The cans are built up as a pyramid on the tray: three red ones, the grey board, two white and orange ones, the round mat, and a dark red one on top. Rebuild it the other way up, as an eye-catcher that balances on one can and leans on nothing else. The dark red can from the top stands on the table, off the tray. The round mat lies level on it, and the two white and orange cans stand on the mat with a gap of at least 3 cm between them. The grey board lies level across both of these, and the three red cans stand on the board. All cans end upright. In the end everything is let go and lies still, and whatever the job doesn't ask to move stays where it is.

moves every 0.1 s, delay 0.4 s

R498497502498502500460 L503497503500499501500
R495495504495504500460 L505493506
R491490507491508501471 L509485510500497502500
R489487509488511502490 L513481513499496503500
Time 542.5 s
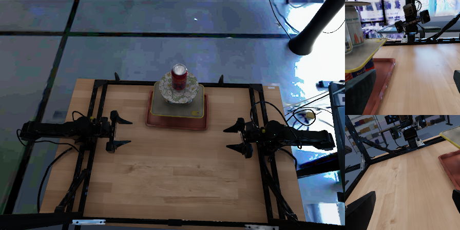C566 R561723318401514497501530595080 L456721326600505499499505400080

R487485511486512502500 L516477516499496504500
R486483513485513503500 L516477519499495504500
R485483513485513503500 L516476518499495504500
R485484512485513504500 L517477518499495504500
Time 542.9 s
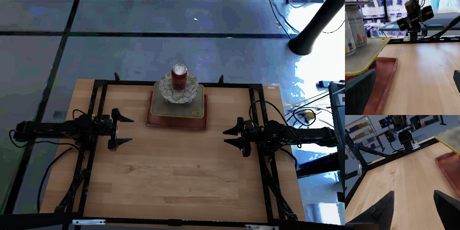C566 R559721320401513503508538592040 L459718329600508502501504400080

R485483512485513505500 L517476518499495504500
R485483512486513505500 L517476518499495504500
R486483513486513506500 L517476518499495504500
R486483512486513507500 L517477518499495505500
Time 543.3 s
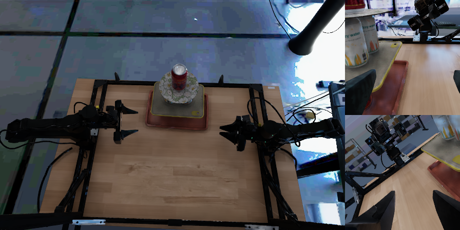C566 R553714325402511519522556580039 L465710336599515508508503400080

R485484512486513507500 L517476518499495505500
R485483512486513507500 L517476519499495504500
R486482513486512508500 L516477519498495504500
R486483513487512509500 L516476519498495504500
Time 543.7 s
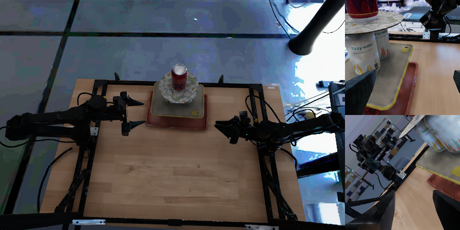C566 R547707330407509535530572563039 L473703343596523514514502401080

R485483513487513510500 L517475519498494504500
R485483512488513510500 L517476518498495505500
R486482512488512510500 L517476519499495505500
R486483512488512510500 L517476519498495504500
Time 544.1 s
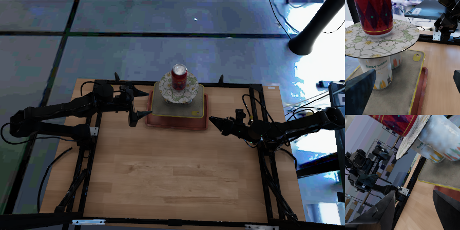C566 R541701335413508549532585543039 L480694350593530520521501402080

R485483512489512511500 L517476518498495504500
R485484512490513512500 L516476519498494504500
R486484512491512512500 L515477518498494504500
R488485512491511511500 L515479516498495503500
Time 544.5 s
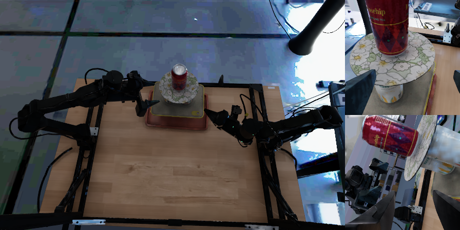C566 R535694340423505563525594523039 L487685358589537526528500404080

R491489508493507508500 L511484512499497503500
R494493505496505506500 L507488508499498502500
R497497502499503503500 L503494505
L501497502
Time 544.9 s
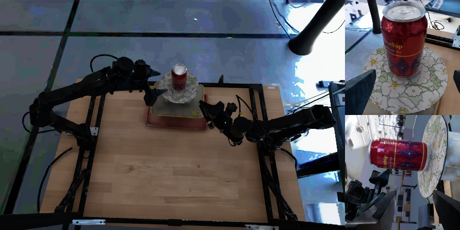C566 R529687345434502575511599507039 L494677365584544532535500406080

hold
hold
hold
hold
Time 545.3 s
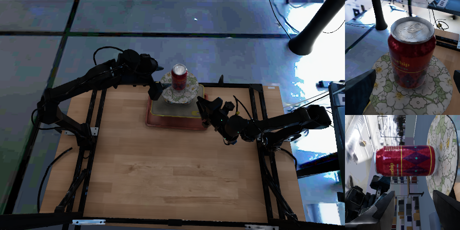C566 R527684347439501579504600502039 L497674368582546533538499407080

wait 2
L506501503
L513504505
L519506508
L521507509
L522507509
L522507508
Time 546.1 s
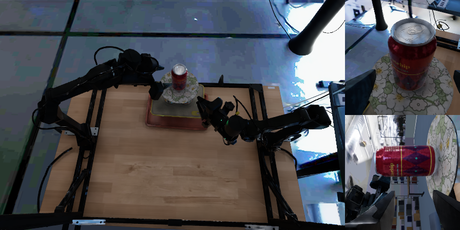C566 R527684347439501579504600502039 L498674368582546533538499407080

L520507509
L518506508
L513504506
L508503504
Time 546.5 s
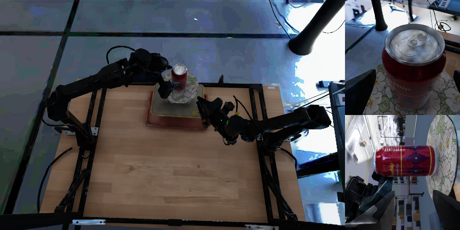C566 R527684347439501579504600502039 L507677372582546534538499408080

L504501501500500500460
L501500501500500500460
L500499500500500499460
L500500500501500500460
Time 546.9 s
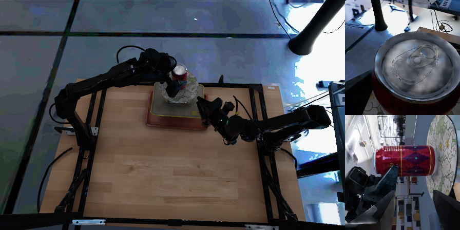C566 R527684347439501579504600502039 L513680374582546534538499408080

L500500499500500500460
L500499500500500500460
hold
hold
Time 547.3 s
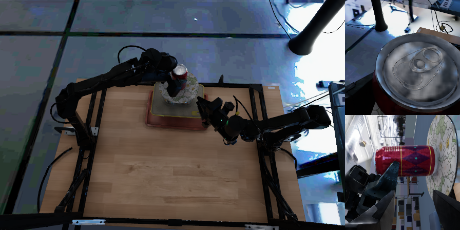C566 R527684347439501579504600502039 L513680375582546534538500408066

L500491499
L500483497
L498482487500503499490
L496486478501505499490
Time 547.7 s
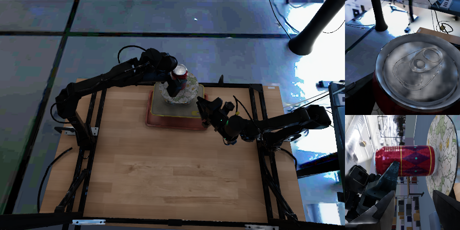C566 R527684347439501579504600502039 L514680375582546534538500408066

L495492473500506500490
L495493472500507500490
L495494472500506499490
L495493471501506499490
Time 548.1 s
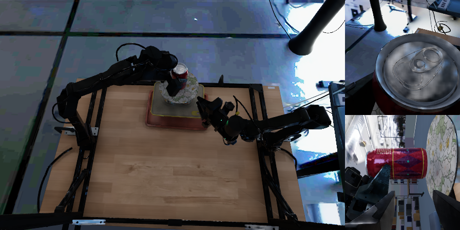C566 R527684347439501579504600502039 L513676372582547532536500407066

L494495470500507499490
L494495471500507499490
L495499472501506500490
L496501471501506499490
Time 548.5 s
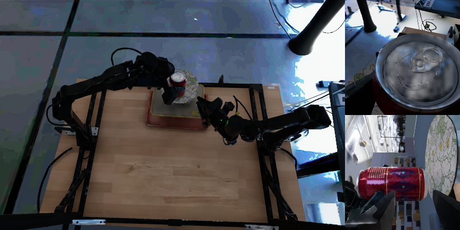C566 R527684347439501579504600502039 L512674362584547525529499404066

L496505473500506499490
L497508474500506499490
L498511475500506499490
L498513475500505499490
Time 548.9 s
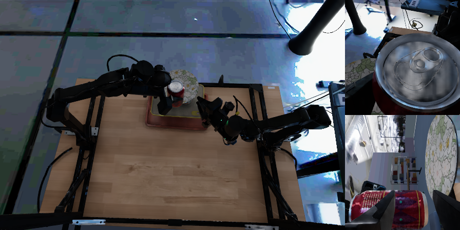C566 R527684347439501579504600502039 L509673348587547517519499402066

L499516478500505500490
L499517479500504499490
L499518481500504499490
L500519481500504499490
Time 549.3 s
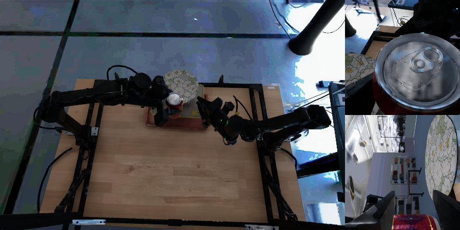C566 R527684347439501579504600502039 L508678338588547509511500401066

L500520484500504499490
L500521484500504499490
L501522484500504499490
L501522485500503499490
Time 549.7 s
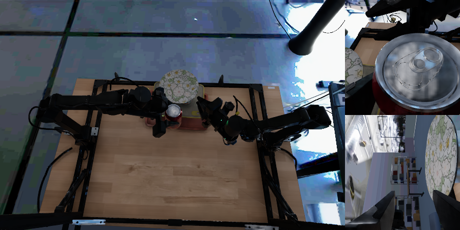C566 R527684347439501579504600502039 L507686329588547504505500400066

L501521485500503499490
L501522486500503500490
L501522486500503499490
L502523487500503499490
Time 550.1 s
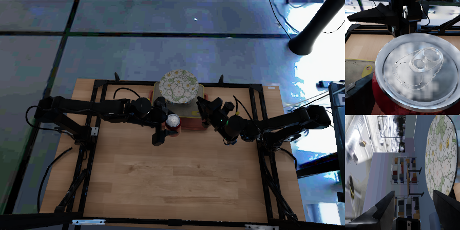C566 R527684347439501579504600502039 L507696323588547500500500400066

L502524487500503499490
L502523488500503499490
L501524489500503500490
L501524491
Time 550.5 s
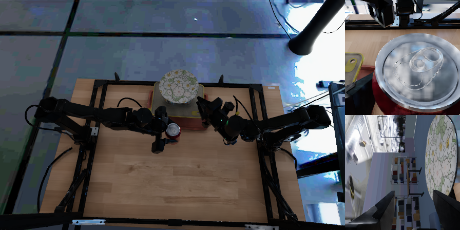C566 R527684347439501579504600502039 L507706317588547496495500400066

L502525492500502499490
L502526492
L501526494
L501526495500502500490
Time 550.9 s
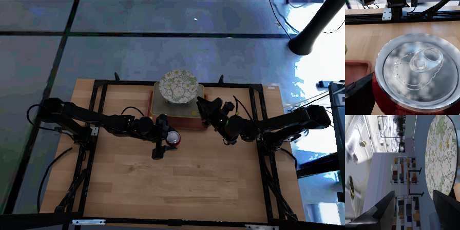C566 R527684347439501579504600502039 L507716313588547493492500400066

L502526496
L502525498
L501515498
L501511500
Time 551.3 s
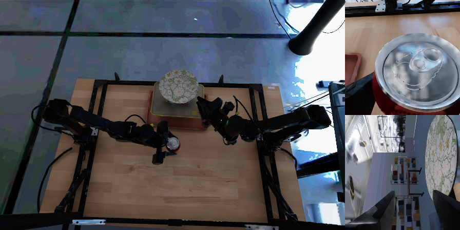C566 R527684347439501579504600502039 L507727310588547491490500401066

L502511500
L502512500
L501509500
L501504500
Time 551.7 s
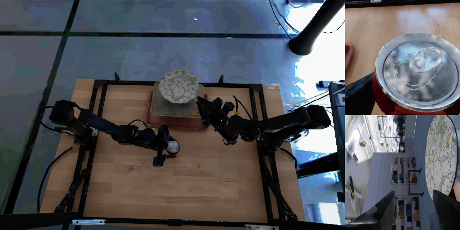C566 R527684347439501579504600502039 L507736309587547490488499401066

L501503500
L501504500
L501504500
L500503500
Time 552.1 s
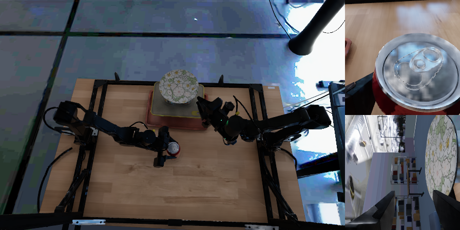C566 R527684347439501579504600502039 L507741309588547490489499401066

L501501500
L501503500
L501503500
hold
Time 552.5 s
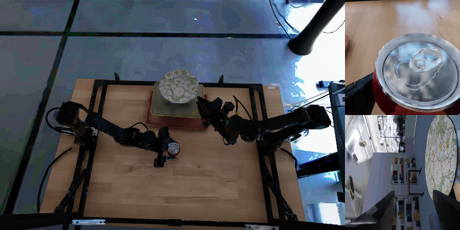C566 R527684347439501579504600502039 L507743309588547490489500401066

hold
hold
hold
hold
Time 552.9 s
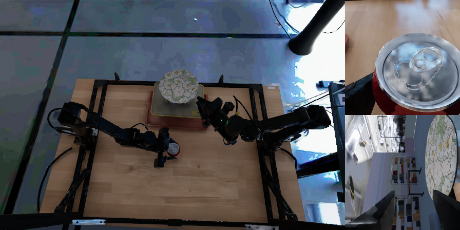C566 R527684347439501579504600502039 L507744309588547490489499401066

L500499500500500499515
L500499499500500499515
L500500500500500500513
hold
hold
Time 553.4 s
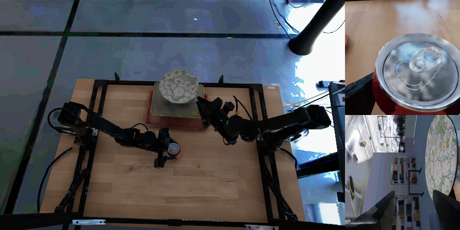C566 R527684347439501579504600502039 L508744309588546490489499401066

hold
hold
L491495501
L483490502
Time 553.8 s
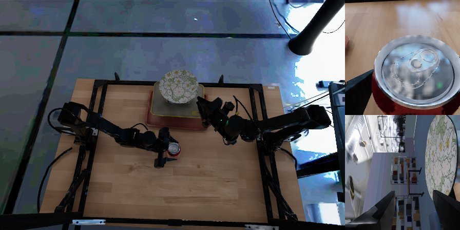C566 R527684347439501579504600502039 L508744309588546490489500401079

L472483504
L464477507
L468473520500497500500
L475471531500495500500
L481470541500494500500
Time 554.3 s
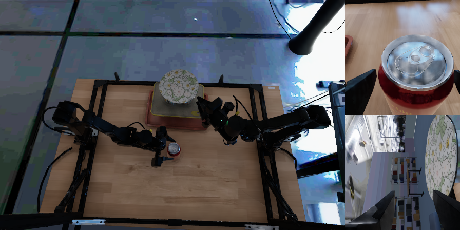C566 R527684347439501579504600502039 L503740310588546490489500401079

L484469546500494501500
L485469549500494501500
L485468548500494500500
L485468547500494500500
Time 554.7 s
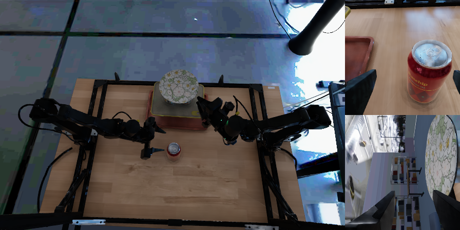C566 R527684347439501579504600502039 L492729319589545494494499400079

L485467548500494500500
L485468548500493500500
L485468548500493500500
L486470545500494500500
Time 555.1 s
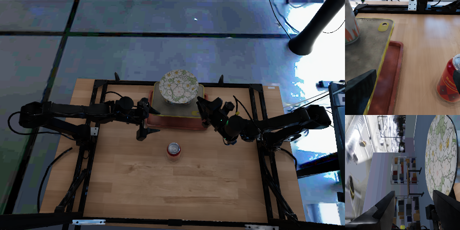C566 R527684347439501579504600502039 L487716339589546501502498400079

L487473541500495500500
L491480531500496500500
L493486521
L497494510
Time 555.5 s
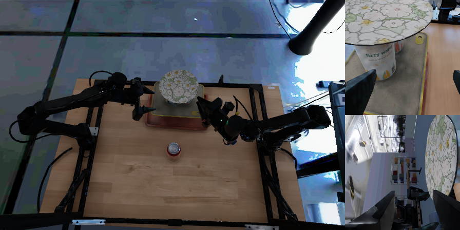C566 R527684347439501579504600502039 L482703359589545510512498401079

L499498504
hold
hold
hold
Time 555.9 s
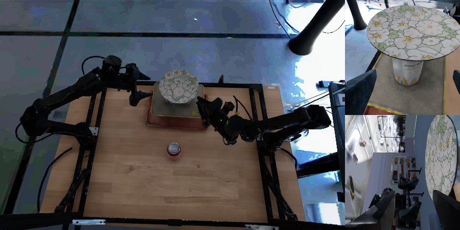C566 R527684347439501579504600502039 L479696370588545514517497401079

R498504502
R497510505
R497513506
R497513506
R497513506
R497513506
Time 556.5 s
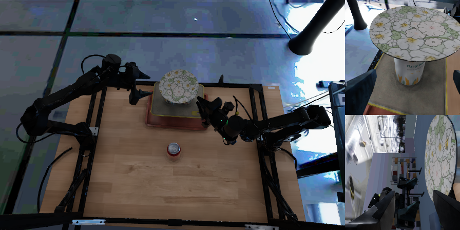C566 R527685347439501580504600502039 L479695371588545514517497401079

R497512506
R497512506
R496511506
R495511507
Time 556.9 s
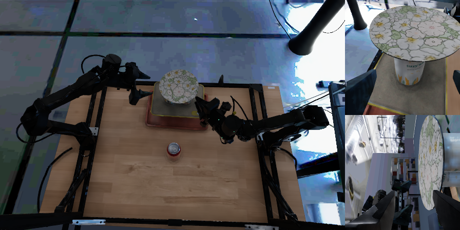C566 R526690350440501580504600502039 L479695371588545514517497401079

R494507509
R493506510
R492503511
R491502511
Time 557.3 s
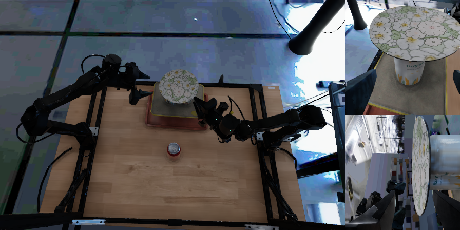C566 R525695353440501580504600501039 L479695371588545514517497401079

R491501510
R492502510
R495501505499499500461
R498500501500499500461
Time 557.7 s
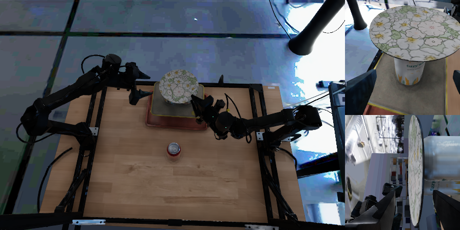C566 R522697357440502580504600501039 L479695371588545514517497401079

R499499499500500500475
R500500500500500500494
hold
hold
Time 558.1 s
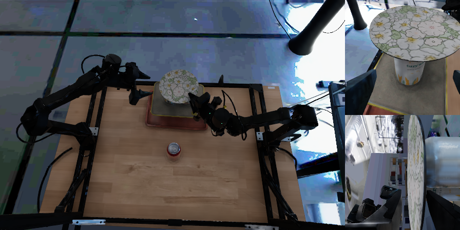C566 R520698361439502579505600501016 L479695371588545514517497401079

hold
hold
hold
R501494495500498500498
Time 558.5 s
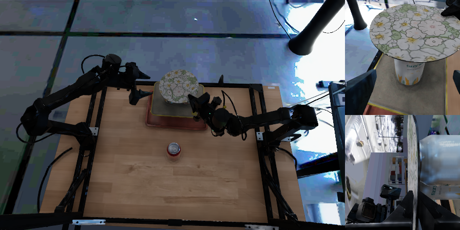C566 R519698360439502579505600501003 L479695371588545514517497401079

R501488490500497500498
R503480476500492500498
R505475465500488500498
R506472458500485500498
R506472457500485501498
R505478466500489501498
R504484476500492500498
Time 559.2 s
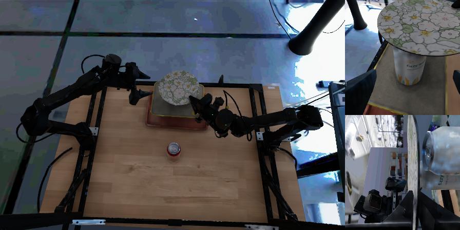C566 R520693354433502575505600501003 L479695371588545514517497401079

R502492489500496500498
R501497497
hold
hold
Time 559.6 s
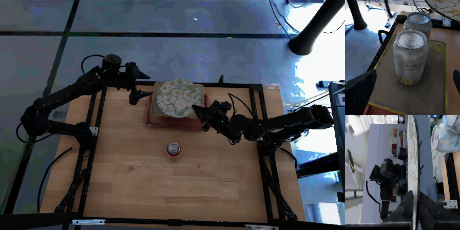C566 R522683339421502561504600502003 L479695371588545514517497401079

hold
hold
R498502498
R493510495499496500498
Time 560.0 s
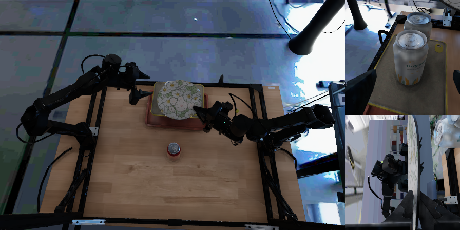C566 R522682337420502560504600502003 L479695371588545514517497401079

R487521490500493500498
R483530486500489500498
R482537482500486500498
R484543480500484500498
R488545477500483500498
R494546476500482500498
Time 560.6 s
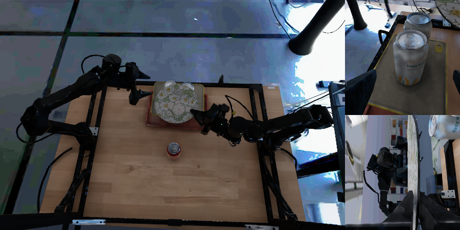C566 R519687335416502554504600502003 L479695371588545514517497401079

R500544476500482500498
R506541477500482501498
R511536478500483501498
R513530480500485500498
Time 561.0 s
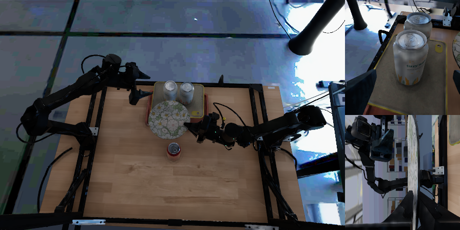C566 R514704326406503534503600502003 L479695371588545514517497401079

R513524484500488500498
R512517488500491500498
R508510493500494500498
R503503497
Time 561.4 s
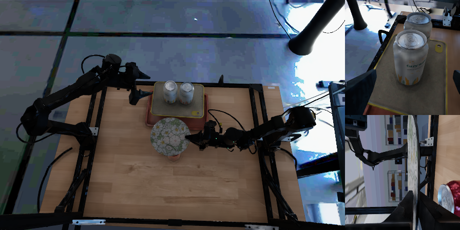C566 R516720317401502510502600502003 L479695371588545514517497401079

hold
hold
hold
hold
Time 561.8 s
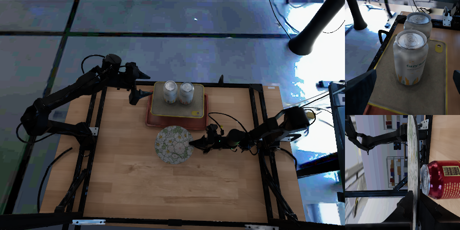C566 R520726313400502499502600502003 L479695371588545514517497401079

hold
R499504498
R499508497
R499509496
R499509496
R498507497
R499506498
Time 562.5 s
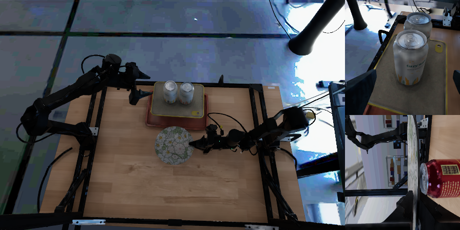C566 R520727313400502499502600502003 L479695371588545514517497401079

R500503499
hold
R500501500500500500536
R500501500500500500536
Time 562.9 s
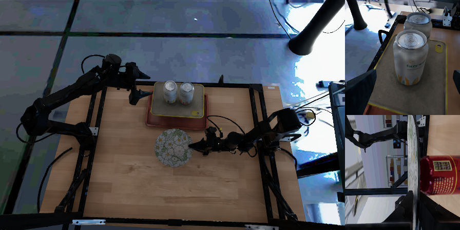C566 R520729311400502499502600502003 L479695371588545514517497401079

R500501500500500500527
R500500500500500500508
hold
hold
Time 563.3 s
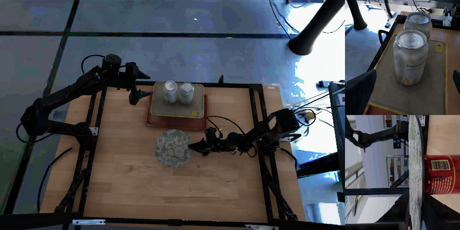C566 R520730311400502499502600502020 L479695371588545514517497401079

hold
R505500500500500498500
R510500500500500497500
R514500501501501496500
R514500501501500496500
R513499503501500496500
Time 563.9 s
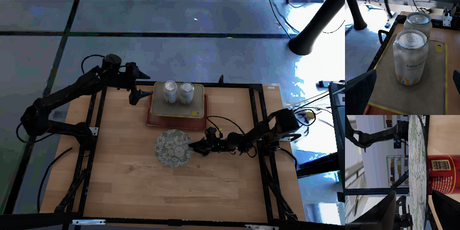C566 R520730311400502499502600502037 L479695371588545514516497401079

R513498504502501496500
R512496505504501497500
R511496507505501497500
R510493511507501497500
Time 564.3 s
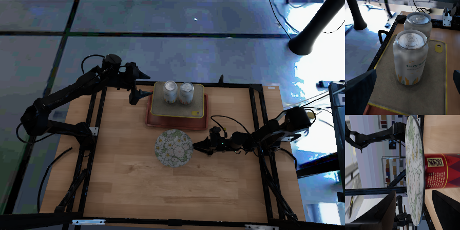C566 R525730311400506499506600502037 L479695371588545514516497401079

R509490514509501497500
R511487520514501496500
R513482525517502496500
R510481527519502495500
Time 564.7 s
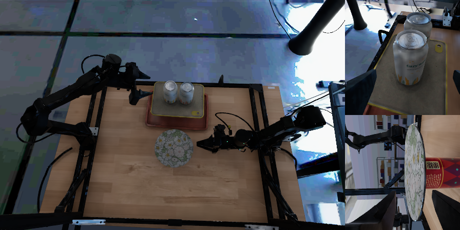C566 R530727314401511501511599507037 L479695371588545514516497401079

R506482526519501495500
R502484524519501494540
R499485524520501494540
R498485523520500494529
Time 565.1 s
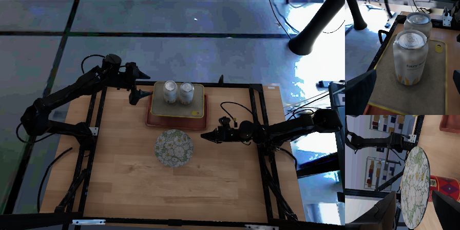C566 R534723321401516505516596523037 L479695371588545514516497401079

R498485524519500493510
R498485523519500493500
R498485524519500493500
R498485524519499492500
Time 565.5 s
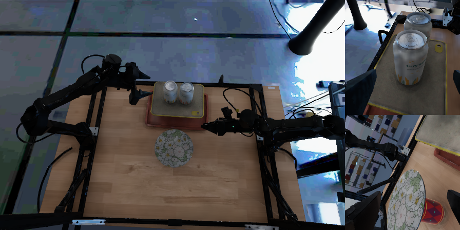C566 R535715332403523512525583549073 L479695371588545514516497401079

R497485524518499492500
R497486524518499491500
R497485524518499491500
R498485525518498491500
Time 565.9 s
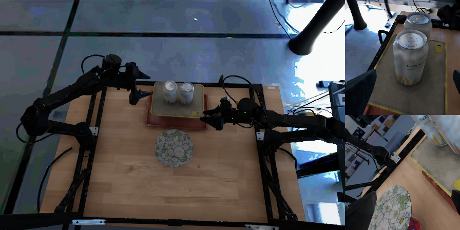C566 R534709342406528518532565569079 L479695371588545514516497401079

R498484525518497491500
R498485524517497491500
R498485524517497490500
R497486523516497490500
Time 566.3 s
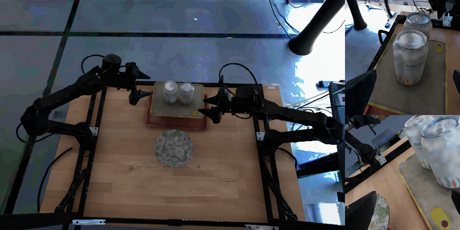C566 R534704350409535523537544582079 L479695371588545514516497401079

R498487521515497491500
R498491516511498494500
R499494512508498495500
R499497506504499497500
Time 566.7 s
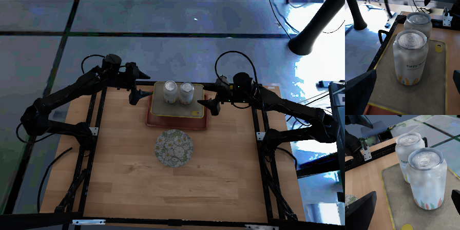C566 R533697362413541528537516592079 L479695371588545514516497401079

R500499502
hold
hold
hold
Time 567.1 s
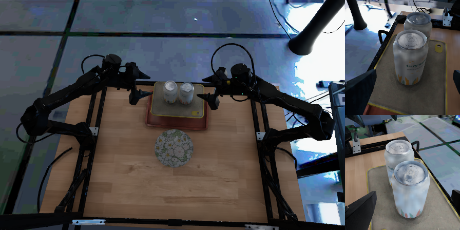C566 R532694368416545531534500594079 L479695371588545514516497401079

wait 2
R496503502 L505503500
R492507502 L509505502
R491510503 L511507502
R491510503 L512507502
R491510503 L512507503
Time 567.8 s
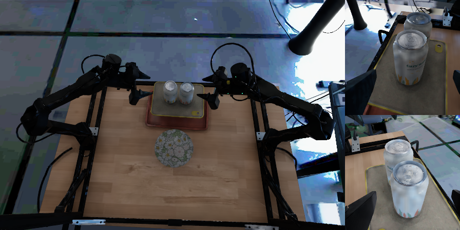C566 R532694368416545531534499594079 L479695371588545513516497401079

R491510504 L511508503
R490511504 L511507502
R490510504 L511507502
R491510503 L512507503
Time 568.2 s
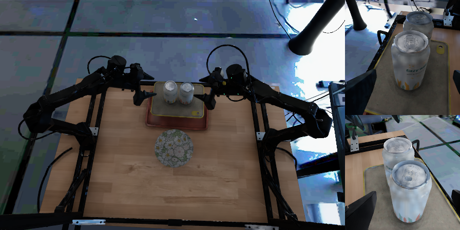C566 R529698369416545531534499594079 L484698371588545513516498401079

R491510503 L511507503
R491509503 L511506502
R490509503 L511507502
R490509503 L511507503
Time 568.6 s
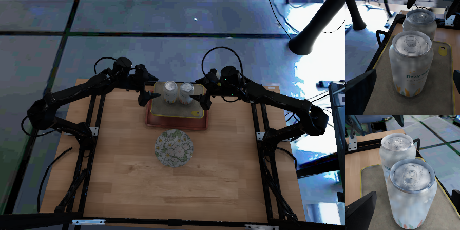C566 R525702370416545531534499594079 L488701372588545513516498401079

R491510503 L512507503
R491510503 L512507502
R491510504 L511507502
R492508503 L511507503
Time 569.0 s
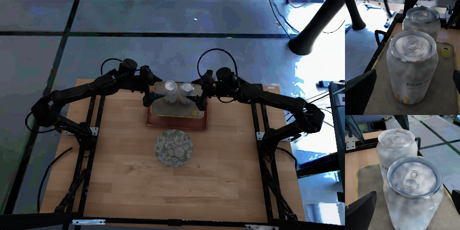C566 R522705371416545531534499594079 L492704373588546513516498401079

R493507502 L511507503
R496504501 L512506503
L512506502
L510505502
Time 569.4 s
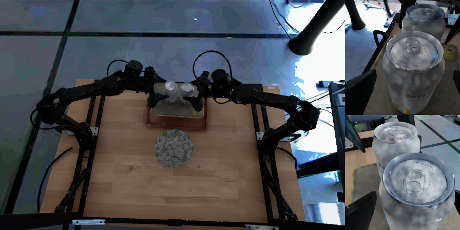C566 R518710373416545530534499594079 L497707373588546513516498401079

L508505502
R500501501500500500460 L504502501500499500460
R500501500500500500460 L501501501500499500460
R500500500500500500460 L500500500500499500460
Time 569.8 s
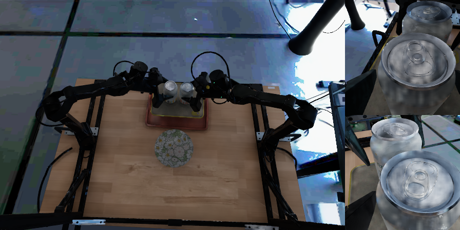C566 R516711373416545530534499594079 L502710374588546513516498401079

R500500500500500500460 L500499500500500500460
R500500500500500500460 L500500500500500500460
R500499500500500500460 L500500500500500500460
hold
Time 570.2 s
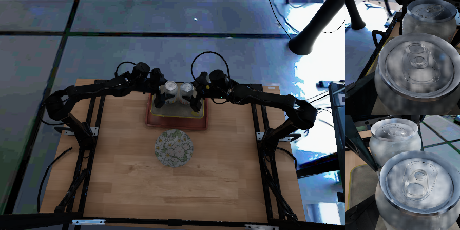C566 R516711373416545531534499594066 L503711375588546514517498401066

hold
R500491497 L499492497
R500483493500499500490 L499484494
R501477479500496500490 L496477480500502500490
R502472468500493501490 L494472468501504499490
R502469457500491501490 L493468457501506499490
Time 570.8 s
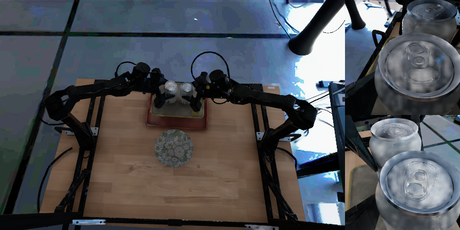C566 R516711373416546530534499594066 L503711374588546514517498401066

R503466453500491501490 L492466453500506499490
R502466454501491501490 L492466454500505499490
R502468459501492501490 L493468456500505499490
R501474471500494501490 L495475467500504499490
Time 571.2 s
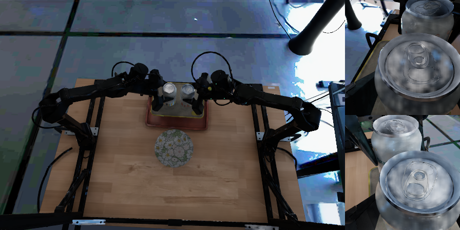C566 R517703364415547525528499596066 L502703365587547511513498401066

R501481481500496501490 L496481476
R500487489 L498488483500502499490
R500491490500498501490 L498490485
R500493490 L499494486500502499490
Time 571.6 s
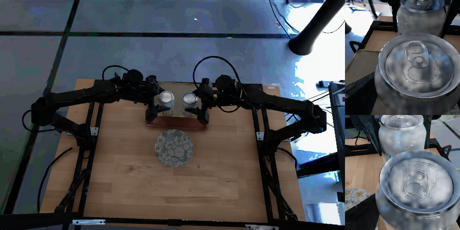C566 R517691347413547515516499599066 L499691347588547504505499400066

R500496490500498501490 L499495486
R499499489 L499500487500502499490
R499501489501498501490 L499501488
R500503489501498501490 L499503488
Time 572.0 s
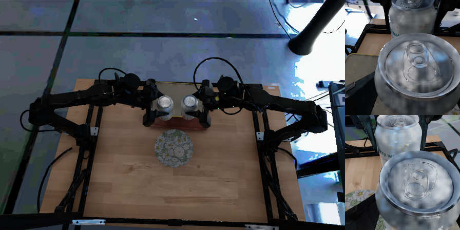C566 R517688342412547512513499599066 L498687340588547501502499400066

R500504489500497501490 L499505488500502499490
R500505490 L499505489
R499505491500498501490 L499505489
R499506490 L499506488500501500490
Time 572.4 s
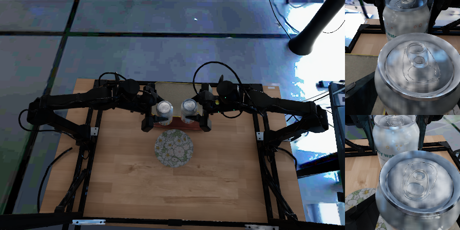C566 R516688338412547510511499599066 L498688335588547499500499400066

R499506489500498501490 L499506490500501500490
R499505490500498501490 L500506489
R499505489500497501490 L500505489500501498490
R500506489 L499505489500502499490
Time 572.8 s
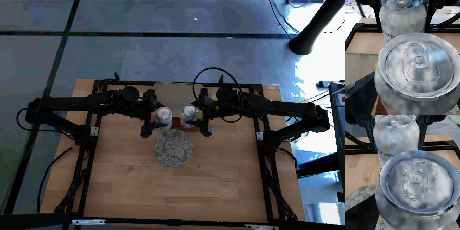C566 R516692333412547506507499600066 L497692330588547498498499400066

R500505490500498501490 L499505489
R499505490 L500505489
R499505490500498501490 L500505488500501498490
R499506490 L499505490500501498490
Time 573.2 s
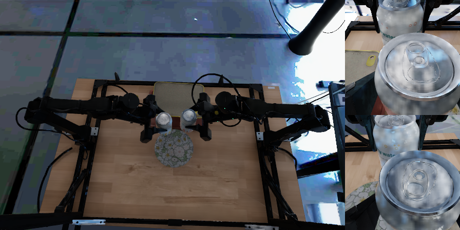C566 R516696329412547504504499600066 L497695326588547497496499400066

R499505490500498501490 L499506490500502499490
R499505490500498501490 L500506489
R499505491500498501490 L500506489
R499506490500498501490 L500506489500501499490
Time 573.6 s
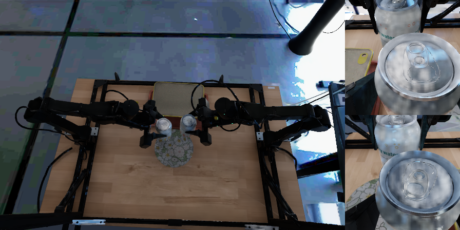C566 R516699325412547502501499600066 L496698321588547495494500400066

R499506490500498501490 L500505489
R499503494 L500502494
R499502494500499501490 L500502494
R499502493500499501490 L500504494500501500490
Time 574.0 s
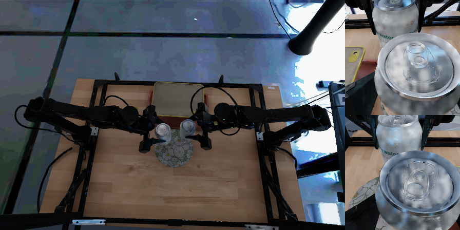C566 R515702321411547499498499600066 L496702317588547493492500400066

R500503493 L500503493
R500502494500498501490 L500503494
R499503495 L500502493
R499503495 L500503494500501499490
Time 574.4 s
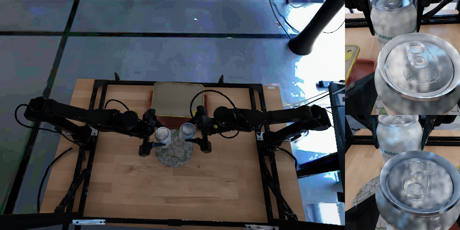C566 R515704318411546498497499600066 L495704314588547493491500400066

R499500495 L500501496
R500501496500499501490 L500501496
R500501496 L500501496
R499502496 L500501496
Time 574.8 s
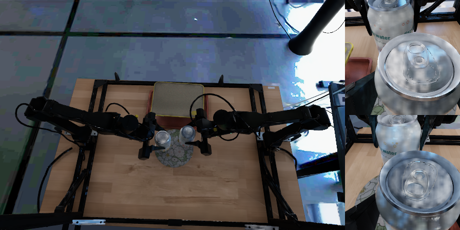C566 R515707316411546496495499600066 L495706311588547491490500400066

R499501497500499500490 L500501497
R499502497 L501501497
L501500498
R500500498 L500501499
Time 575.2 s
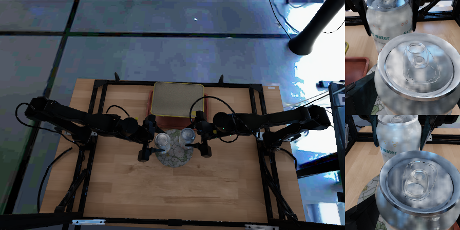C566 R515708314411546495494499600066 L495708309588547490489500401066

R500501499 L500502499
R500503499 L500503499
R500502499 L500502499
L500501500
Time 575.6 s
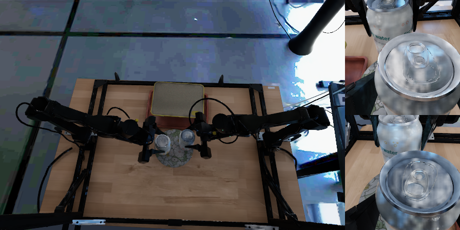C566 R515709313412547495493499600066 L495709308588547491489500401066

R499501500 L501502500
R499501500 L501502500
R500503499 L500503500
hold
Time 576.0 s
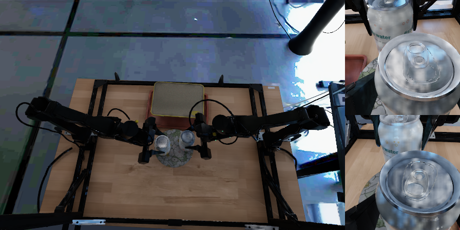C566 R515711313412547494493499600066 L495711308588547491489500401066

hold
hold
hold
R500500500500500501514 L500499500500501500515
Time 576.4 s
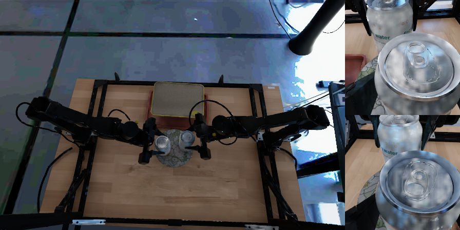C566 R515712313411546495493499600066 L495712308588546490489500401066

R500500500500499501514 L500499500500501500515
R500499500500500500512 L501499500500500500513
hold
hold
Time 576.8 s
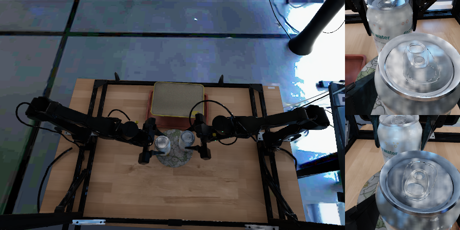C566 R515712313411546495493499600066 L495712308588546490489500401066

hold
hold
R506496501 L493497501
R513492502 L486492502
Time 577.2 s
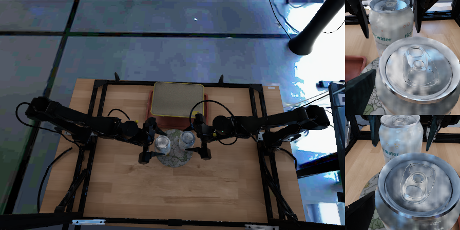C566 R515712313411545494493499600078 L495711308588546490489500401079

R524483503501500501500 L475484504
R531479504502499501500 L468479505
R529475506507499502500 L469475513
R523475508512499502500 L474474521
R515476509516499503500 L481476527
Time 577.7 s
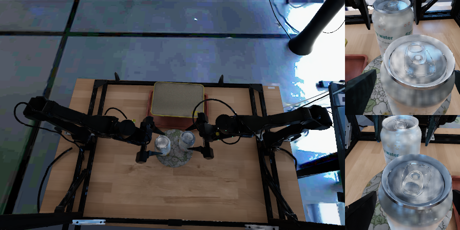C566 R518709313411545494493499600078 L491709308588546490489500401079

R510478511518499504500 L486478528500499499500
R506479511518499504500 L489479529
R505479511518499503500 L490480528
R505482509517500502500 L491482525
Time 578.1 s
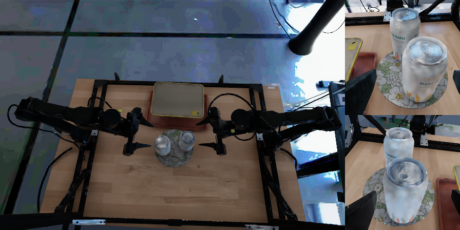C566 R528699316410543498492488599078 L481699315588546491490500401079

R505484509515500502500 L492484522500499500500
R503488506511500501500 L494489515
R502491504508500501500 L496492511
R501495502504500500500 L498496505
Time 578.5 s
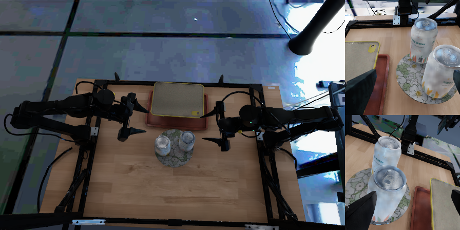C566 R531691320408539506491463593078 L477691327589545492491499400079

L500499502
hold
hold
hold
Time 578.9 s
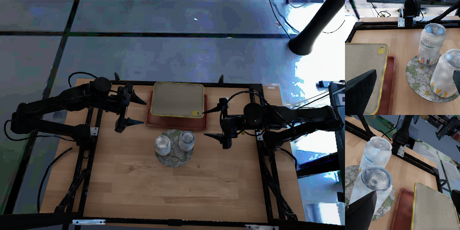C566 R532686322408537511491450586078 L475686333589545492492498400079

hold
L501504504
L506518517500497501500
L509534535500494501500
L506549549500492501500
L498559558500490500500
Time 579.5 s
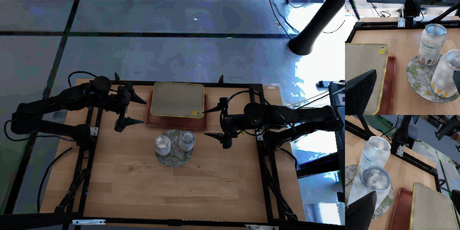C566 R532686322408537512491450586078 L475686333589545492492498400079

L488563558500489500500
L479561553500490500500
L473553542500491500500
L474541530500493499500
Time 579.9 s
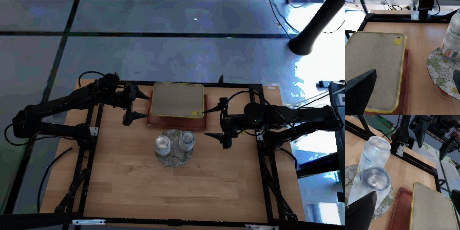C566 R532686322408537512491450586078 L477698345589546498499498400079

L483525516500496499500
L493509506
L499502501
hold
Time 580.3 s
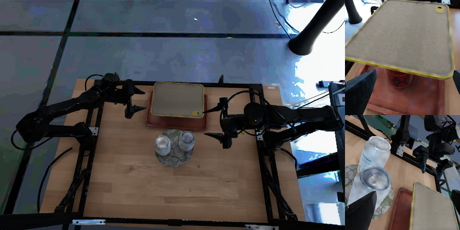C566 R532686322408537512491450586078 L468724368588545512515497401079

hold
hold
hold
hold
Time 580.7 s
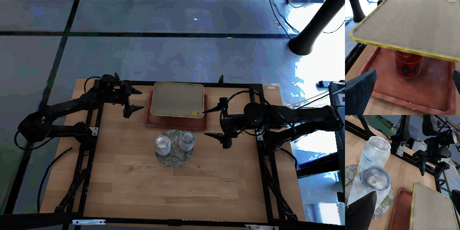C566 R532686322408537512491450586078 L465728370588545514517497402079

R500504504501500500500
R502512515505500501500
R504524529511500501500
R509534541516500500500
R515541547519500499500
R521543547520501500500
R524543542520501500500
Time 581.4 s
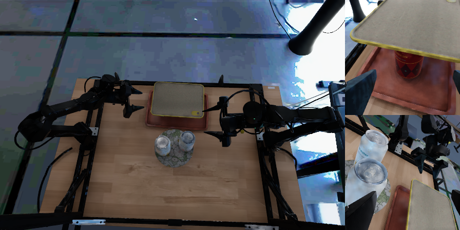C566 R532688325408536513491448585078 L466728370588545514517497402079

R525538534519501499500
R523529525515501499500
R515519515510500500500
R506507505504500500500
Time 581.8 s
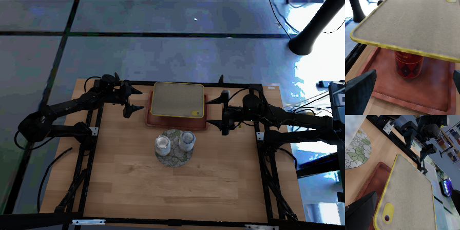C566 R540706345408532522491427568078 L466728370588545514517497402079

hold
hold
hold
hold
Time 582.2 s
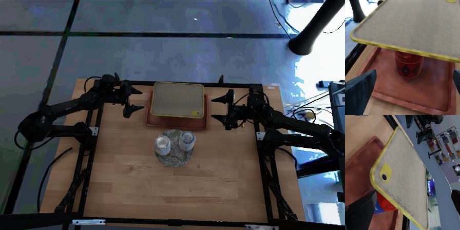C566 R548716353408529528490416554078 L466728370588545514517497402079

hold
R500502501503500500500
R498509502512501498500
R497518502521502496500
R498522502528503494500
R501521501529504494500
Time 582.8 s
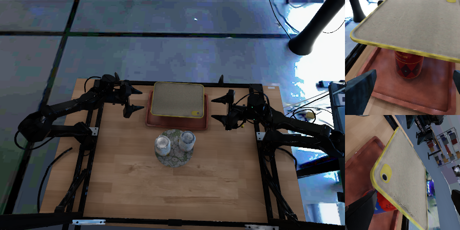C566 R548716353408529528490416553078 L466728370588545514517497402079

R503517500525504494500
R504511499516503496500
R503504500506502499500
hold
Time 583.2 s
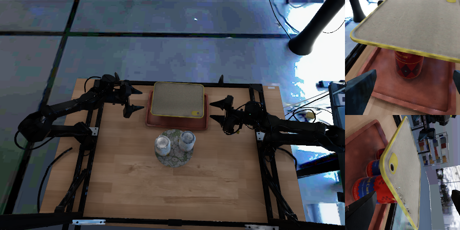C566 R547722354411524538485405526078 L466728370588545514517497402079

hold
hold
hold
hold
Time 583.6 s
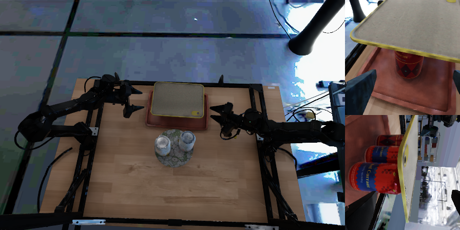C566 R548726353413520545481402507078 L466728370588545514517497402079

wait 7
R497501502501499502460
R494502505502499505460
R491502506504499507472
R490502507505499509491
R489502506504499508500
R489501507503499507500
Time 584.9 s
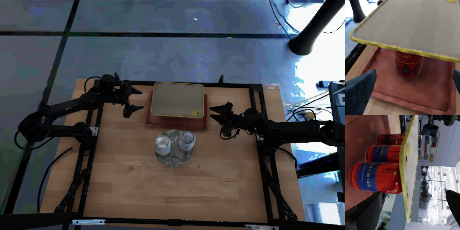C566 R547727354413519545483402507057 L466728370588545514517497402079

R488502506502499504500
R489502505
R488502505
R488504505
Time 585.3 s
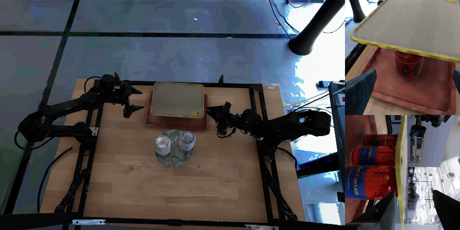C566 R543727357411506544494400501039 L466728370588545514517497402079

R488503505
R488503505
R489502505
R491501504
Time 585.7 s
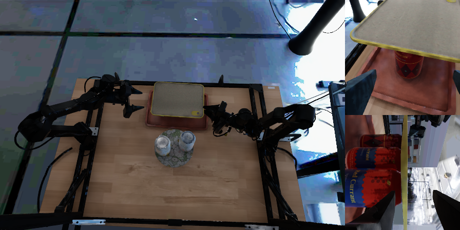C566 R539729359410504544496400500039 L466728370588545514517497402079

R495501502500500500461
R498500500500500500461
R499500500500500500475
R500499499500500500494
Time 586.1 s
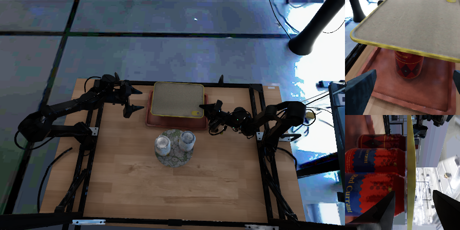C566 R535730362410504544496400500039 L466728370588545514517497402079

R500500500500500500495
R500500500500500500495
hold
hold
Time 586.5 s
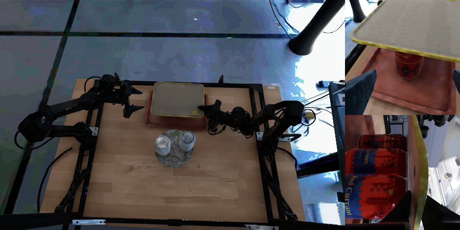C566 R534730362410504544496400500006 L466728370588545514517497402079

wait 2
R500492499
R500483498
R498472489501499501495
R498463483501498501495
R498456475
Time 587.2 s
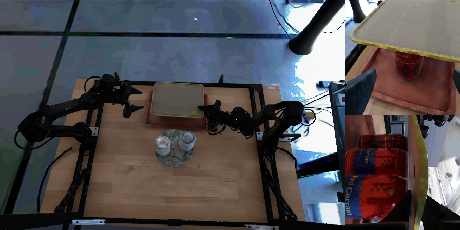C566 R534730362410504544496400500006 L466728370588545514517497402079

R499455472500498501495
R498453469
R498453471500498501495
R499457473500498501495
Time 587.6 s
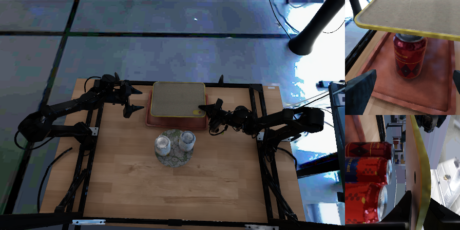C566 R533719357410504542495400500006 L466728370588545514517497402079

R500461477500498501496
R499471481
R499479487
R500489494
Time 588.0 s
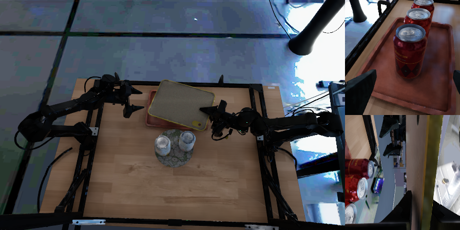C566 R532701345408504540495400499005 L466728370588545514517497402079

R500494498
R500498501
R500497500
R500498500
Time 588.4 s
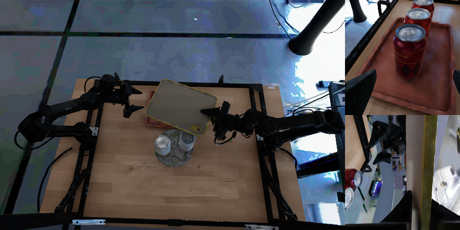C566 R531692338408503538496400498005 L466728370588545514517497402079

R500498500
R500498500
R500498500
R500498500
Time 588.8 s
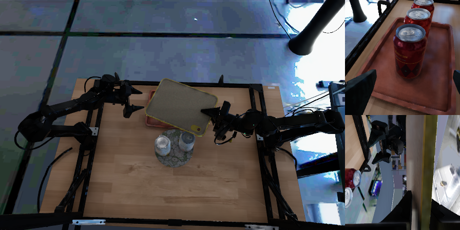C566 R531691338408503539496400498005 L466728370588545514517497402079

R500498500
R500498500
R500498500
R500498500
R500498500
R500498500
R500498500
R500498500
R500498500
R500498499
R500498499
R500498500
R500498500
R500498500
R500498500
R500498500
R499498496
R495499484500498501496
R492502469501496501496
R491503456501495501496
R494504447500495501496
R498505445500496500496
R502505449500496500496
R504504459500497501495
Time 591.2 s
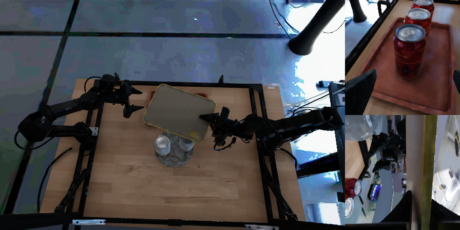C566 R529692329406502535497400498005 L466728370588545514517497402079

R504502475
R502500489
R501499498
hold
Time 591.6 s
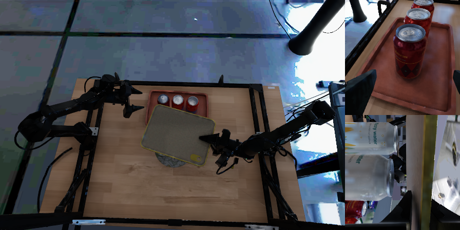C566 R528694308404502529497400496005 L466728370588545514517497402079

hold
hold
hold
R496502500500501500496 L505502500
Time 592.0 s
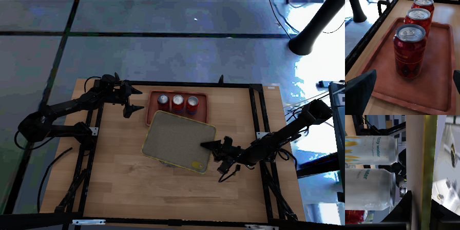C566 R529694304404501528498400496005 L466728370588545514517497402079

R492505500500503500496 L510504502
R490507500500505500495 L512506503
R491507499500505500495 L512506503
R493507499499504500495 L513506503
R495508499500503500496 L513506502
R497508500 L512506503
R499507499 L512505503
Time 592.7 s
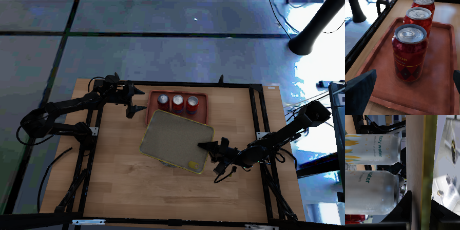C566 R527696304405501532498400496005 L468730371588545514517497401079

R500505499 L513506503
R500502500 L513506503
R500502500500500500533 L513506503
R500502500500500500533 L513505504
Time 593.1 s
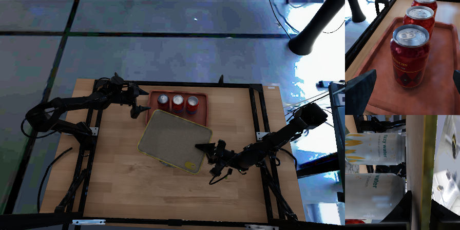C566 R524699304407501536498400496005 L474733372588545514517497401079

R500501500500500500526 L512506504
R500501500500500499507 L512506503
R505501498500499499500 L512506503
R510501496 L513506503
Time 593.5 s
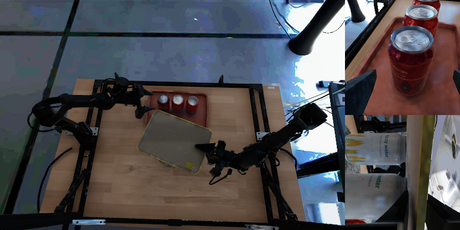C566 R524699304407500536499400496021 L479735373588545514517498401079

R513501494500498500500 L513505504
R513501495 L513506503
R513501495501498500540 L512506503
R513501496500498500540 L513506503
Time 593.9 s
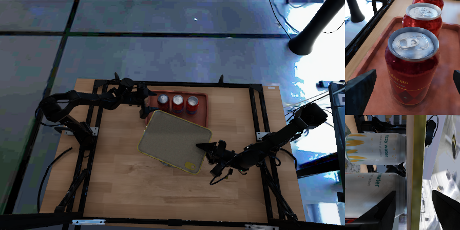C566 R526699303407500536498400496037 L484738374588545514517498401079

R513501495500498499530 L513506503
R513501495501498499510 L512505502
R508501497 L507503502
R507501497 L505503502
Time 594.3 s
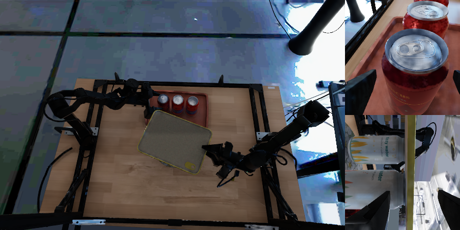C566 R530699301406500534499400497050 L488740374588545514517498401079

R508501497500499500500 L506503501
R509501497 L506502502
R508500499498499500500 L503501501500500500460
R508500499497499500500 L501500501500499500460
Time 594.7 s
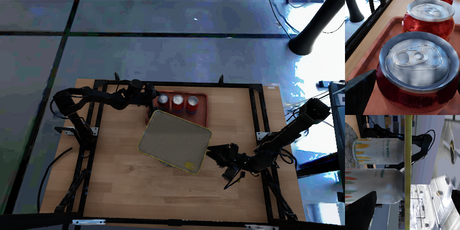C566 R535699299405500531499400496078 L493743375588545514517498401079

R507501500497499500500 L500500500500499500460
R505502500498500499500 L500500500500500500460
R504501501496500499500 L500500501500500500460
R504499503494500500500 L500500500500500500460
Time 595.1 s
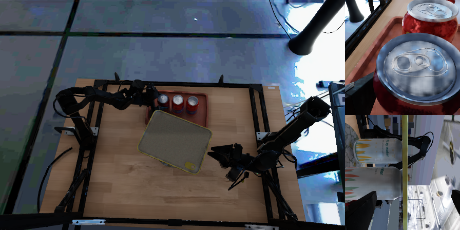C566 R538698298405500530499400498078 L494743376588545514517498401066

R504499503493500501500
R503500503493500500500
R503500503494500500500
R503500503495500500500
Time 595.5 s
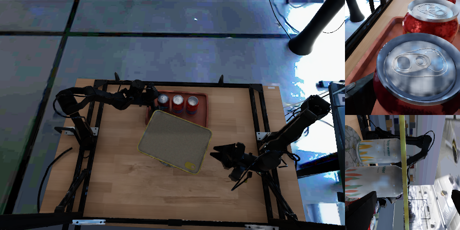C566 R540698299405502530499400503078 L494743376588545514517498401066

R503500503495500500500
R503500503494500500500
R503500503494500500500
R503499503494500500500
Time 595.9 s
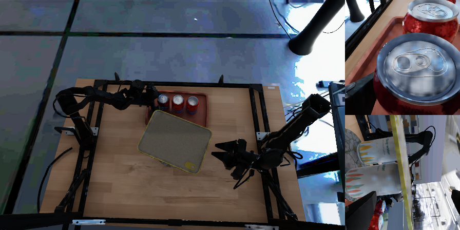C566 R542697300405503530500401512078 L494743376588545514517498401066

R503499501496500500500
R503500502496500500500
R503500502495500501500
R502500502495500501500
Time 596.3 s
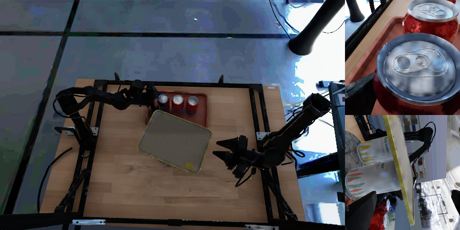C566 R543697301405505530501402520078 L494743376588545514517498401066

hold
hold
hold
hold
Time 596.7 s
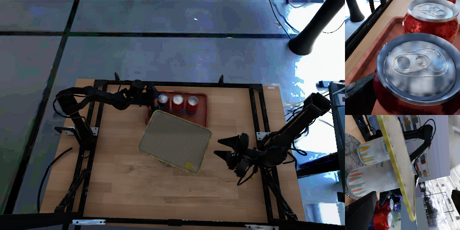C566 R544696302405506530502404526078 L494743376588545514517498401066

L499490500
L499481500
L497464500
L495452500
L493443499
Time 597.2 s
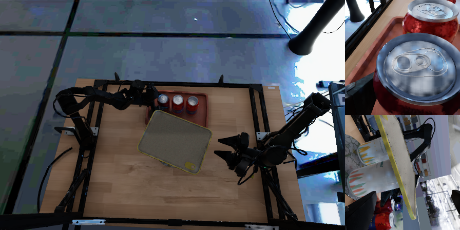C566 R544696302405506530502404528078 L494743375588546514517498402066

L492441499
L492439499
L492439498
L492439498
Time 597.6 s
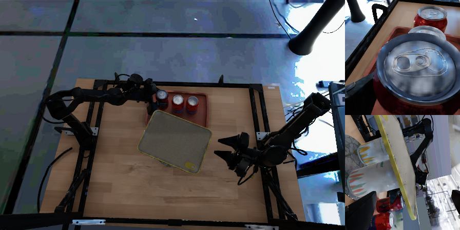C566 R544696302405506530502404528078 L493730376587547514518497402066

L492439498
L491439498
L491439498
L495442488501502499490
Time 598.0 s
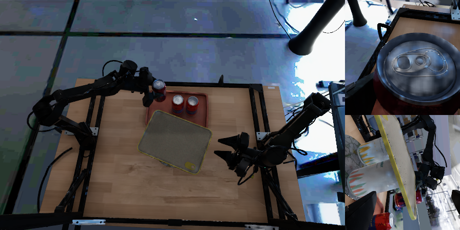C566 R544696302405506530502404528078 L490707376587547514518497402066

L498444479
L504453465500504499490
L507460457500506499490
L509469456500506500490
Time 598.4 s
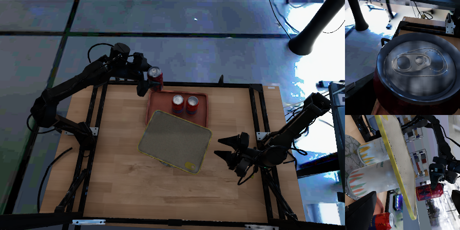C566 R544696302405506530502404528078 L487684375588546514517497402066

L509471459500505500490
L508477466500504499490
L506483472500503499490
L508493475500503499490
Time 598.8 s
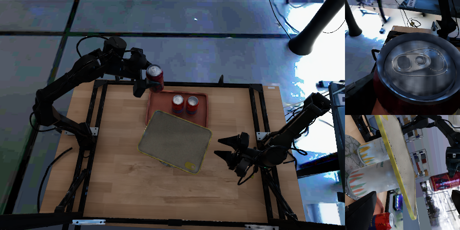C566 R544696302405506530502404528078 L489668363588546509512498401066

L509500475501503500490
L510506476501503500490
L511508477500503499490
L511510477500503499490
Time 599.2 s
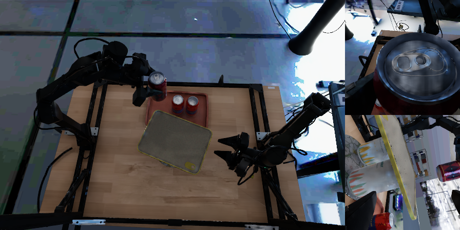C566 R544696302405506530502404528078 L493659347589546503505498400066

L510509477500503499490
L510508478
L510509478500502499490
L511509477500503499490
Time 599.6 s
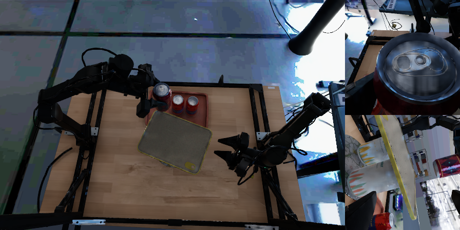C566 R544696302405506530502404528078 L497663338588547500501499400066

L511510477500503499490
L511510477500503499490
L511510477500503499490
L511510478500503499490
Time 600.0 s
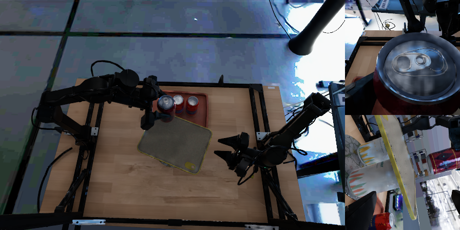C566 R544696302405506530502404528078 L501667328588547497497500400066

L510508479
L506505486500501499490
L505503489499501499490
L505504490499502499490
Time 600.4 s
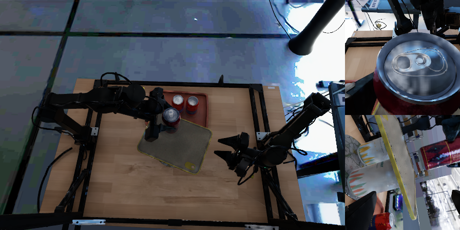C566 R544696302405506530502404528078 L505673318588547493492500400066

L506504489
L504503491
L502503495
L501503497
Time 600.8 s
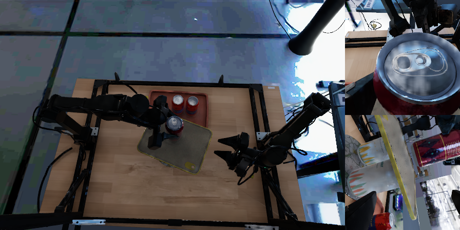C566 R544696302405506530502404528078 L508676313588547492490500400066

L501503499
L500501499
hold
L500500500
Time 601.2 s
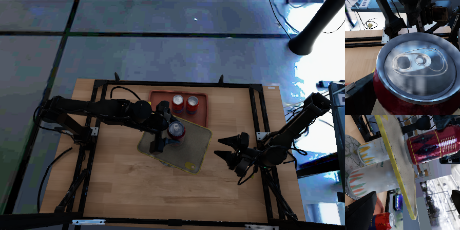C566 R544696302405506530502404528078 L509679309588547490489500401066

L500501500
L500503499
L500502500
hold
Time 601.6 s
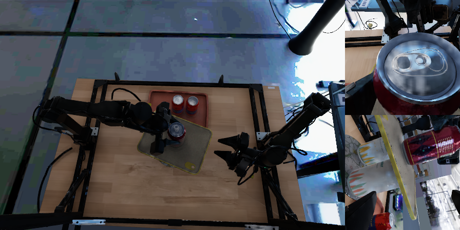C566 R544696302405506530502404528078 L509680309588546490489500401066

hold
hold
hold
L500501500500501501515
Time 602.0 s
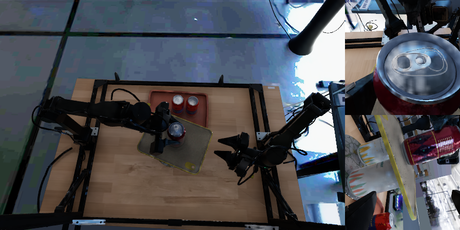C566 R544696302405506530502404528078 L509680309589545490489500401066

L500501500500501501515
L500501500500500500513
hold
hold
hold
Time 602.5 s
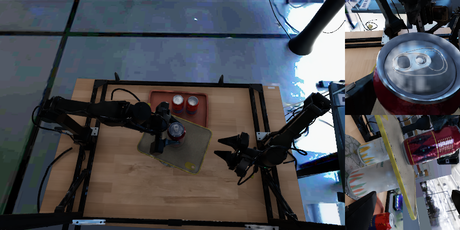C566 R544696302405506530502404528078 L509681309588546490489500401072

hold
R502496507498500499500 L493494500
R504492513496500499500 L487491501
R506484522491500500500 L477484503
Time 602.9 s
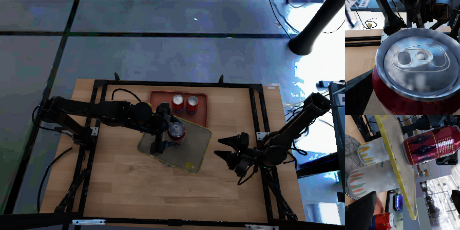C566 R544696302405506530502404528078 L509681309588546490489499401079

R509479529489500501500 L470480505
R511474537486501501500 L469475510
R512473540485501500500 L471473516
R513471541484501500500 L476471523
R513471540484501500500 L481471526500499500500
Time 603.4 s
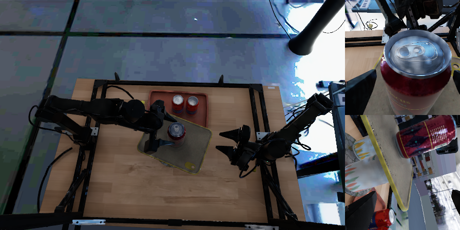C566 R546694307405509530501406533078 L505678310588546490489500401079

R511474537486501500500 L485474525
R510477532488501500500 L487478523
R507483523491500500500 L492485517
R505488516494500500500 L494489512
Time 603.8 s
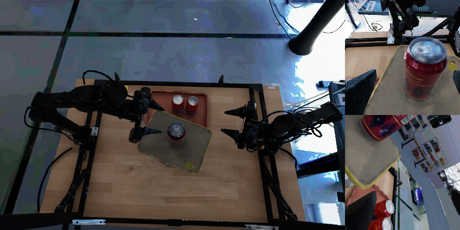C566 R551682325406516529503416554078 L493665318589545490490499401079

R503494507497500500500 L497495505
R501497502 L499498502
hold
hold
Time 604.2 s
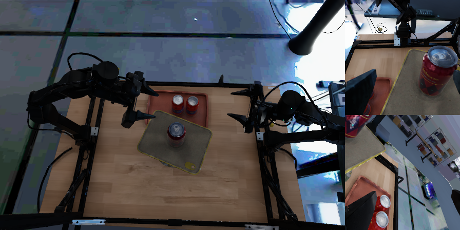C566 R556673337406519528505426567078 L489657326589545491490498400079

hold
hold
L503501505500499500500
L510501520501497501500
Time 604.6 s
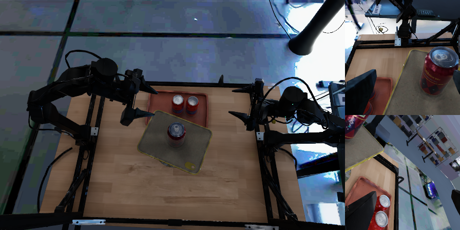C566 R556672338406519528505427568078 L488656327589545491490498400079

L518502539501495501500
L522503556500493500500
L520505569500492500500
L515506575500492500500
L508506573500493499500
L502506561500494499500
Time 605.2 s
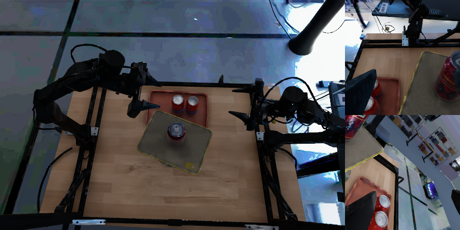C566 R556672338406519528505427568078 L493656338589546496496499400079

L500504538500497500500
L500501515
L500500503
L500500500
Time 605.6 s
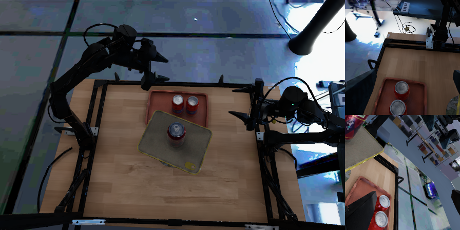C566 R556672338406519528505427568078 L499659367589546505507498400079

hold
hold
hold
hold
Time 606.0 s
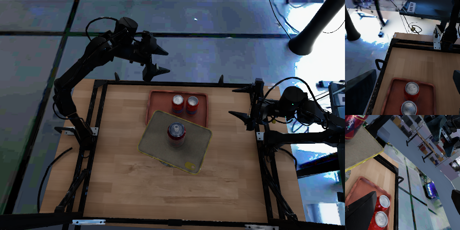C566 R556672338406519528505427568078 L499660374589546506508497400079

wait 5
L501502501
L504506502
L509513505
L512520508
L513528510
L515536510
L515542510
L513546509
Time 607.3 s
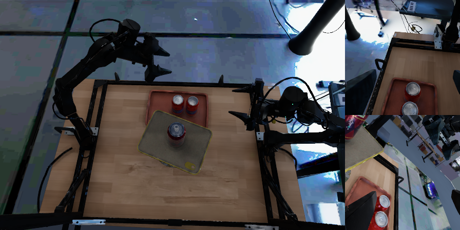C566 R556672338406519528505427568078 L501664375589546506508497400079

L510551507
L507554505
L503556502
L499556499
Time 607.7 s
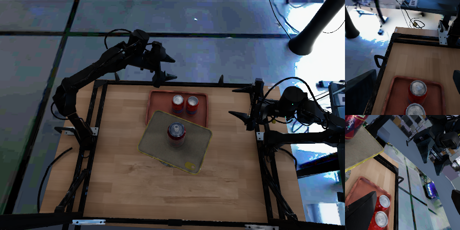C566 R556672338406519528505427568078 L506679379589546506508497400079

L495555496
L492552494
L489548492
L486544490
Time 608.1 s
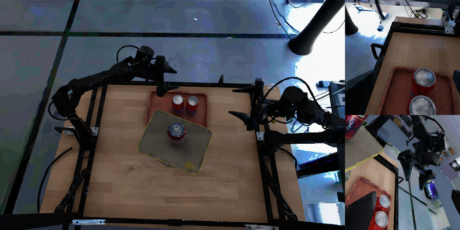C566 R556672338406519528505427568078 L508701380589546506508497400079

L485539489
L486532489
L487524491
L490517493
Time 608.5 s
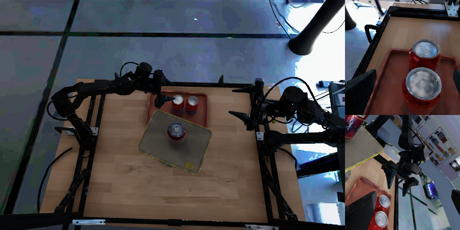C566 R556672338406519528505427568078 L504722377589546506508497400079

L494510496
L498504498
hold
hold
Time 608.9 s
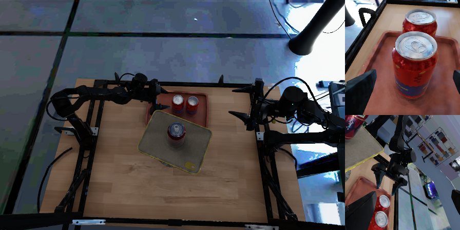C566 R556672338406519528505427568078 L498734373589546506508497400079

hold
hold
hold
hold
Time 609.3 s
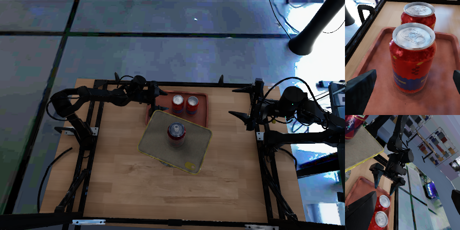C566 R556672338406519528505427568078 L496736372589546506508497400079

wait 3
R496504502498500500500
R486512507495501500500
R474527514489502499500
R466540521484503498500
R464553530480505497500
R468564535477506497500
R476572538474507498500
R487573537473508499500
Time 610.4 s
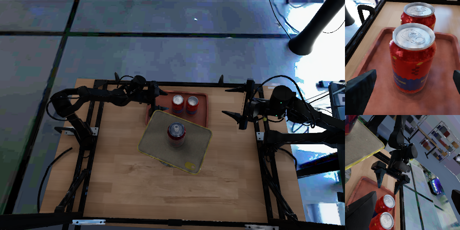C566 R549679342407523528506435575078 L496736372589546506508497400079

R497572534474508500500
R505564528476508500500
R510554520479507501500
R511541514483506501500
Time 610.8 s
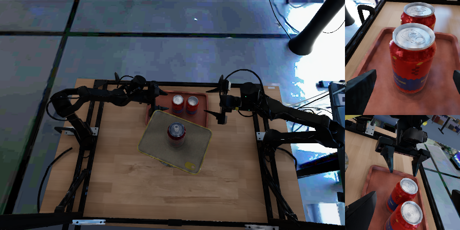C566 R538706357411537527512463592078 L496736372589546506508497400079

R508525507490503501500
R502509502496501500500
R500502500
hold
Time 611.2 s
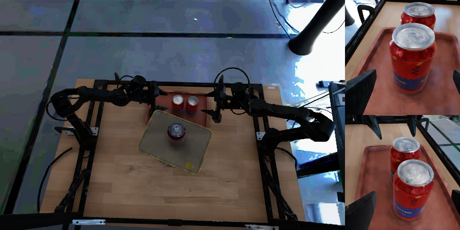C566 R541730367413544524524494597078 L496736372589546506508497400079

hold
hold
hold
hold
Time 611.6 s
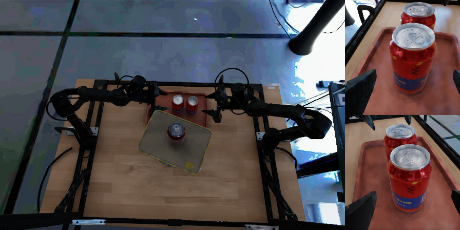C566 R542734368414545523526500597078 L496736372589546506508497400079

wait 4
R495503501 L505501500
R490505501 L510504502
R488506503 L513505502
R487505503 L512505502
R487505503 L512505501
R487506503 L512505501
R488506503 L513505501
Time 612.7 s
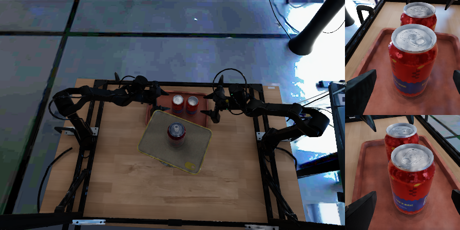C566 R540736368414545523526500597078 L498736372589546506508498400079

R488505503 L513505502
R487505503 L512505502
R487506503 L512506501
R487506503 L513506501
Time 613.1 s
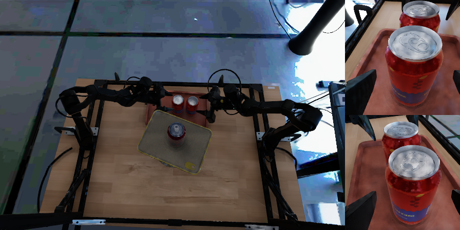C566 R535738370414545523526500597078 L504739373589546506508498400079

R487505503 L513506501
R489505503 L511504501
R491504502 L509503501
R495502501500500500460 L505502501500499500460
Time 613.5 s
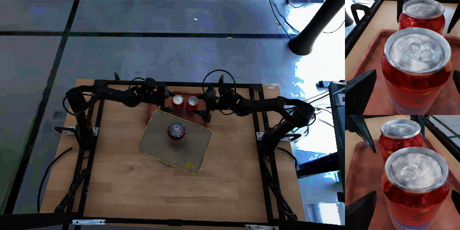C566 R530741371414545523526500597078 L508741373589546506508498400079

R498500501500500500460 L502500501500499500460
R499499500500500501460 L500500501500500500460
R500499501500500501460 L500500500500500500460
R500500500500500500460 L500500501500500500460
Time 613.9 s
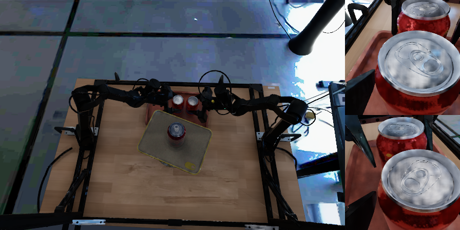C566 R526743372414545523526500597073 L512743373589546506508498400073

R500500500500500500460 L500500500500500500460
hold
hold
R500490500 L500491500
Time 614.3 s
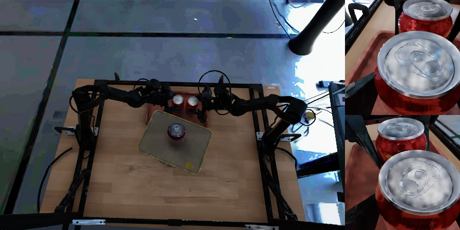C566 R526743372414545523526500597066 L512743374589546507508498400066

R500480500 L500481500
R501463502 L500463502
R502449504 L499449504
R503441504 L498441504
R504439503 L498438503
R504437503501501501490 L498436504
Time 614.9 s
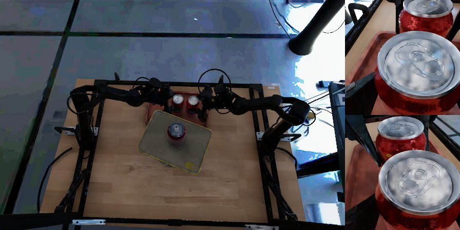C566 R526739372415547523526501597066 L512740374588547506509497400066

R504437503 L498436504
R504437504 L497436504500499499490
R505437504500501501490 L497437504
R505438502 L497437503
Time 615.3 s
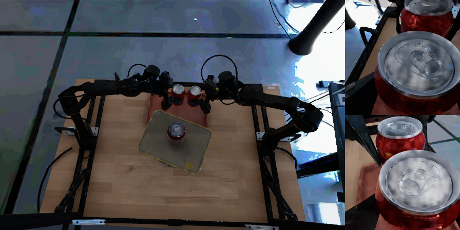C566 R527717374414546523527501596066 L512718376588547507509497400066

R505437501 L496437501
R503442491501499500490 L492442489
R502447480501497500490 L488446477500502499490
R501456467501495501490 L484456463500504499490
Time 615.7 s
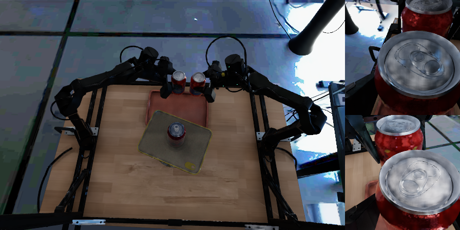C566 R528693375415546525528501596066 L512693378588547507510497400066

R500463461500494501490 L481461455501504499490
R499466458500493501490 L481465453501504499490
R500465458500493501490 L481465453500504499490
R500467462501494501490 L482467457500503499490
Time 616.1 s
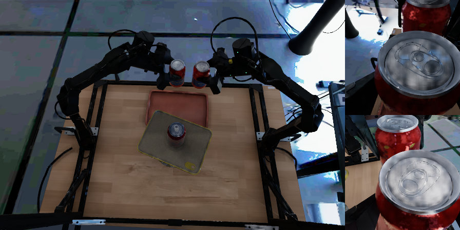C566 R529671370414546522525500597066 L509672372588547506508497400066

R500470465501494500490 L483470460500503500490
R500478474500496500490 L487478470
R500484481500497501490 L490483479500502499490
R500490487 L494491486
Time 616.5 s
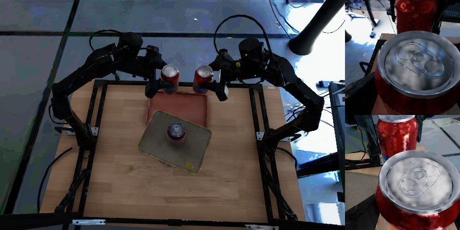C566 R528658354412546514516500599066 L502658354589546501502498400066

R500493488500498501490 L494493487
R500496489 L495496486
R499500489500498500490 L494499487500501499490
R499502489501498501490 L495502488
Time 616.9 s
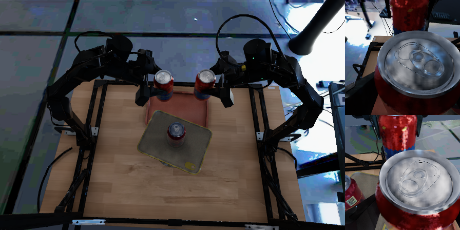C566 R527650344412546509510500600066 L497650343588547498499499400066

R499505489501498501490 L496505489
R499506490 L496506489500501500490
R499507491500498501490 L496507489
R499507491 L497507490
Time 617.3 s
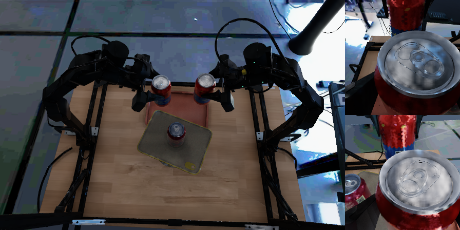C566 R527650339412547507507500600066 L496650337588547497498499400066

R499507491 L497507489500501499490
R499507491500498501490 L497507490
R499507491 L497507489
R498508492 L496507489500501499490
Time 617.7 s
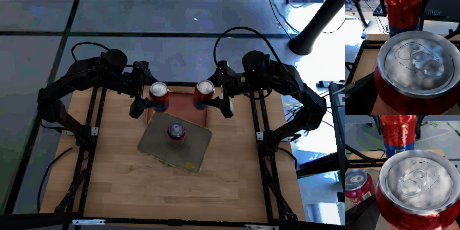C566 R526654335412546505505499600066 L494653333588547496496499400066

R499507491500499501490 L496507490
R499507491500498500490 L496507490
R499506491 L497507490500501499490
R499507491 L497507491
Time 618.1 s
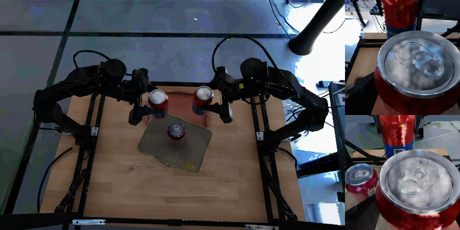C566 R526658332411546503503499600066 L493657328588547495495499400066

R499506491500499502490 L497506490
R499507492500498501490 L497506489499501499490
R499507491 L496507490
R499506491 L497507491500501499490
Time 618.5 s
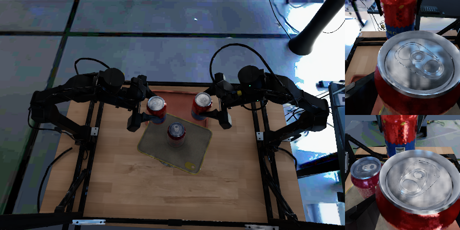C566 R525661328412547501501499600066 L492661324588547494494500400066

R499507491500499501490 L497507490
R499507491500498501490 L497507490
R498507491 L496506490500501499490
R499507491 L497507490
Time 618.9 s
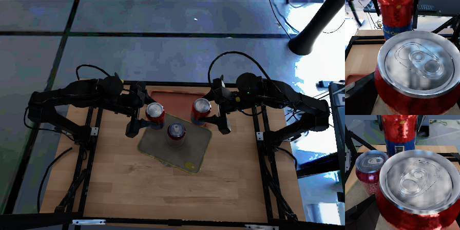C566 R524665324412547499499499600066 L490665320588547493492499400066

R499507492500499501490 L497507490
R499503495 L498503494
R499502496500499501490 L498502495
R500503493 L497503494500501499490
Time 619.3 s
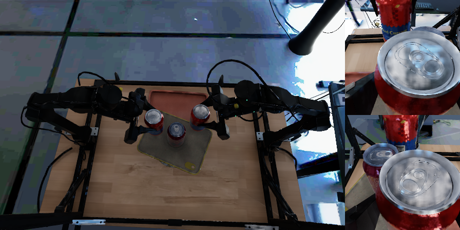C566 R524669321412547498497499600066 L489669316588547492491500400066

R499503494 L498503494
R499502495500499501490 L498503494
R500503495 L498502494
R500503495500499502490 L497502494
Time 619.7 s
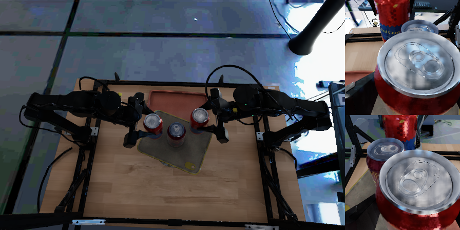C566 R523671319412547497496499600066 L488671313588547492491500400066

R500501496 L499501497
R499500497 L499502497
R499501497 L499502497
R500502497 L499501497
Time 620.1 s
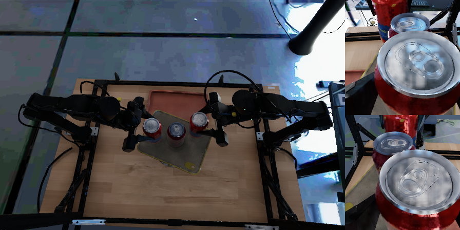C566 R523674316412547496494499600066 L487673310588547491489500401066

R500501498500499501490 L499501497499501499490
R499501498 L499501497
L499499498
R500500499 L499500499
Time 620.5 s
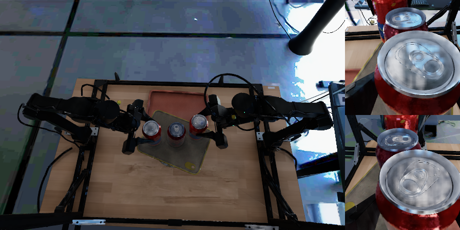C566 R523676315411546495494498600066 L487675309588547491489501401066

R500502499 L500500499
R499503499 L500502499
R499502499 L500502499
R499501500 L500502499
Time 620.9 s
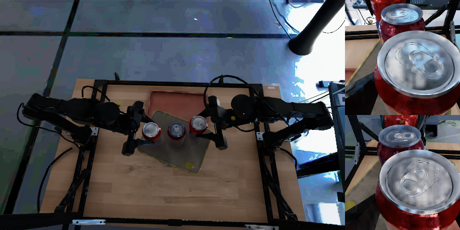C566 R523677314411546495493499600066 L487677308588546490488500401066

R499501500 L501502500
R499502500 L501502500
R500502500 L500502500
hold
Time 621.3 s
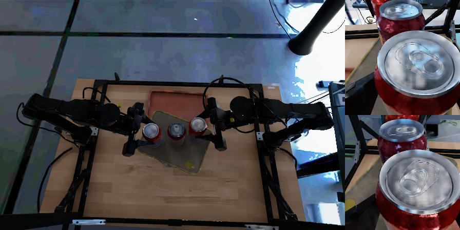C566 R522679313412546494493499600066 L487679308588546490489500401066

hold
L500498500
L500498501
L500498501
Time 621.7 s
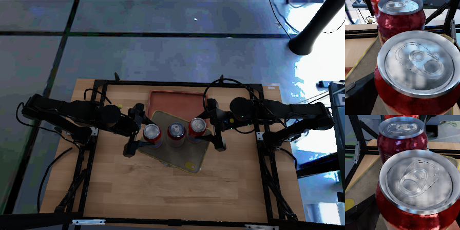C566 R522680313411545494493499600066 L487680308588546490489500401066

hold
L500498500
R499500500500500500514 L500499500500500500515
R500499500500500500514 L500499500500500500515
R500500500500500500512 L500499500500500500513
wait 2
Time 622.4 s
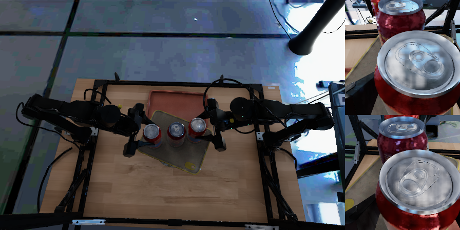C566 R522680313411545494493499600066 L487680308588546490489500401066

hold
hold
R506498500 L494496501
R513493501 L487492501
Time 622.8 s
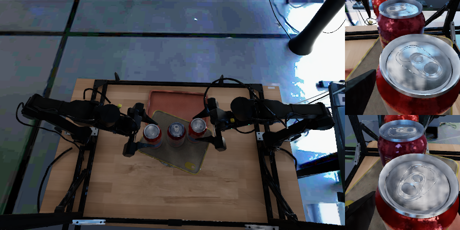C566 R522679313411544494493499600078 L487679308589545490489500401079

R524484502 L476484502
R531479503 L468480503
R535477503 L465477503
R534478503 L466478503
R526483502 L474484502
R518488501 L482489502
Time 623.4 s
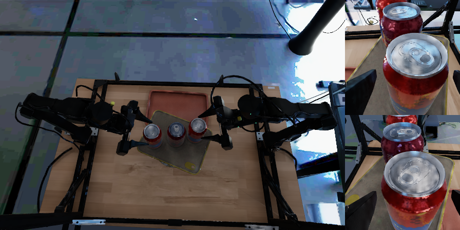C566 R527677314411545494493499600078 L482676308589545490489500401079

R508495501 L492496501
R503498501 L497499501
hold
hold
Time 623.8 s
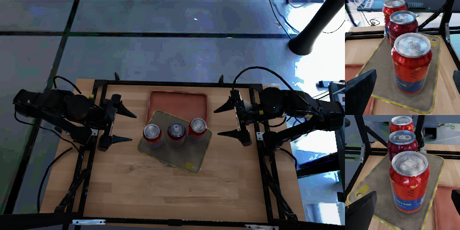C566 R541667315411544494493498600078 L469666309589545490489500401079

hold
hold
hold
hold
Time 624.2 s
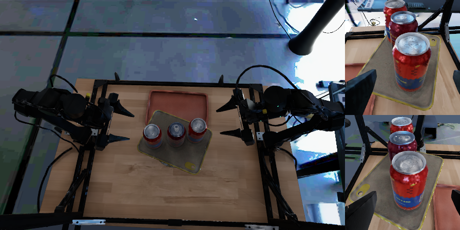C566 R542666315411544494493498600078 L467666310589545490489500401079

hold
hold
hold
hold
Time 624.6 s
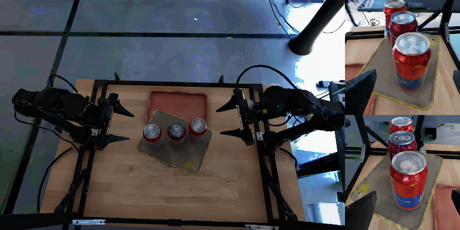C566 R542666315411544494493498600078 L467666310589545490489500401079

hold
hold
hold
hold
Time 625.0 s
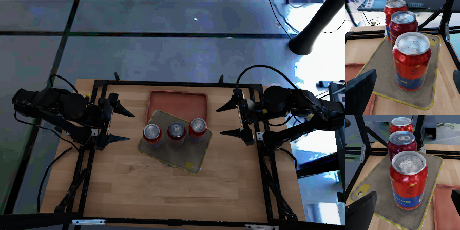C566 R542666315411544494493498600078 L467666310589545490489500401079

done
